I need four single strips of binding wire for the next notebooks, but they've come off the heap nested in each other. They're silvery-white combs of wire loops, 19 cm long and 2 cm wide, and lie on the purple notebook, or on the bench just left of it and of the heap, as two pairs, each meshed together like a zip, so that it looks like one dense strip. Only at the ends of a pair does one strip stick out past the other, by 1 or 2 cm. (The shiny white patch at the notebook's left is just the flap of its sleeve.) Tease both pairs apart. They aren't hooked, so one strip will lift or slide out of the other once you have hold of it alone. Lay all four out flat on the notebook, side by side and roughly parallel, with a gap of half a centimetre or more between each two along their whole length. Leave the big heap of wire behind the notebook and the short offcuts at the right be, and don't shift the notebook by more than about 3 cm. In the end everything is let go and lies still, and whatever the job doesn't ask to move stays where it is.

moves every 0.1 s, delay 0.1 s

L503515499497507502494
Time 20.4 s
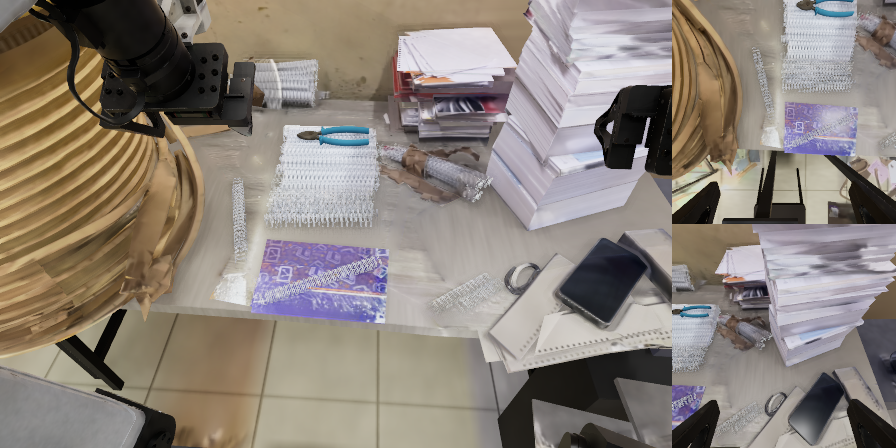C548 R577562337505554584600500494095 L464568347503590544600499495095

L505529497495515504494
L507541495493521506490
L509540495494525505493
L510536497496526505489
L511535498496527504493
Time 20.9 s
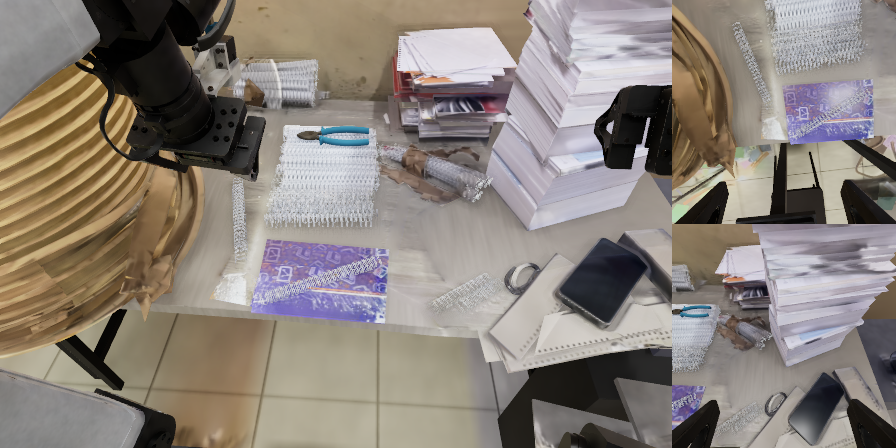C548 R577562337505554584600500494095 L466583345504594533597504477081

L511536498496527504490
L511538497495528504493
L511540497495528505490
L511542498494528505493
L512544498493528505490
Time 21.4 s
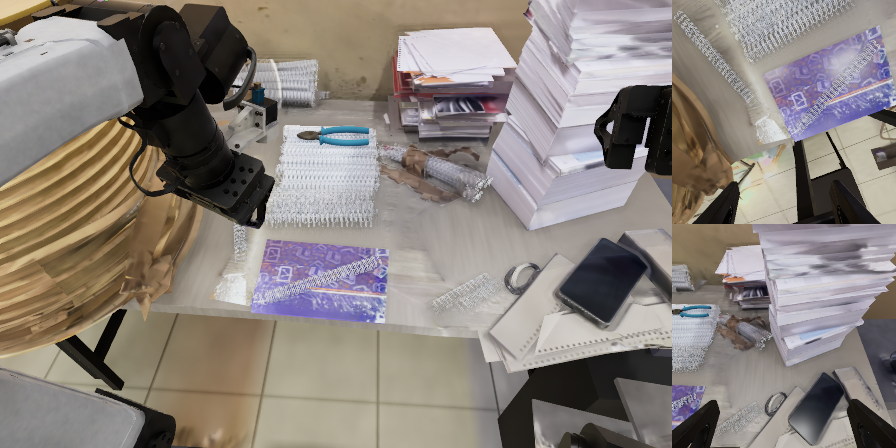C548 R577562337505554584600500494095 L468599343506597523585507448065

L512544498493528505493
L512544497492528505490
L511543496492528505493
L509529497495521503500
L508527496495519502493
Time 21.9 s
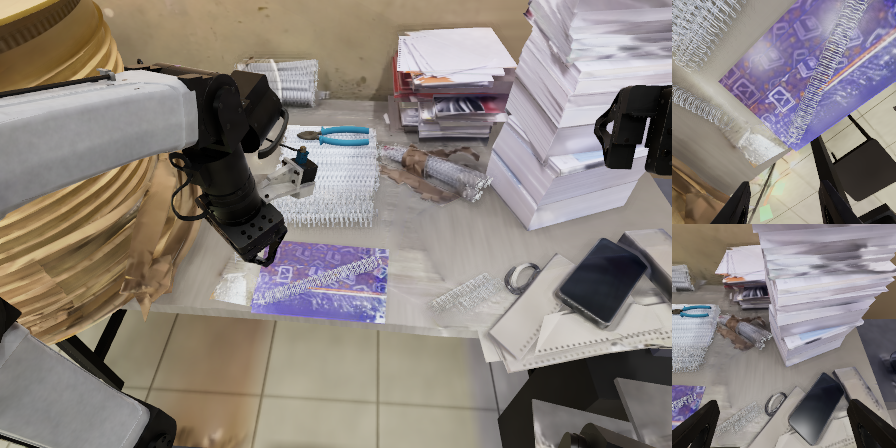C548 R577562337505554584600500494095 L472617342503599510564506424051

L507524496496517502493
L506528495494517503500
L504522494494513502500
L503518495495511502493
L503514495496510502493
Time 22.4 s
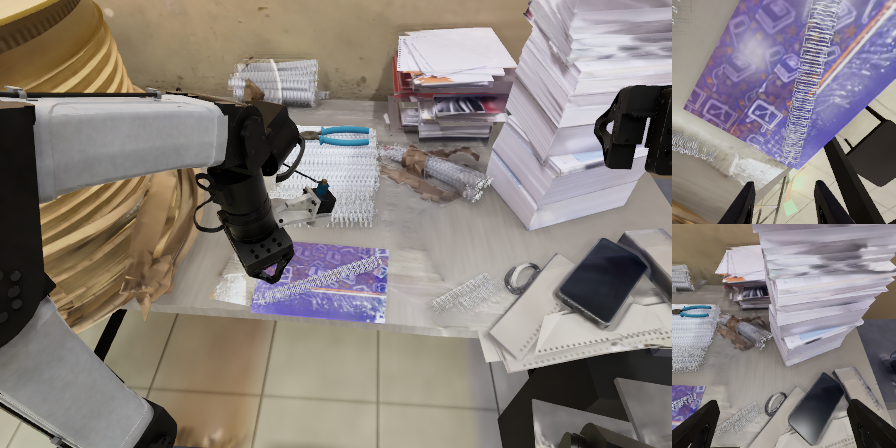C548 R577562337505554584600500494095 L474626342502600506549504413041

L503516493495510502500
L502516492495509502500
L500514492495508503500
L500513492495507502500
L500513492495507503500
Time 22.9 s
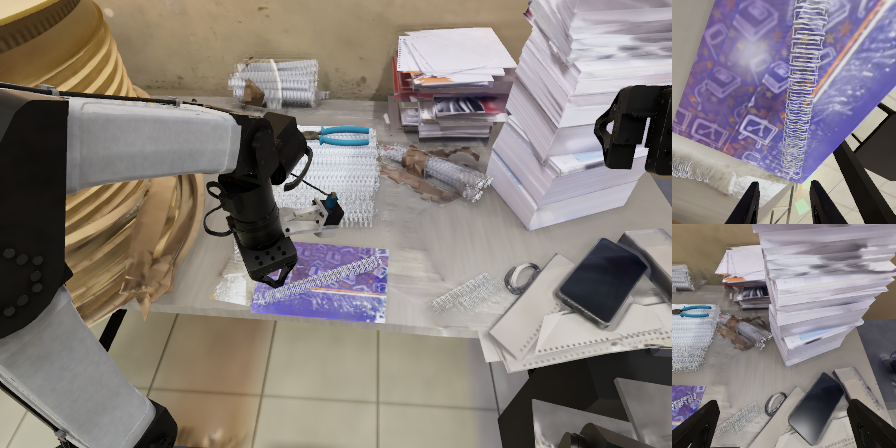C548 R577562337505554584600500494095 L476630342501600504540503409038

L500513492495507503500
L499510492495506503500
L498507493496504502500
L497505493497503502500
L497504493497502502500
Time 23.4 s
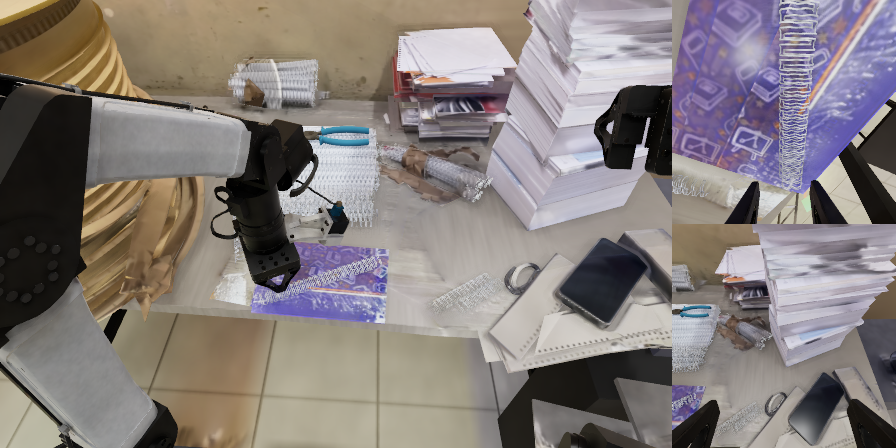C548 R577562337505554584600500494095 L477633342500600503536502407038

L497504492496502502500
L497503492496501502500
L497503492496501502500
L497503493497501501500
L498502494
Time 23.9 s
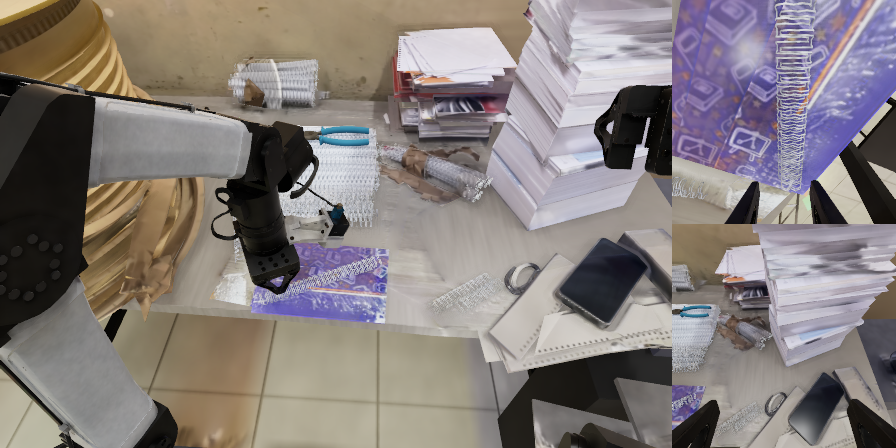C548 R577562337505554584600500494095 L476633341500600501535501406038

L499501496
hold
hold
hold
hold
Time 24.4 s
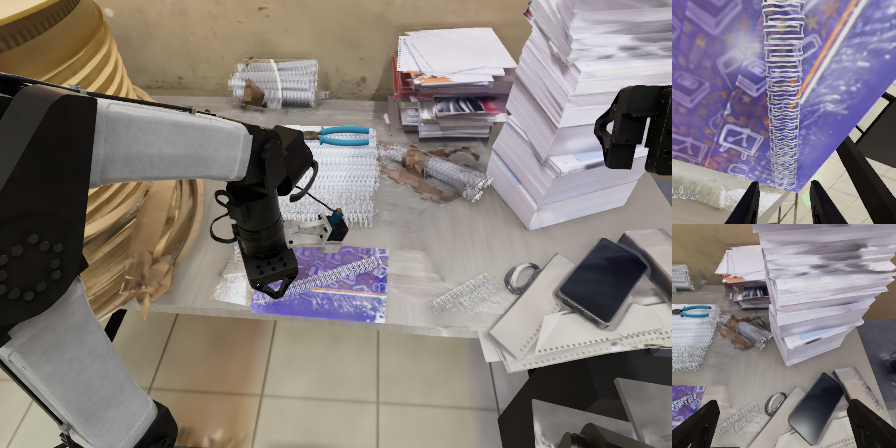C548 R577562337505554584600500494095 L476634340499600500535500406038

L500504501
L500508500
L499510500
L500511502
L501510505
L502510506
L502510505
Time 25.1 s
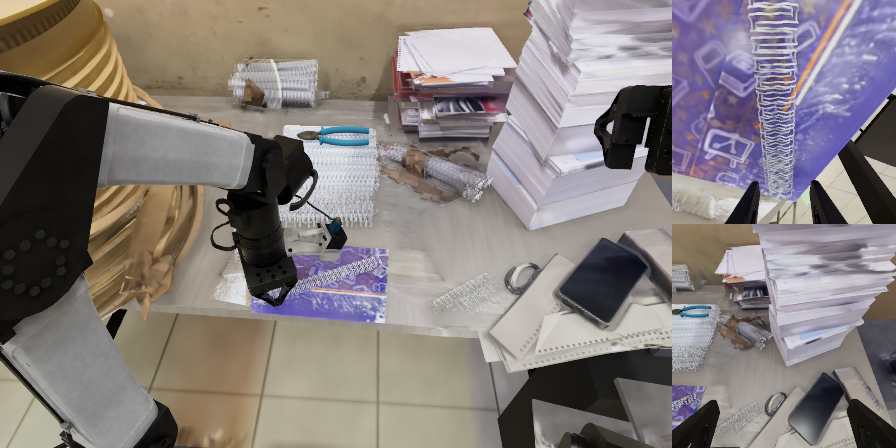C548 R577562337505554584600500494095 L475637338498600498534499406038

L502507505
L501505505
L501502505
L501502504
L501502504
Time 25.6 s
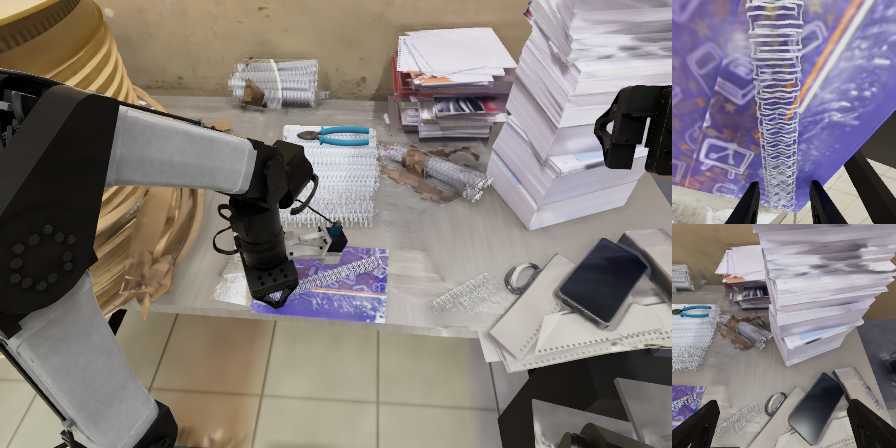C548 R577562337505554584600500494095 L475639339498600499534499406038

L501502504
L501501503
L501501502
hold
hold
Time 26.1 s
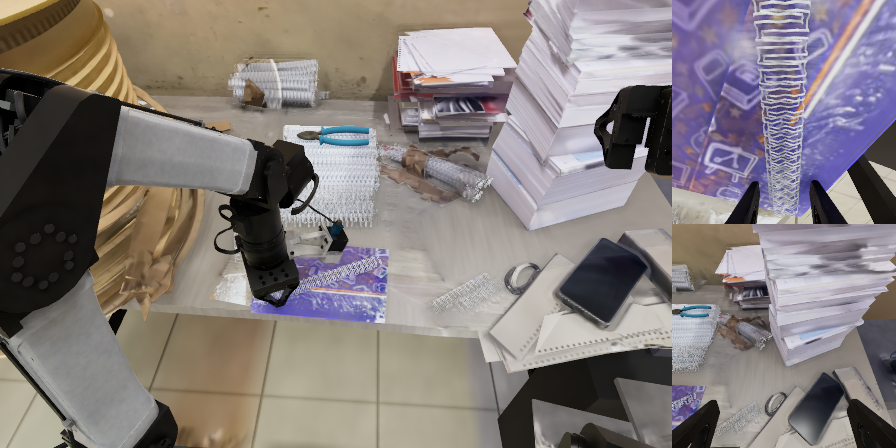C548 R577562337505554584600500494095 L476639340499600500534500406038

hold
hold
L500500499499499500479
L500500499499499500479
L500500499499499500489
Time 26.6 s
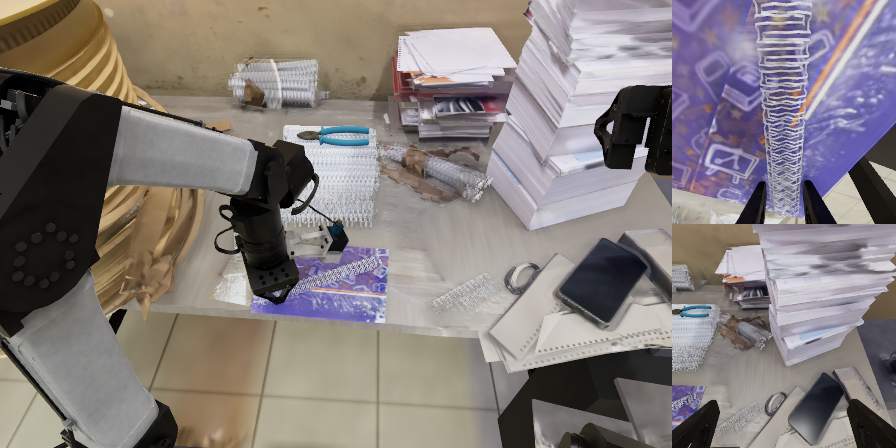C548 R577562337505554584600500494095 L476639340499600500534500406022

L500499499499499500495
L500499499499499500495
L500499499499499500495
L500495500499499500505
L500491500
L500487500
L500484502
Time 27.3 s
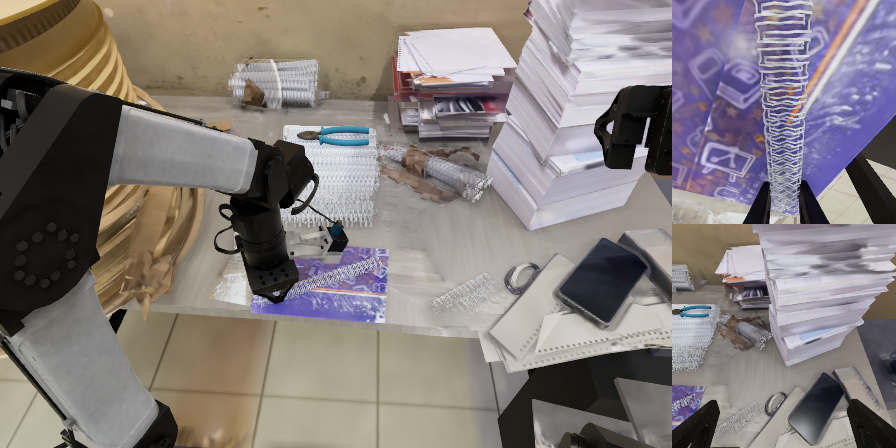C548 R577562337505554584600500494095 L476639339499600498534499406022

L499483501502506500500
L498482499502513499500
L497484498503519499500
L497486498503523498500
L496489498503524498500
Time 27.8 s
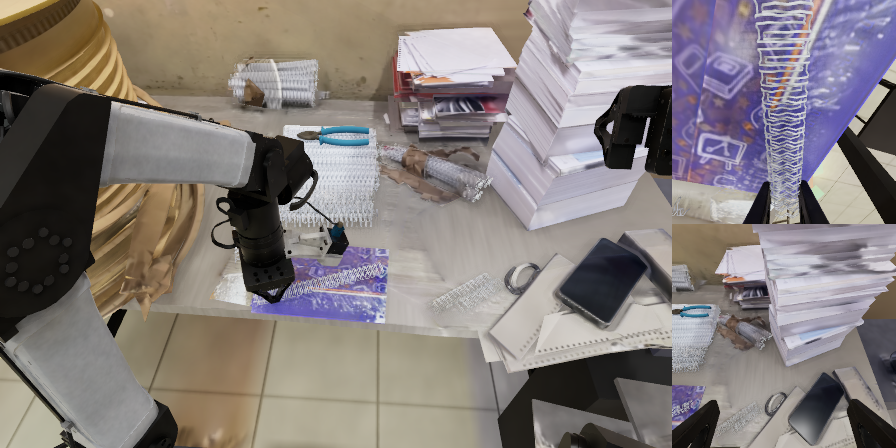C548 R577562337505554584600500494095 L475636338498600497524497403022

L495492496503525499500
L494497494502525499500
L494500494502525499500
L495499498503519499500
L498500502504512498500
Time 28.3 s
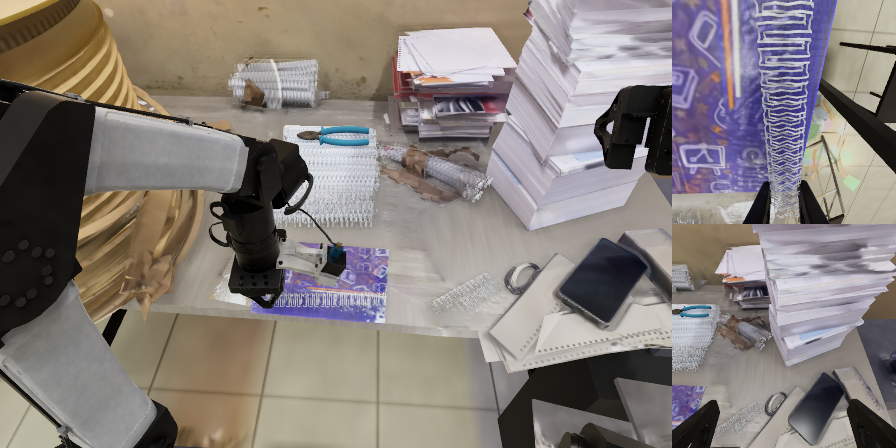C548 R577562337505554584600500494095 L473637334497600495494495400022

L500500505505507498500
L500501506505504498500
L500502505504502498500
L500503505504501498500
L500502505504501499500
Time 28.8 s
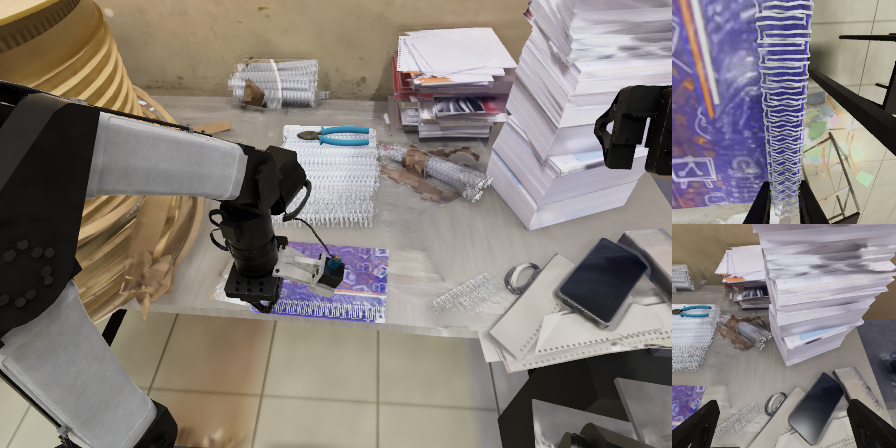C548 R577562337505554584600500494095 L473639334498600496489496401022

L500501504503501499500
L500499504503501499500
L500499504
L500499503
L500499503
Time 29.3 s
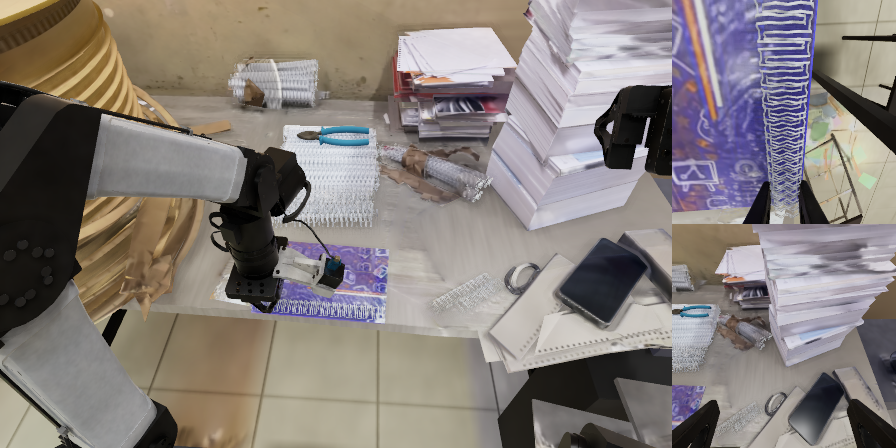C548 R577562337505554584600500494095 L473639335499600498488498401022

L499499502
L499498502
L499498502
L500498501
L500498501
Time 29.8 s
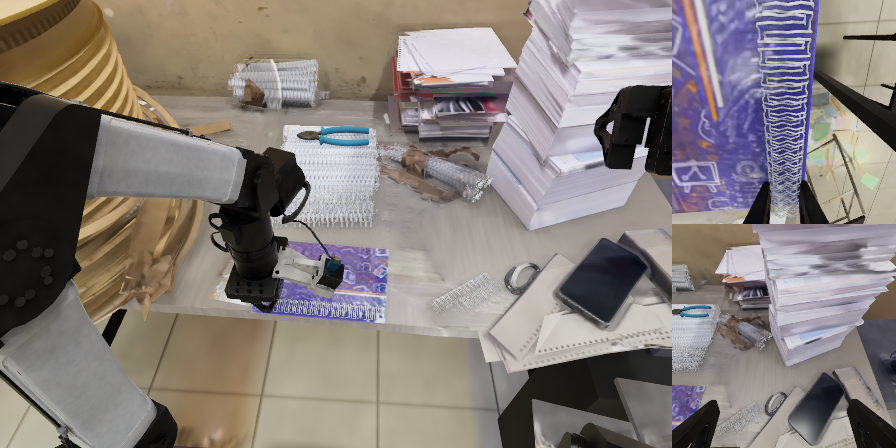C548 R577562337505554584600500494095 L473639335499600498488498401022

L500498501
hold
hold
hold
hold
L500499500500500500514
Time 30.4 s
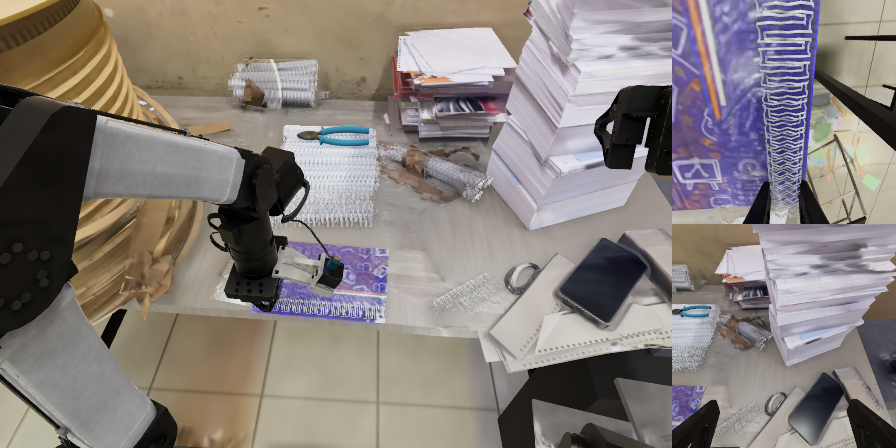C548 R577562337505554584600500494095 L473639335499600499488499401022

L500499500500500500510
L500499500500500500506
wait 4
L498496500
L497492500500499501500
L491492500
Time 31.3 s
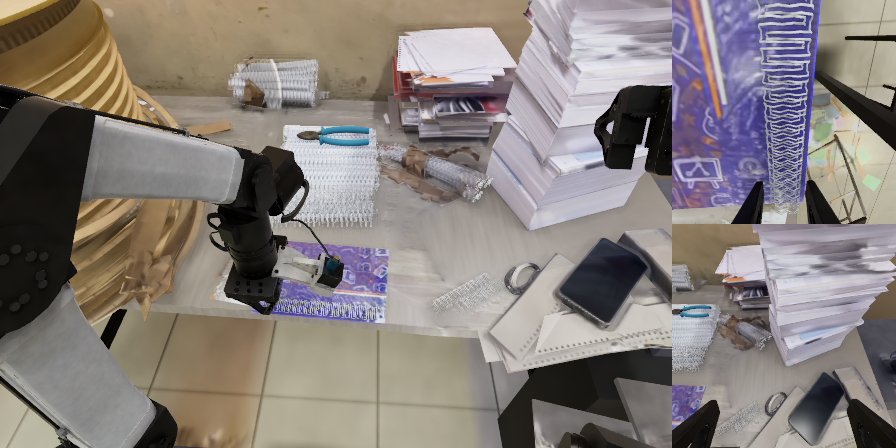C548 R577562337505554584600500494095 L473639335499600499488499401032

L487493501
L485496502
L487498501
L490501499
L491503497
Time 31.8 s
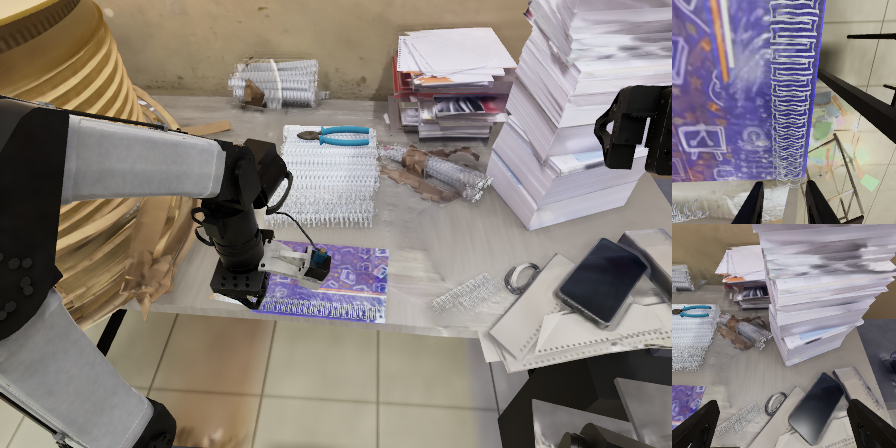C548 R577562337505554584600500494095 L469636336500600500490500401032

L493504496
L496506496
L498507497
L499508498
L499508499
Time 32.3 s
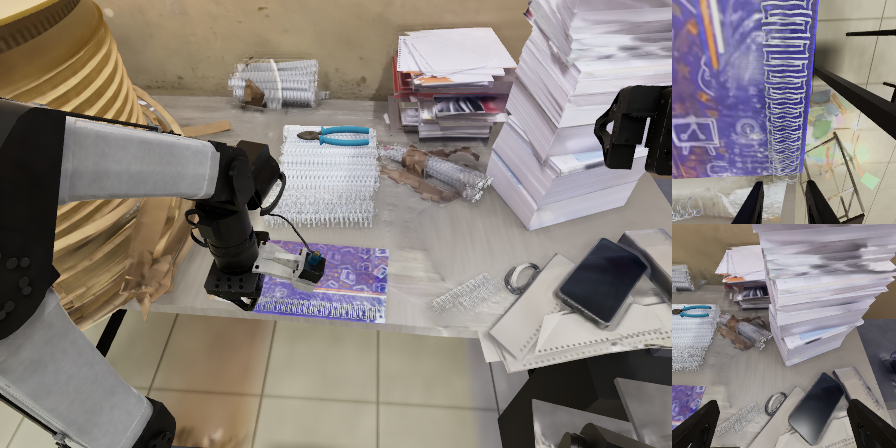C548 R577562337505554584600500494095 L467637335499600500489500401032

L499507499
L499506499
L499506499
L499506499
L499506498
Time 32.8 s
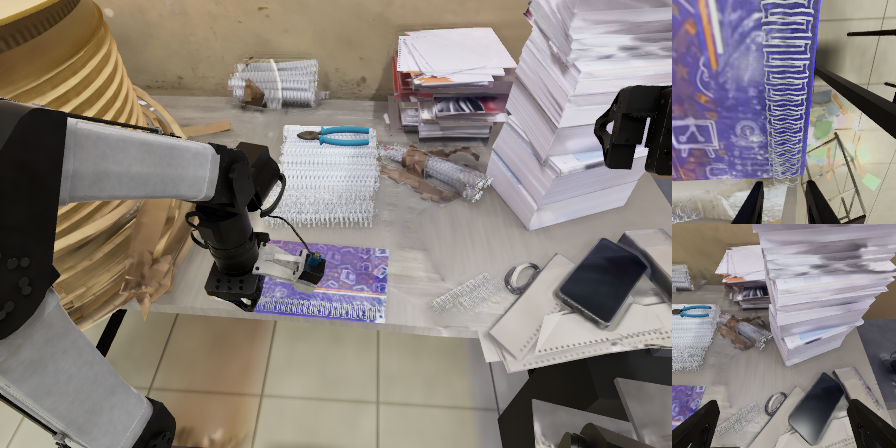C548 R577562337505554584600500494095 L467638336499600500489500401032

L499506498
L499505498
L499503499
hold
hold
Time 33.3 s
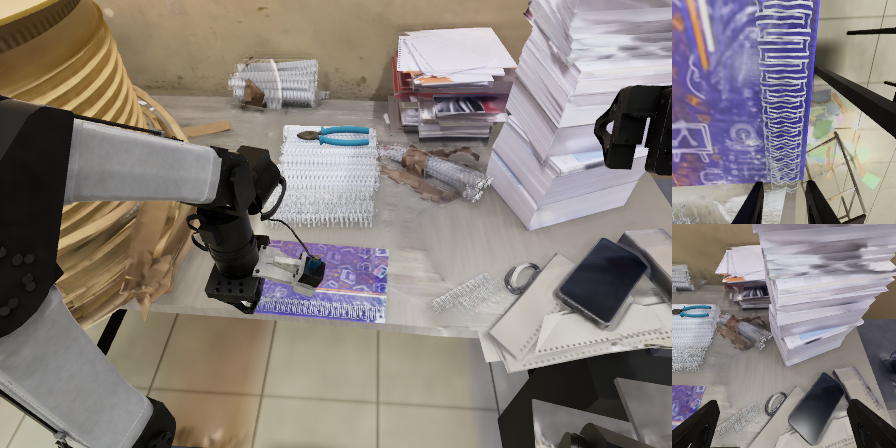C548 R577562337505554584600500494095 L467639335499600500488500401032

hold
L500501499
L500502499
hold
hold
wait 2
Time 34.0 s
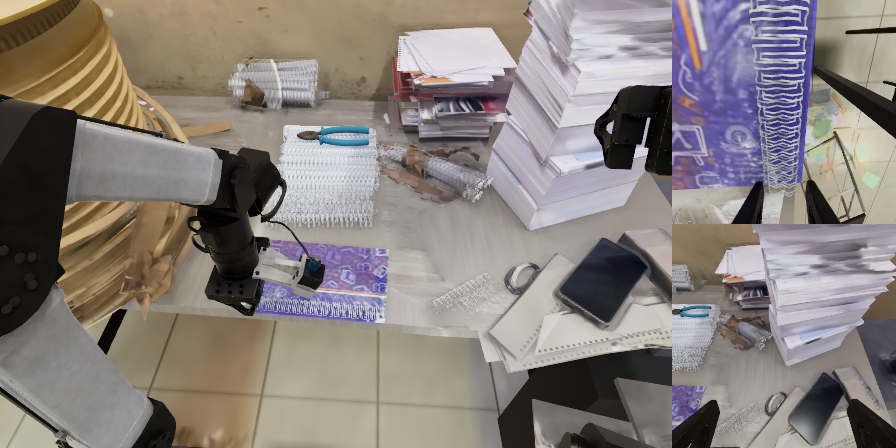C548 R577562337505554584600500494095 L467640335499600499488499401032

L500500500500500499482
L500500500500500499482
L500500500500500499490
L500500500500500499495
L500500500500500499495
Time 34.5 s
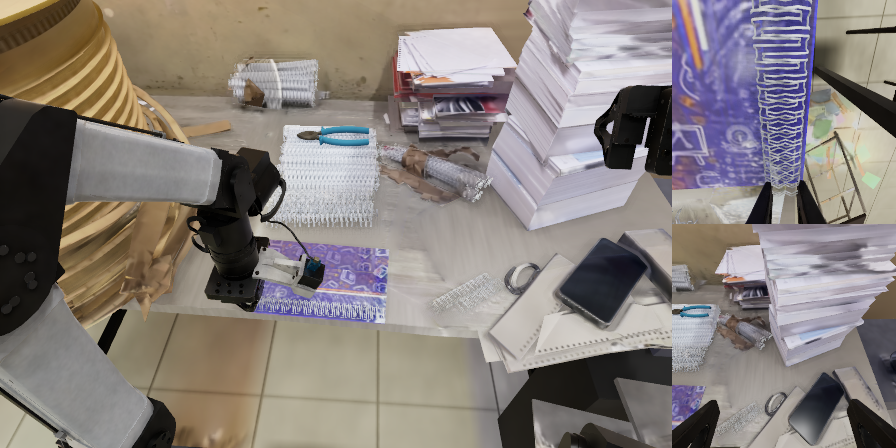C548 R577562337505554584600500494095 L467640335499600500488499401019

L501500500499500499495
L501496499499500500505
L501492498
L501487498
L501483498
L504481510
L507480521
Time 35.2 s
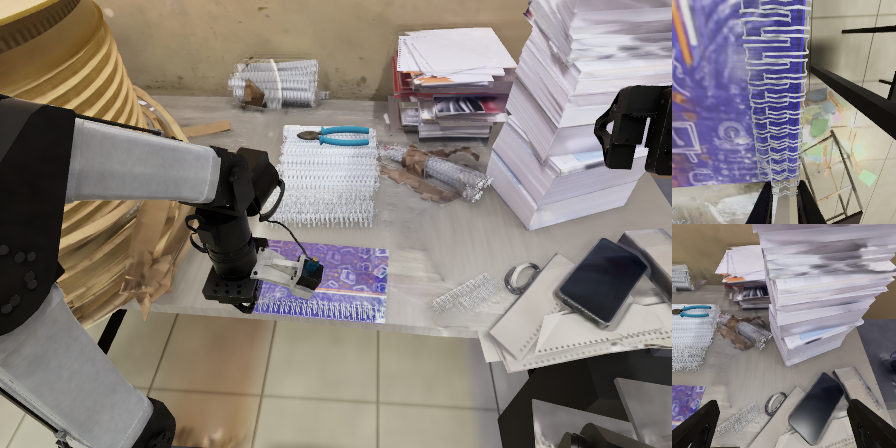C548 R577562337505554584600500494095 L466639334498600497488497401019

L508483522
L506494518
L504500512
L504502513
L505500514
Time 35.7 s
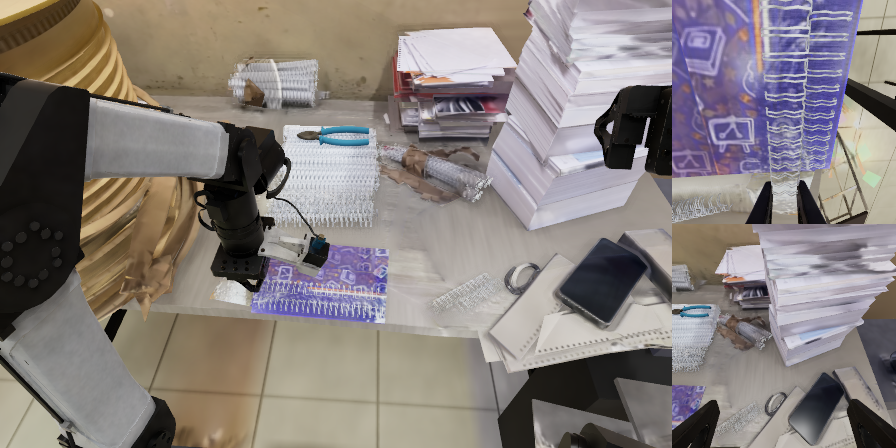C548 R577562337505554584600500494095 L469636342499600498488498401019

L504498512
L503499508
L503501506
L503503506
L502505505
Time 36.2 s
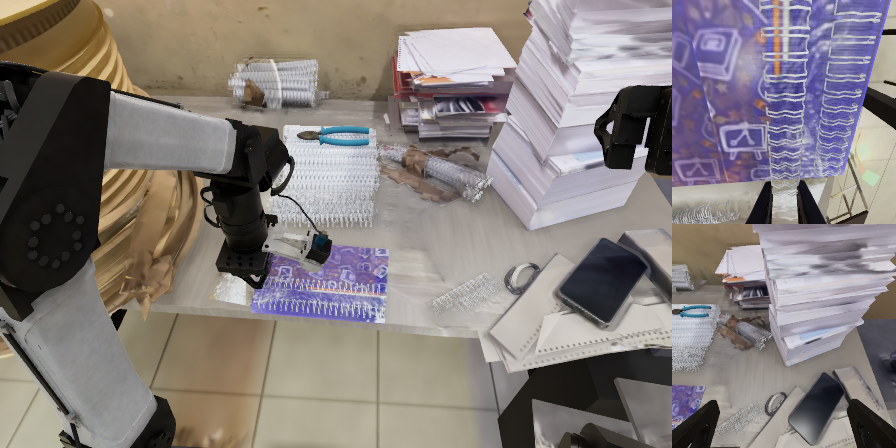C548 R577562337505554584600500494095 L469638344498600498488498401019

L502507504
L502505503
L501504502
L501501502
hold
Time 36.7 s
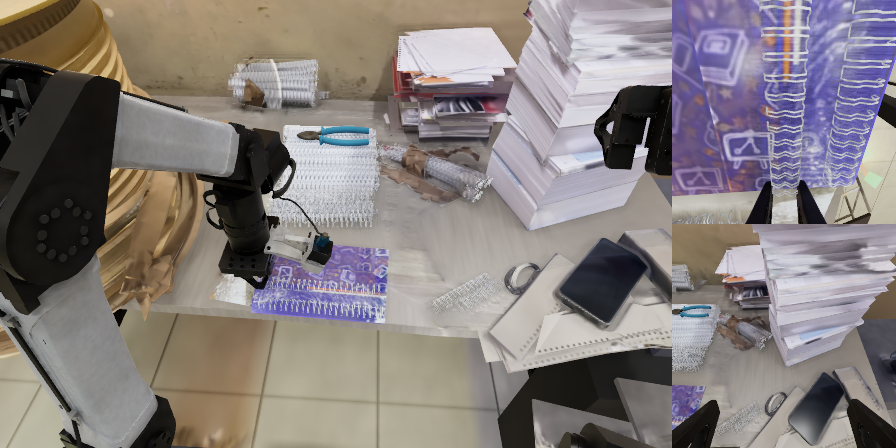C548 R577562337505554584600500494095 L469639345499600499488499401019

hold
hold
L501500500500500499514
L501500500500500499507
hold
hold
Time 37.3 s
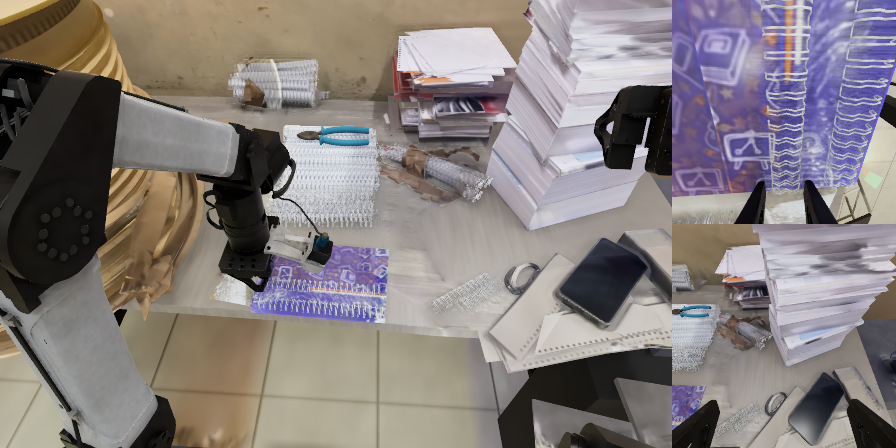C548 R577562337505554584600500494095 L469639345499600499488499401026

hold
hold
hold
L500494500
L500488500
L496480506500498500500
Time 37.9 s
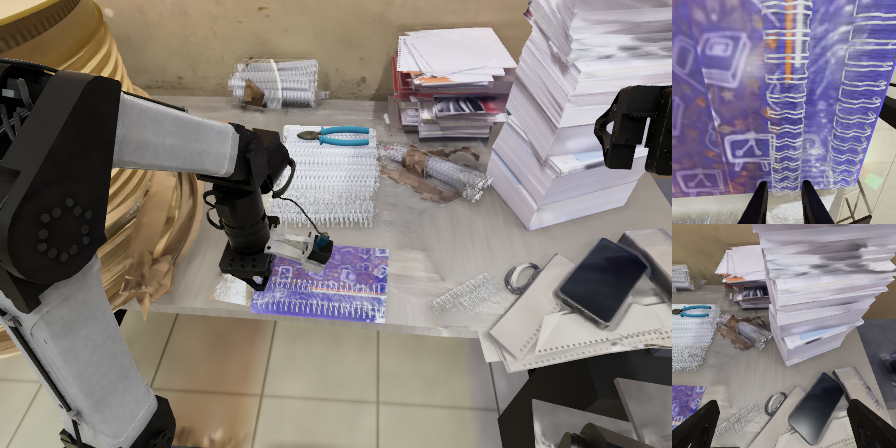C548 R577562337505554584600500494095 L470639345499600498488498401026

L493473512501495500500
L493476515502488500500
L494484509501482501500
L496491503499476501500
L496494503499473501500
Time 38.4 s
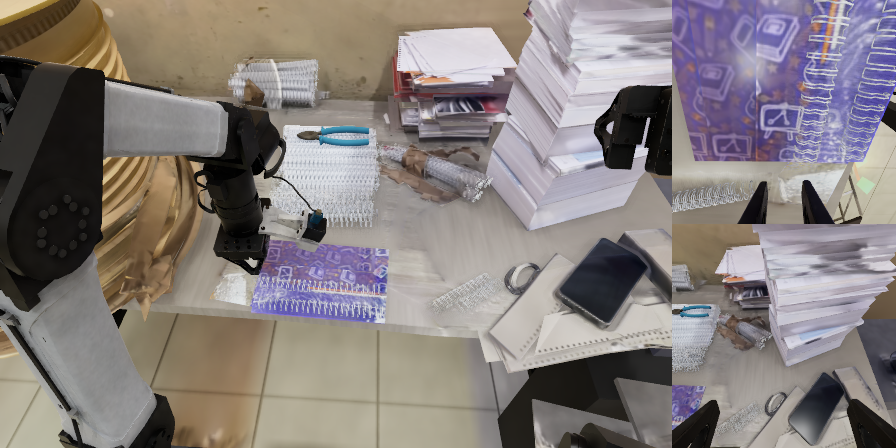C548 R577562337505554584600500494095 L467634349500600499501499400026

L495494507500470501500
L495496508500469501500
L495497508499469501500
L496497508499469501500
L496496508500469501504
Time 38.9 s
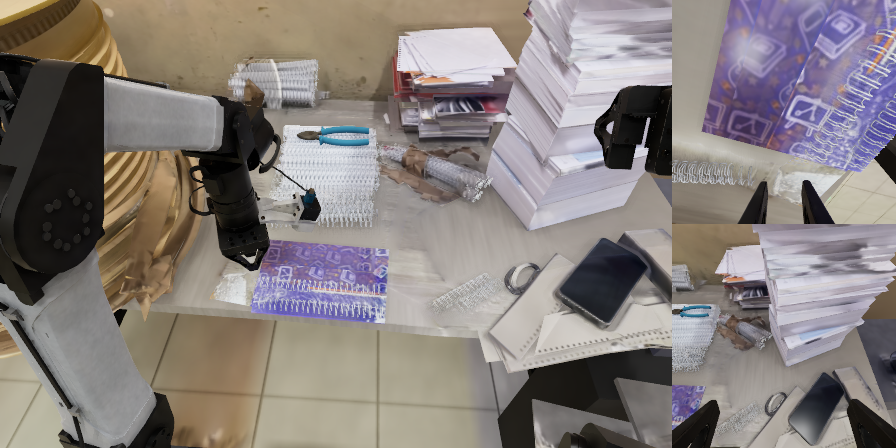C548 R577562337505554584600500494095 L466633351500600499531499405026

L496496508500469500500
L496496508500469500500
L496496508500469501500
L496497508500469501500
L496497508500469501500
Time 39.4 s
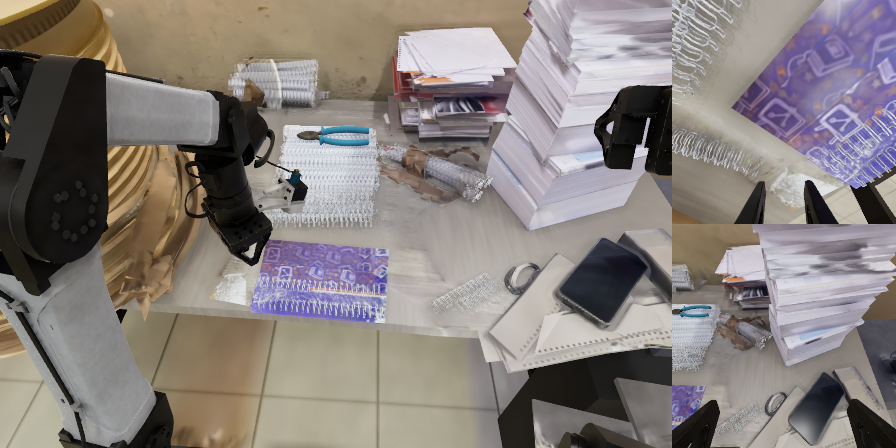C548 R577562337505554584600500494095 L464633354500600499561499421030

L495497509500469501500
L496496509500469501500
L496496509500469501500
L496496509500469501500
L495497509500468501505
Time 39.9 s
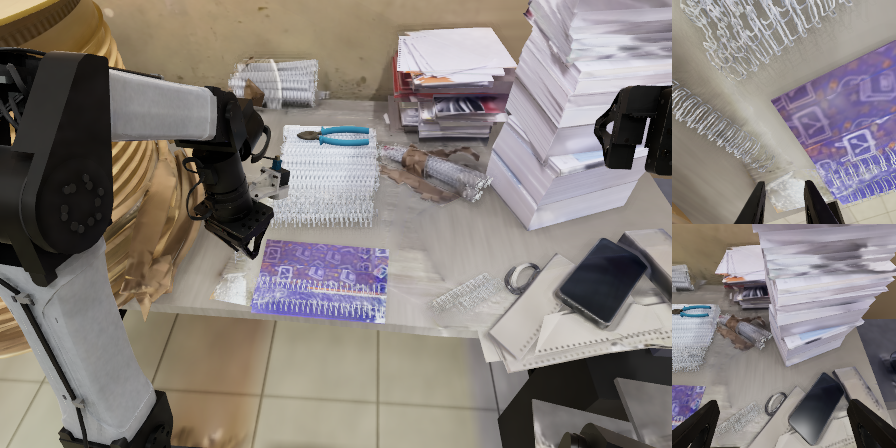C548 R577562337505554584600500494095 L462633357500600499586499449030

L495497509500468501505
L495497509500468501500
L495496509500469501500
L495496509500469501500
L495497509500469501500
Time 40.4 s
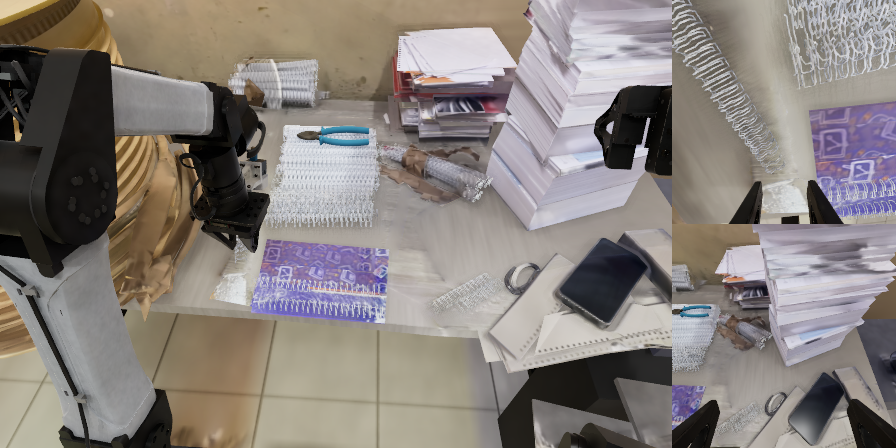C548 R577562337505554584600500494095 L460633359501600499598499479034

L495497509500469501500
L494498509500469502500
L494500510500476502500
L494502510500484502500
L493503509500490502500
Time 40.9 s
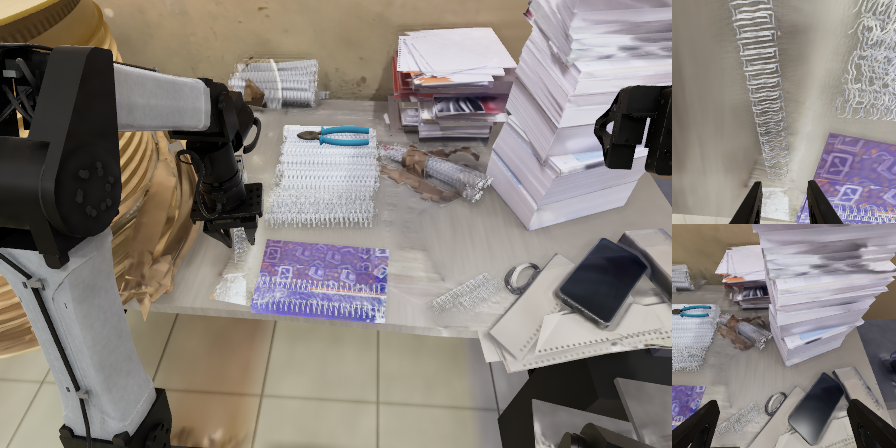C548 R577562337505554584600500494095 L458634361501600499599499510034

L494503510501493502500
L494502511502495502500
L494502513502496502500
L495500512502497502500
L496499511502497502500
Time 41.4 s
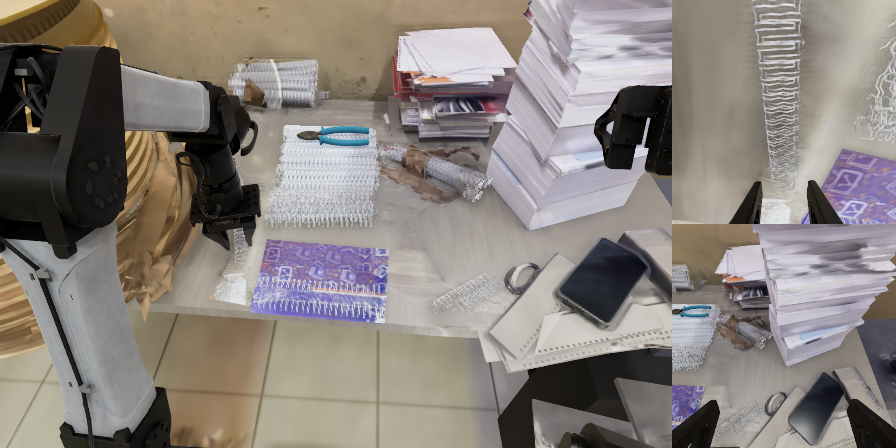C548 R577562337505554584600500494095 L456636363501600497599499516034

L498498508502498502500
L498497508502498502500
L498497507502498502500
L498497507502498502500
L498498505502498502500
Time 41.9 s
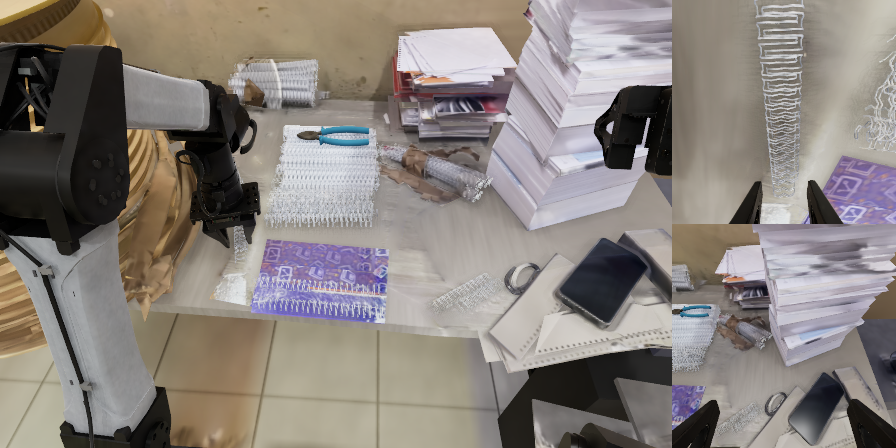C548 R577562337505554584600500494095 L456636364501600498599499517034

L499499503
L498500502
L499500501
hold
hold
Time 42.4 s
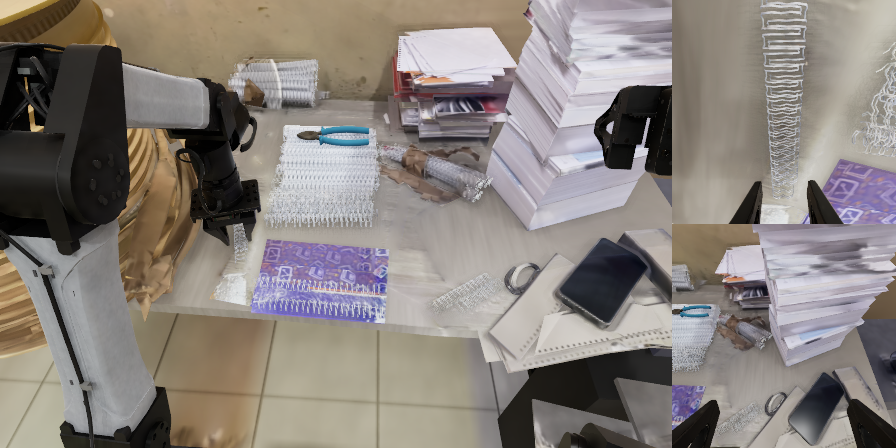C548 R577562337505554584600500494095 L456636365500600499598500519034

hold
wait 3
L502501499
L503502499500499500500
L503505499
L502508498
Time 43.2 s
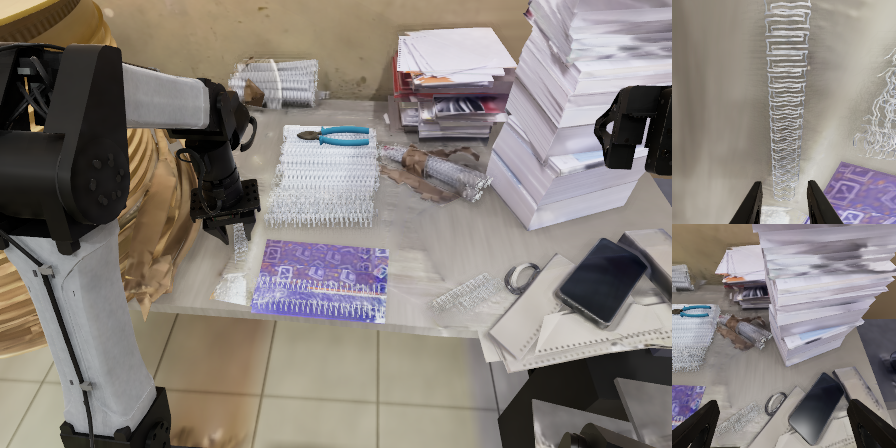C548 R577562337505554584600500494095 L456636365500600500598500520034

L502510497
L501513496
L501514494
L501512494
L501509494
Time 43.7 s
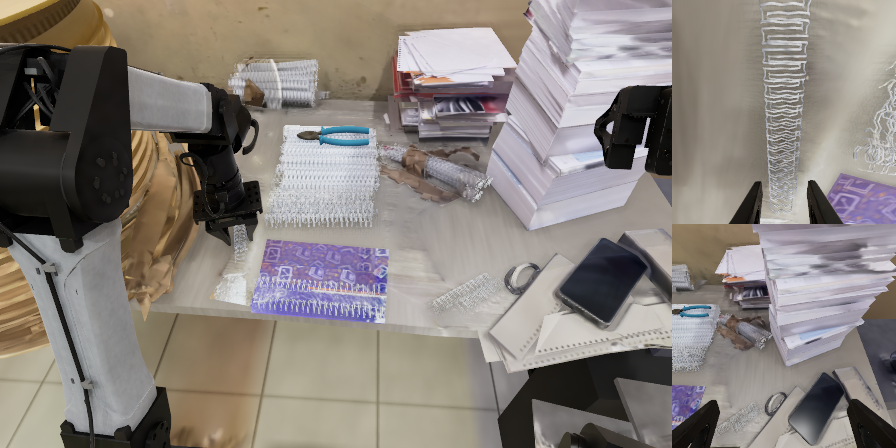C548 R577562337505554584600500494095 L456638366500600501598500520034

L501506494
L501505494
L501505493
L501504494
L501503496
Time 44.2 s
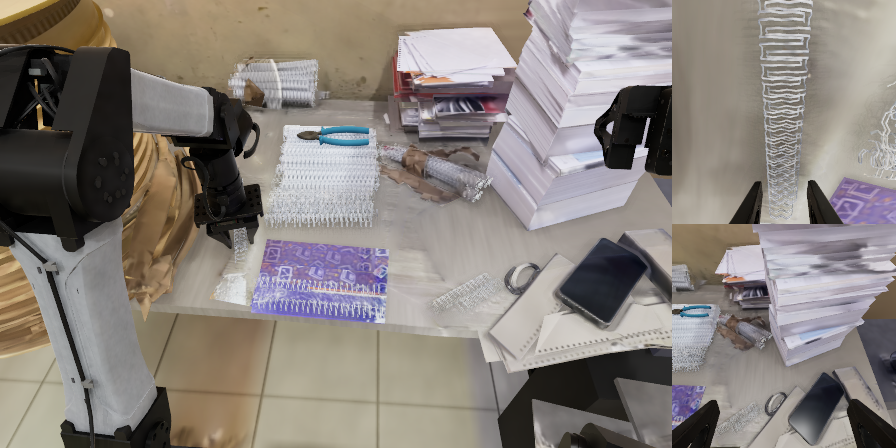C548 R577562337505554584600500494095 L456639366500600500598500520034

L500502498
hold
hold
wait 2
L500500500500500500483
L500500500500500500483
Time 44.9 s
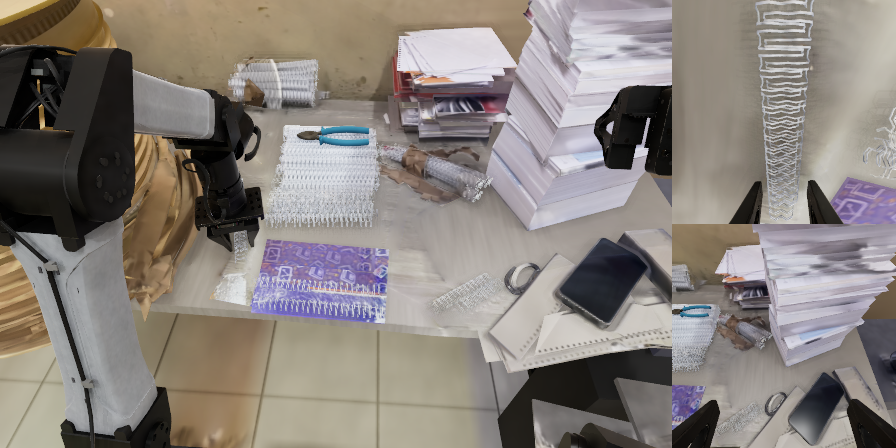C548 R577562337505554584600500494095 L456640365500600499598500520031

L500500500500500500490
L500500500499500500495
L500500500499500500495
L500500500500500500495
L500496500500500500505
L500492500
L500487500
L500483500
L502470499500506500500
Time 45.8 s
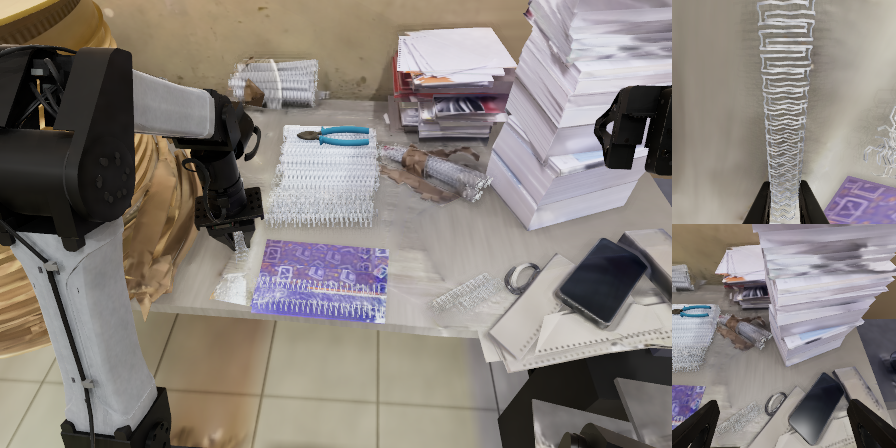C548 R577562337505554584600500494095 L456639364500600498598501520022

L504457500501513500500
L507461499502520499500
L508468496503526499500
L509478493502529499500
L509483494502530499500
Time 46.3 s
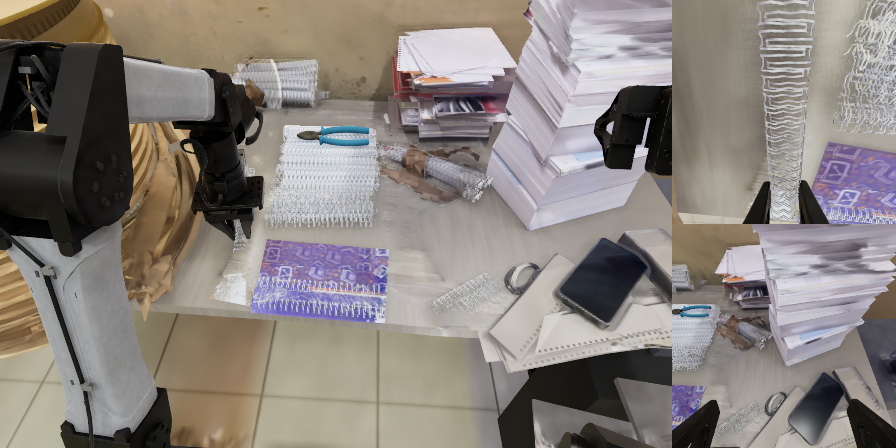C548 R577562337505554584600500494095 L458633364499600497600501504022

L509485495502531499500
L509485495503531499500
L508486495503531499500
L508486494503531499500
L508486494503531498500
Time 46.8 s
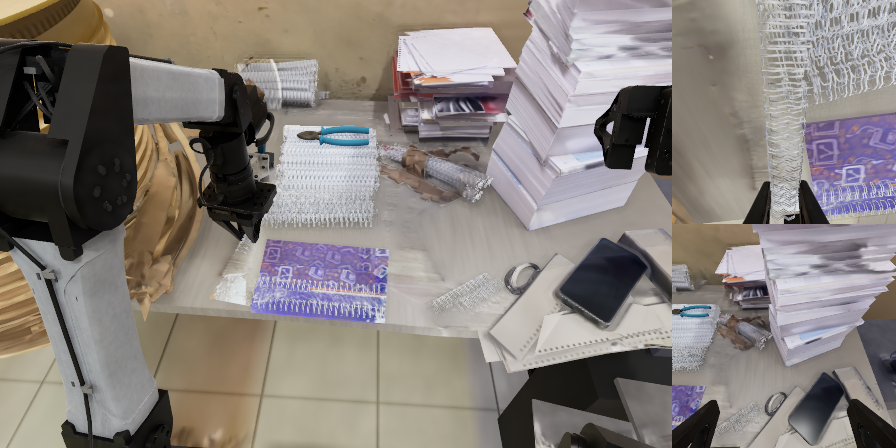C548 R577562337505554584600500494095 L463632362499600496594500467022

L508486494503532498500
L509486495503532498500
L510486495503532498500
L510487495503532498500
L509487494503531498500
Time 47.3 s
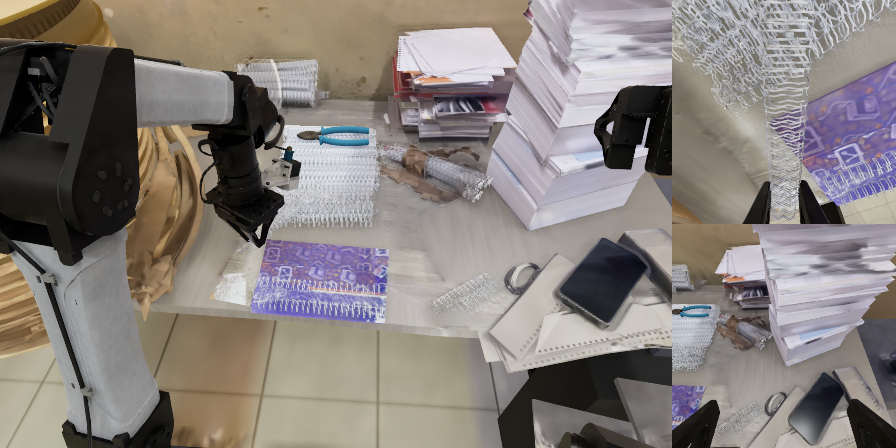C548 R577562337505554584600500494095 L466632360499600495579498438022

L508487494503531498500
L509486495504531498500
L509486495504532497500
L510486496504532497500
L510487497504532497500
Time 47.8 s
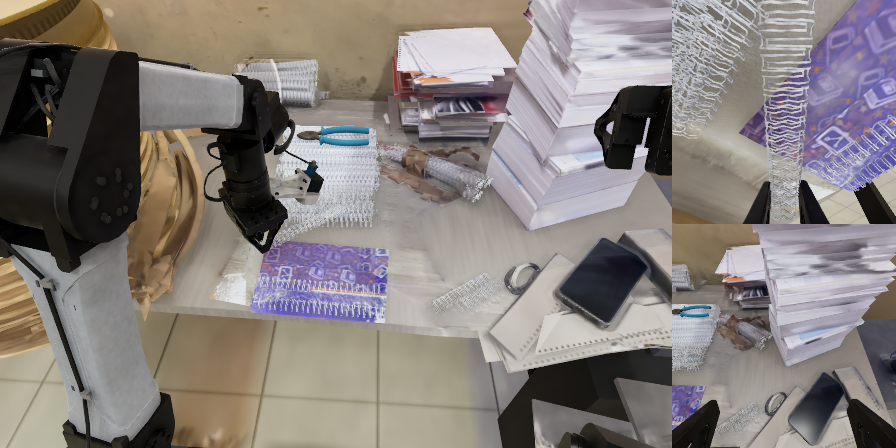C548 R577562337505554584600500494095 L469632357497600495553497415022

L511488497503531497500
L511488496503531497500
L511488496503531497500
L510487496503532497500
L510487496504532497500
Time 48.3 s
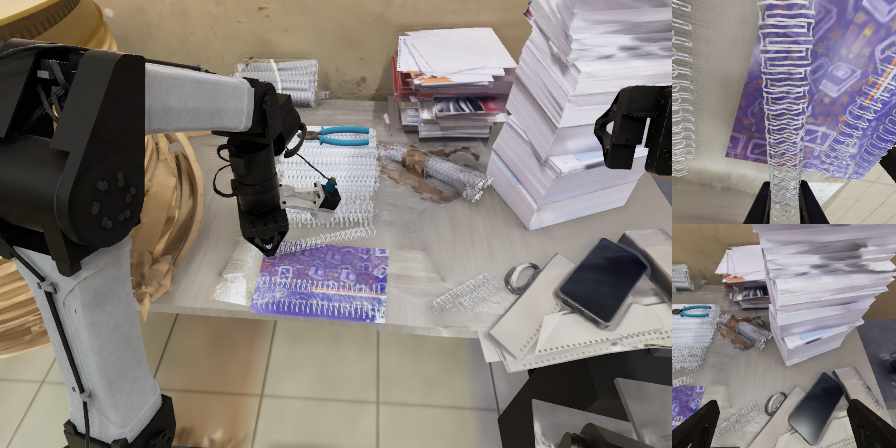C548 R577562337505554584600500494095 L473632355497600495520496402022

L508495497504526497500
L506502497504520497500
L505506500503514497500
L505506503504511497500
L506504505504509497500
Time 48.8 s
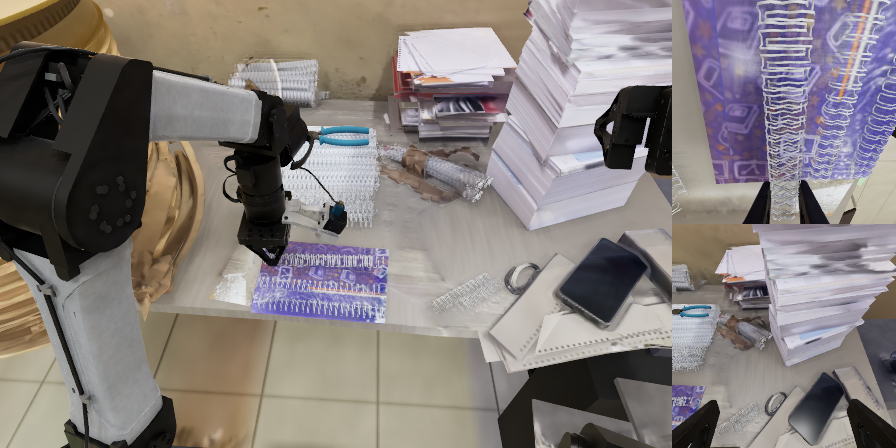C548 R577562337505554584600500494095 L474635353497600495495495400022

L506505503503507497500
L505505502502505497500
L504506501502504497500
L504507501501503498500
L504508500501503498500
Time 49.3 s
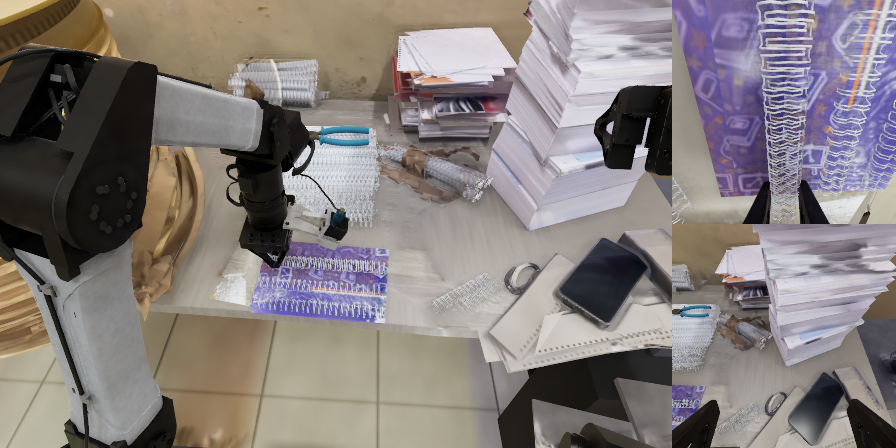C548 R577562337505554584600500494095 L475637354497600498491498400022

L504505501500502498500
L503502500500502498500
L503499500500502498500
L503499500501502498500
L503499500500502498500
L503499500500502498500
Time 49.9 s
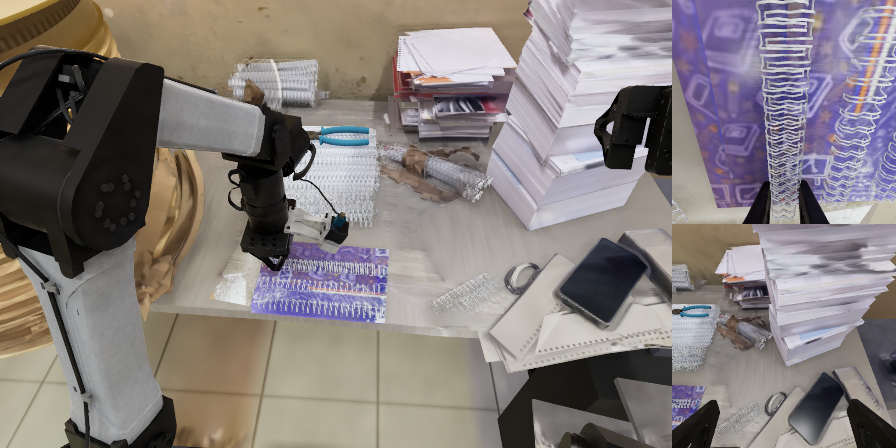C548 R577562337505554584600500494095 L475639354498600499490498400022

L503499500
L503499500
L503499500
L502499500
L502499500
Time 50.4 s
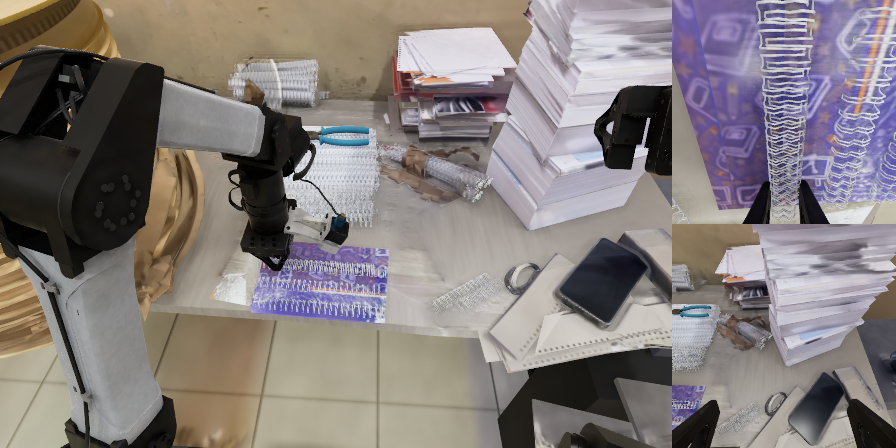C548 R577562337505554584600500494095 L475639354498600498489498401022

hold
hold
hold
L501499500500500499514
L501499500500500499510
L500499500501500500506
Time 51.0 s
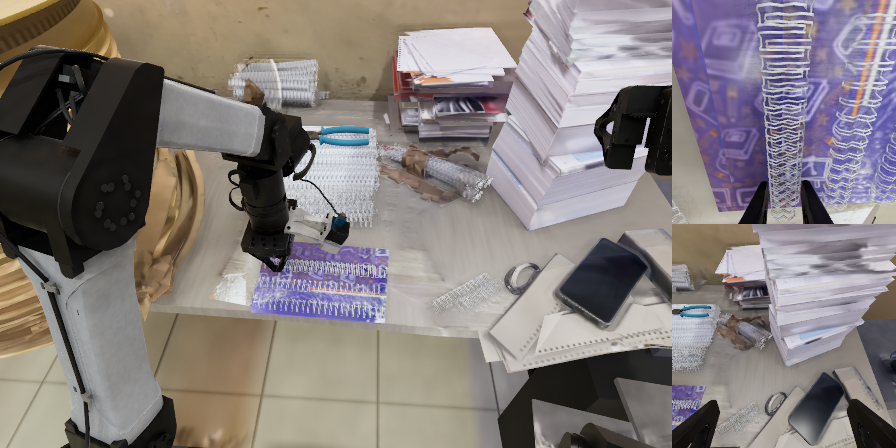C548 R577562337505554584600500494095 L476639353500600498488498401033

hold
hold
hold
hold
L497495500
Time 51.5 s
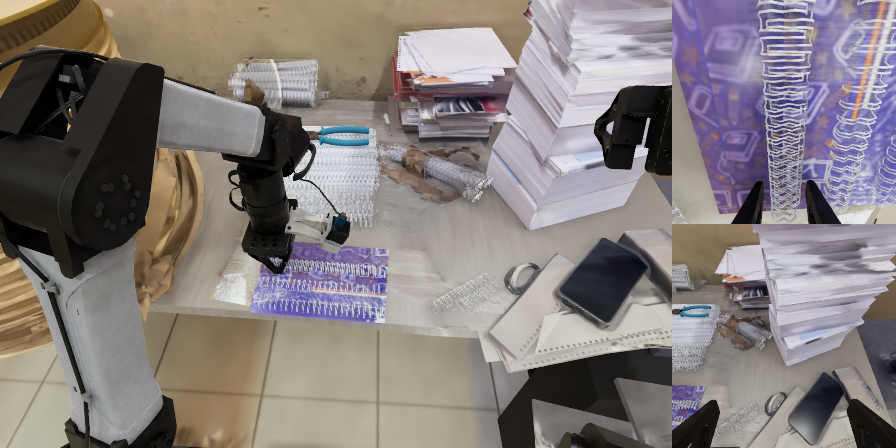C548 R577562337505554584600500494095 L476639354500600498488498401032

L495491501
L489490503
L484490503
L482491504
L481493504
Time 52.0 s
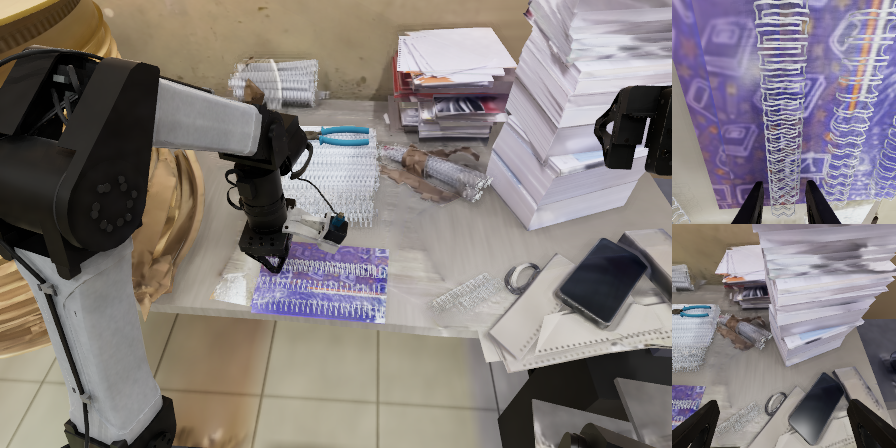C548 R577562337505554584600500494095 L474638354500600499488499401032

L486494502
L488496501
L488498500
L489498500
L490500500
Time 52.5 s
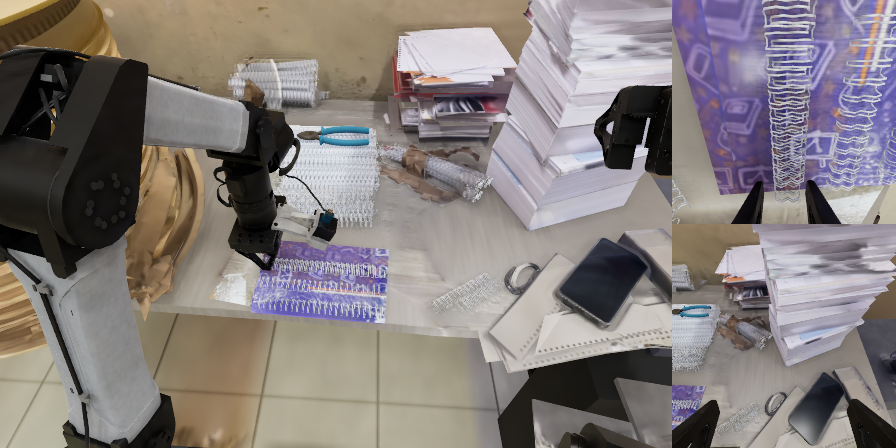C548 R577562337505554584600500494095 L471638355500600499487499401032

L493501501
L494502501
L494502502
L495501503
L495500503
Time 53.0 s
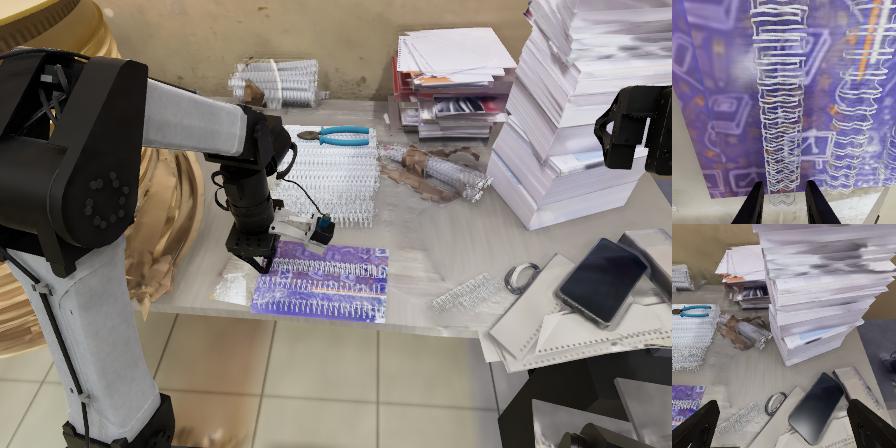C548 R577562337505554584600500494095 L470639354500600498487498401032

L495499503
L494499502
L494500502
L495499502
L497500501
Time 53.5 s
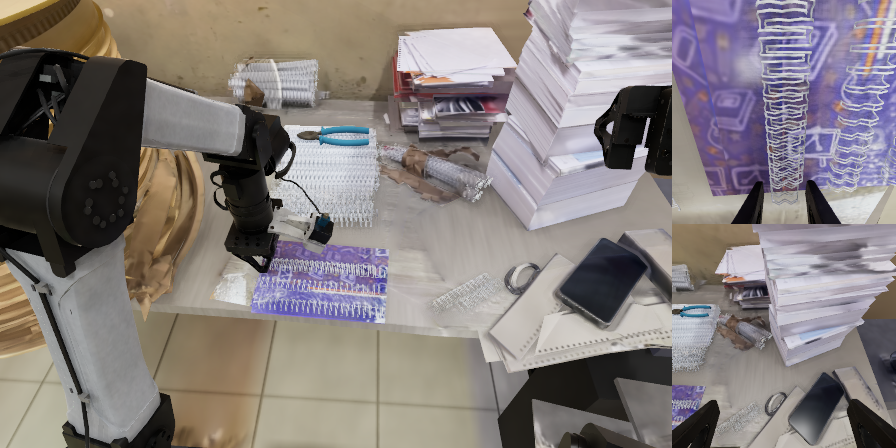C548 R577562337505554584600500494095 L469639355500600499488499401032

hold
hold
hold
L500499500501500499482
L500500500501500499482
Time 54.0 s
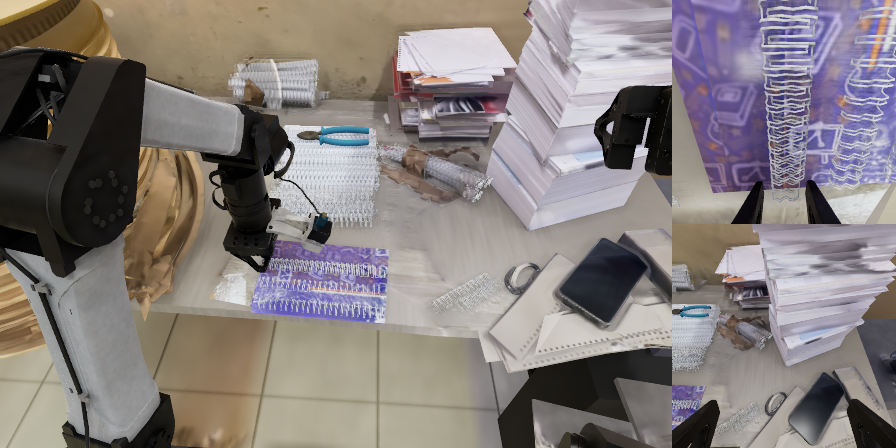C548 R577562337505554584600500494095 L469640355499600499488499401024

L500499500501500499490
L500499500500500499495
L500499500500500500495
L501499499500500500495
L501495500500500500505
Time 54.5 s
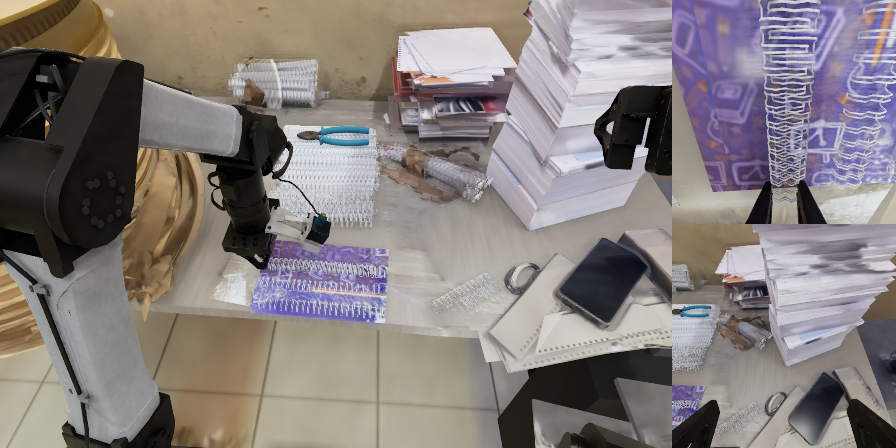C548 R577562337505554584600500494095 L469640355499600500488500401019

L501491501
L502487501
L502483502
L507482511
L511484517
L511489515
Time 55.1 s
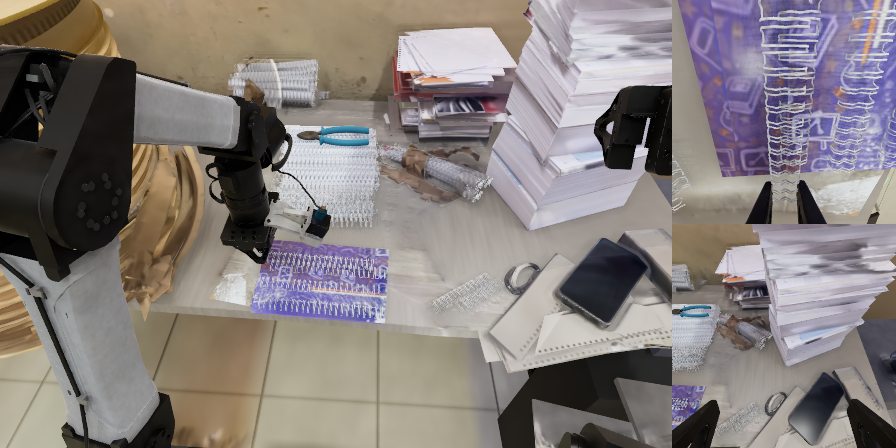C548 R577562337505554584600500494095 L469635357500600501488501401019

L511501511
L510511505495499501500
L511514506495499501500
L510511506496499501500
L509510505497499500500
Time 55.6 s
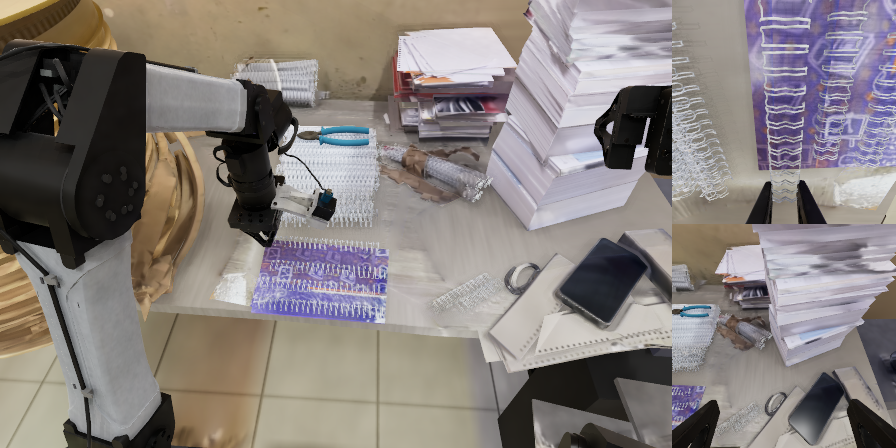C548 R577562337505554584600500494095 L471634362500600502488502401019

L507512502497499500500
L506513500497499500500
L506515500
L506516500
L506516500
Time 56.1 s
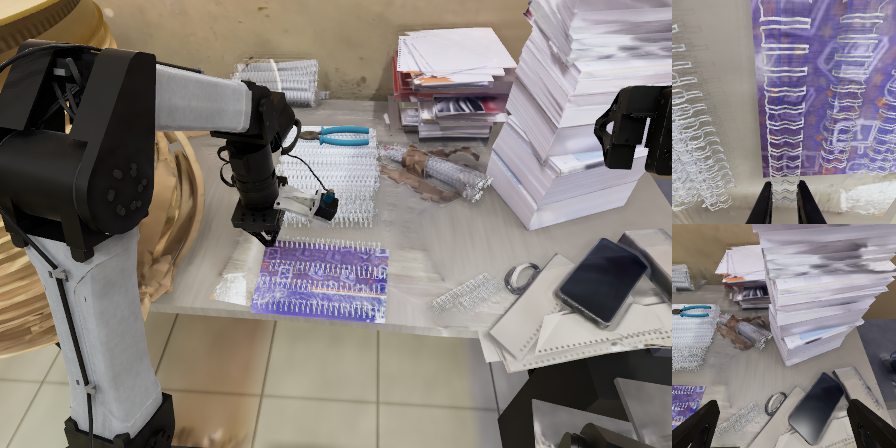C548 R577562337505554584600500494095 L472635363500600501488501401019

L506515498
L505513498497499500500
L505512497497499500500
L505511497497499500500
L505512497497499500500
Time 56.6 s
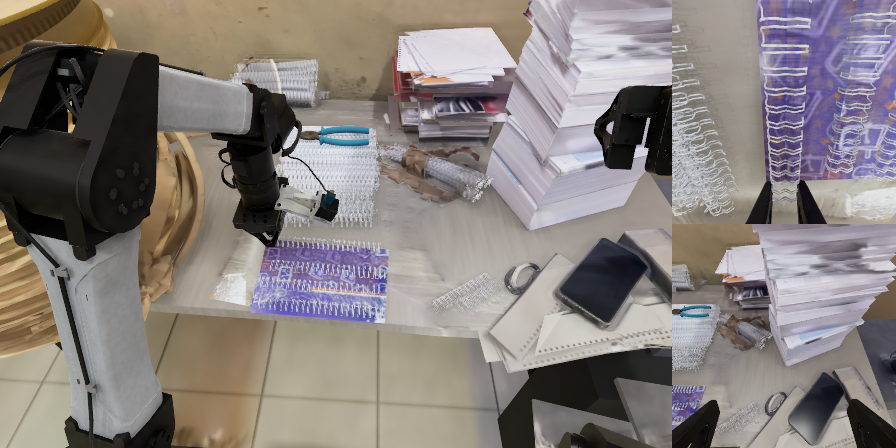C548 R577562337505554584600500494095 L472636364500600502488502401019

L505510497
L504506498
L503502499
hold
hold
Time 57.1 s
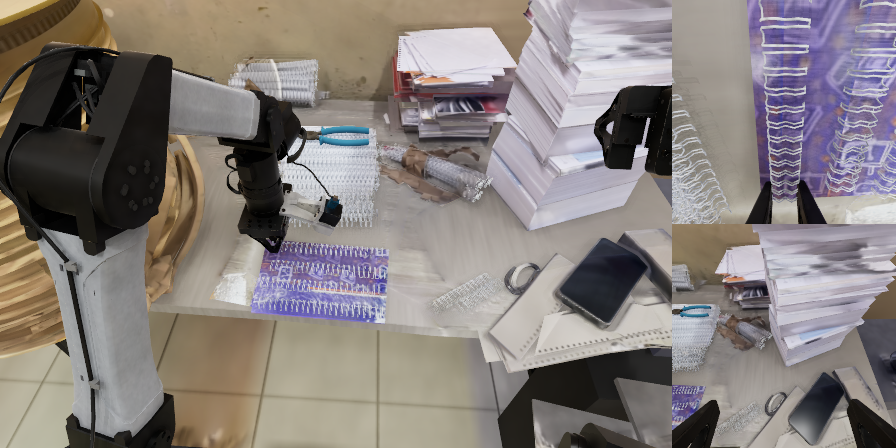C548 R577562337505554584600500494095 L473639363500600500489500401019

hold
hold
L500500499500500500514
L500500500500500500507
hold
hold
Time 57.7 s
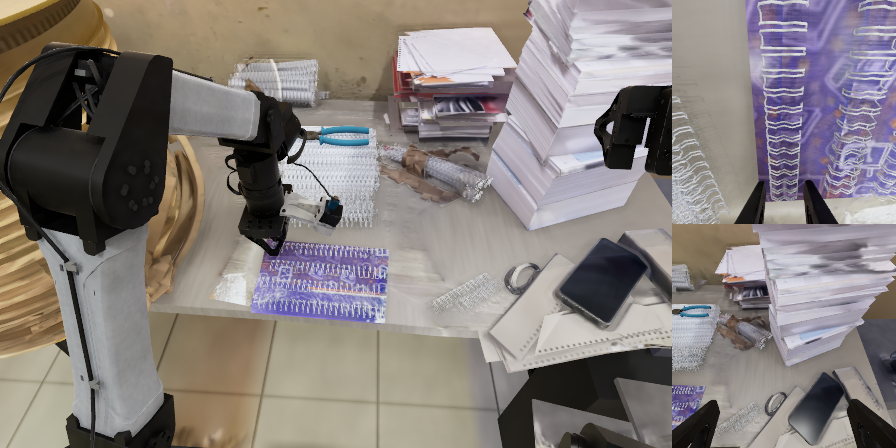C548 R577562337505554584600500494095 L473639363500600499489499401028

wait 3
L500493500
L500487500
L499474501500500500512
L498462502501500500512
L496445503501500500530
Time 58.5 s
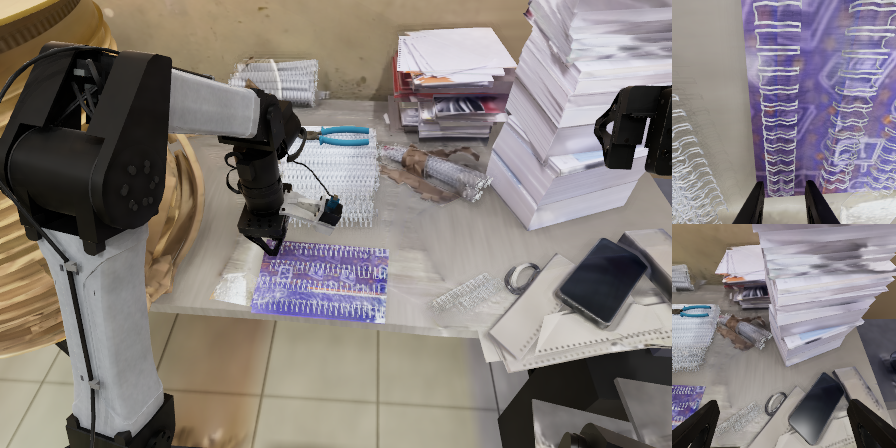C548 R577562337505554584600500494095 L473636363500600498489498401038

L493433500501500500524
L493429497501500500527
L491431493500501500515
L490452490499500501508
L490472489
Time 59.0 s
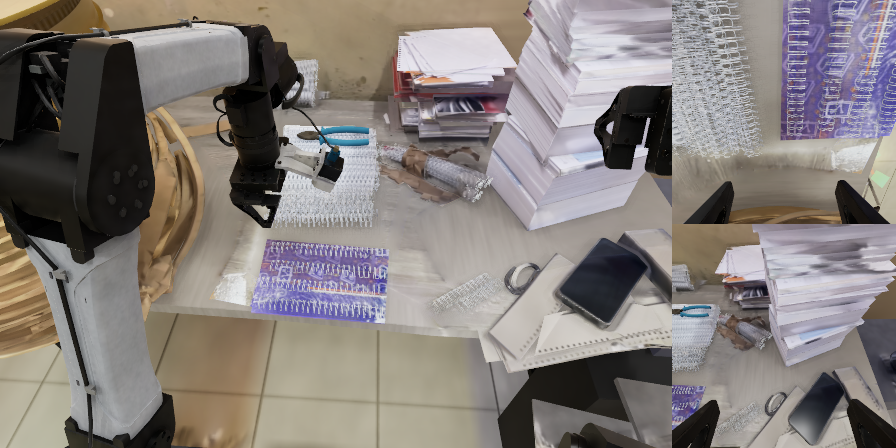C548 R577562337505554584600500494095 L474617366501600501489501401075

L491485489
L492488493
L493488497
L493488498
L494488499
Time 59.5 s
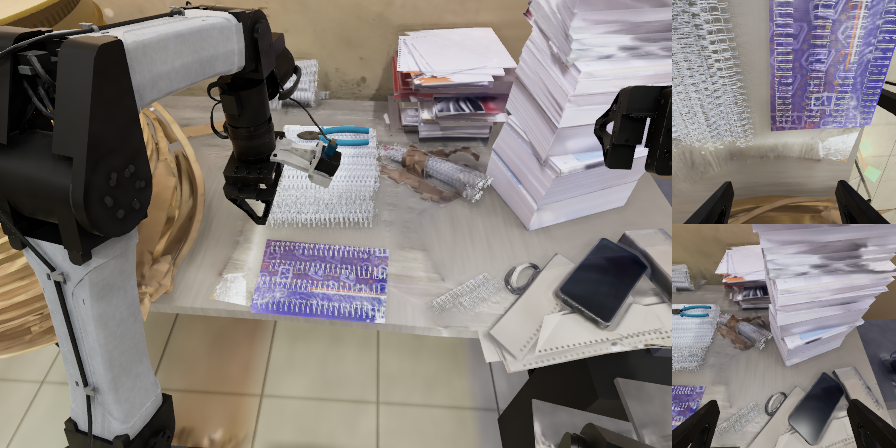C548 R577562337505554584600500494095 L473614363499600498489498401075

L496490500
L498494501
L500498502
L500500502
L500501502
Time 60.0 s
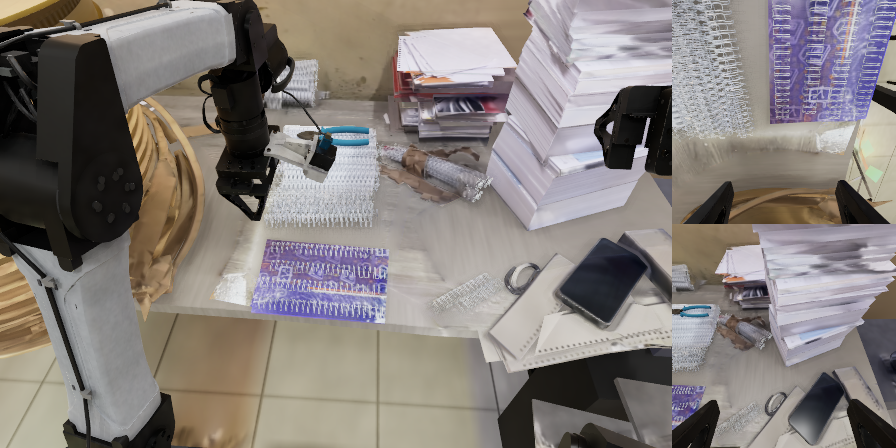C548 R577562337505554584600500494095 L472612363500600499489499401075

L500501502
hold
hold
L500502501
L500502500
L500502500
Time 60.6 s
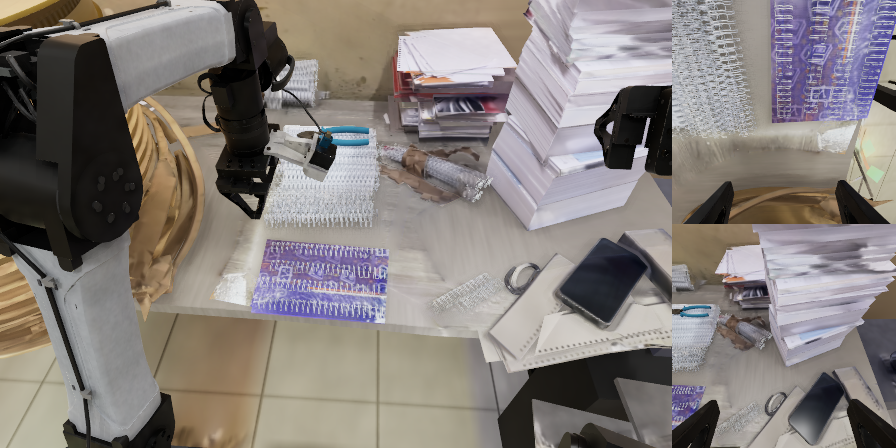C548 R577562337505554584600500494095 L472611363500600500489500401075

L500502500
L500502500
hold
hold
hold
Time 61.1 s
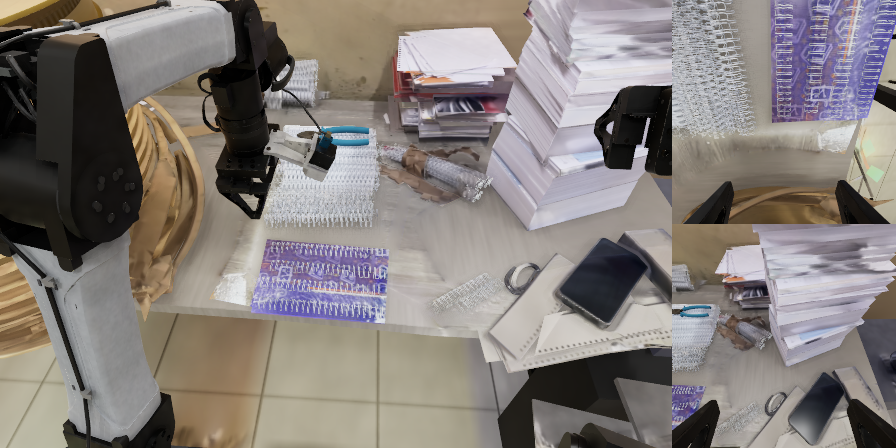C548 R577562337505554584600500494095 L472611363500600500489500401075

hold
hold
hold
hold
hold
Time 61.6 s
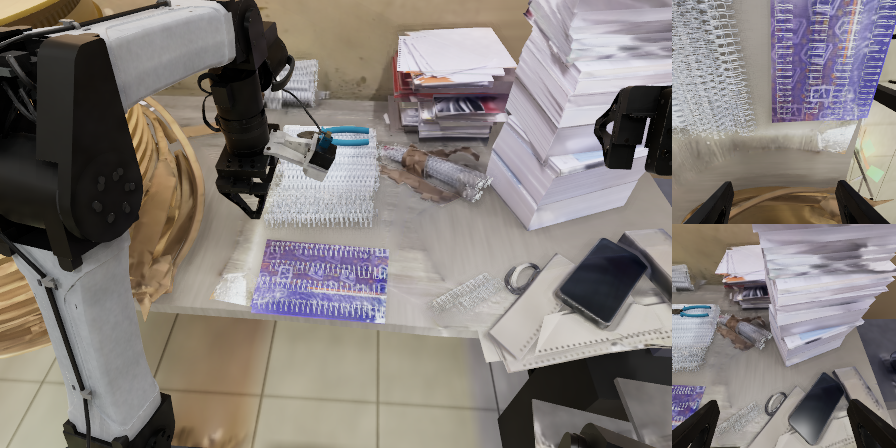C548 R577562337505554584600500494095 L472611363500600500489500401075

done
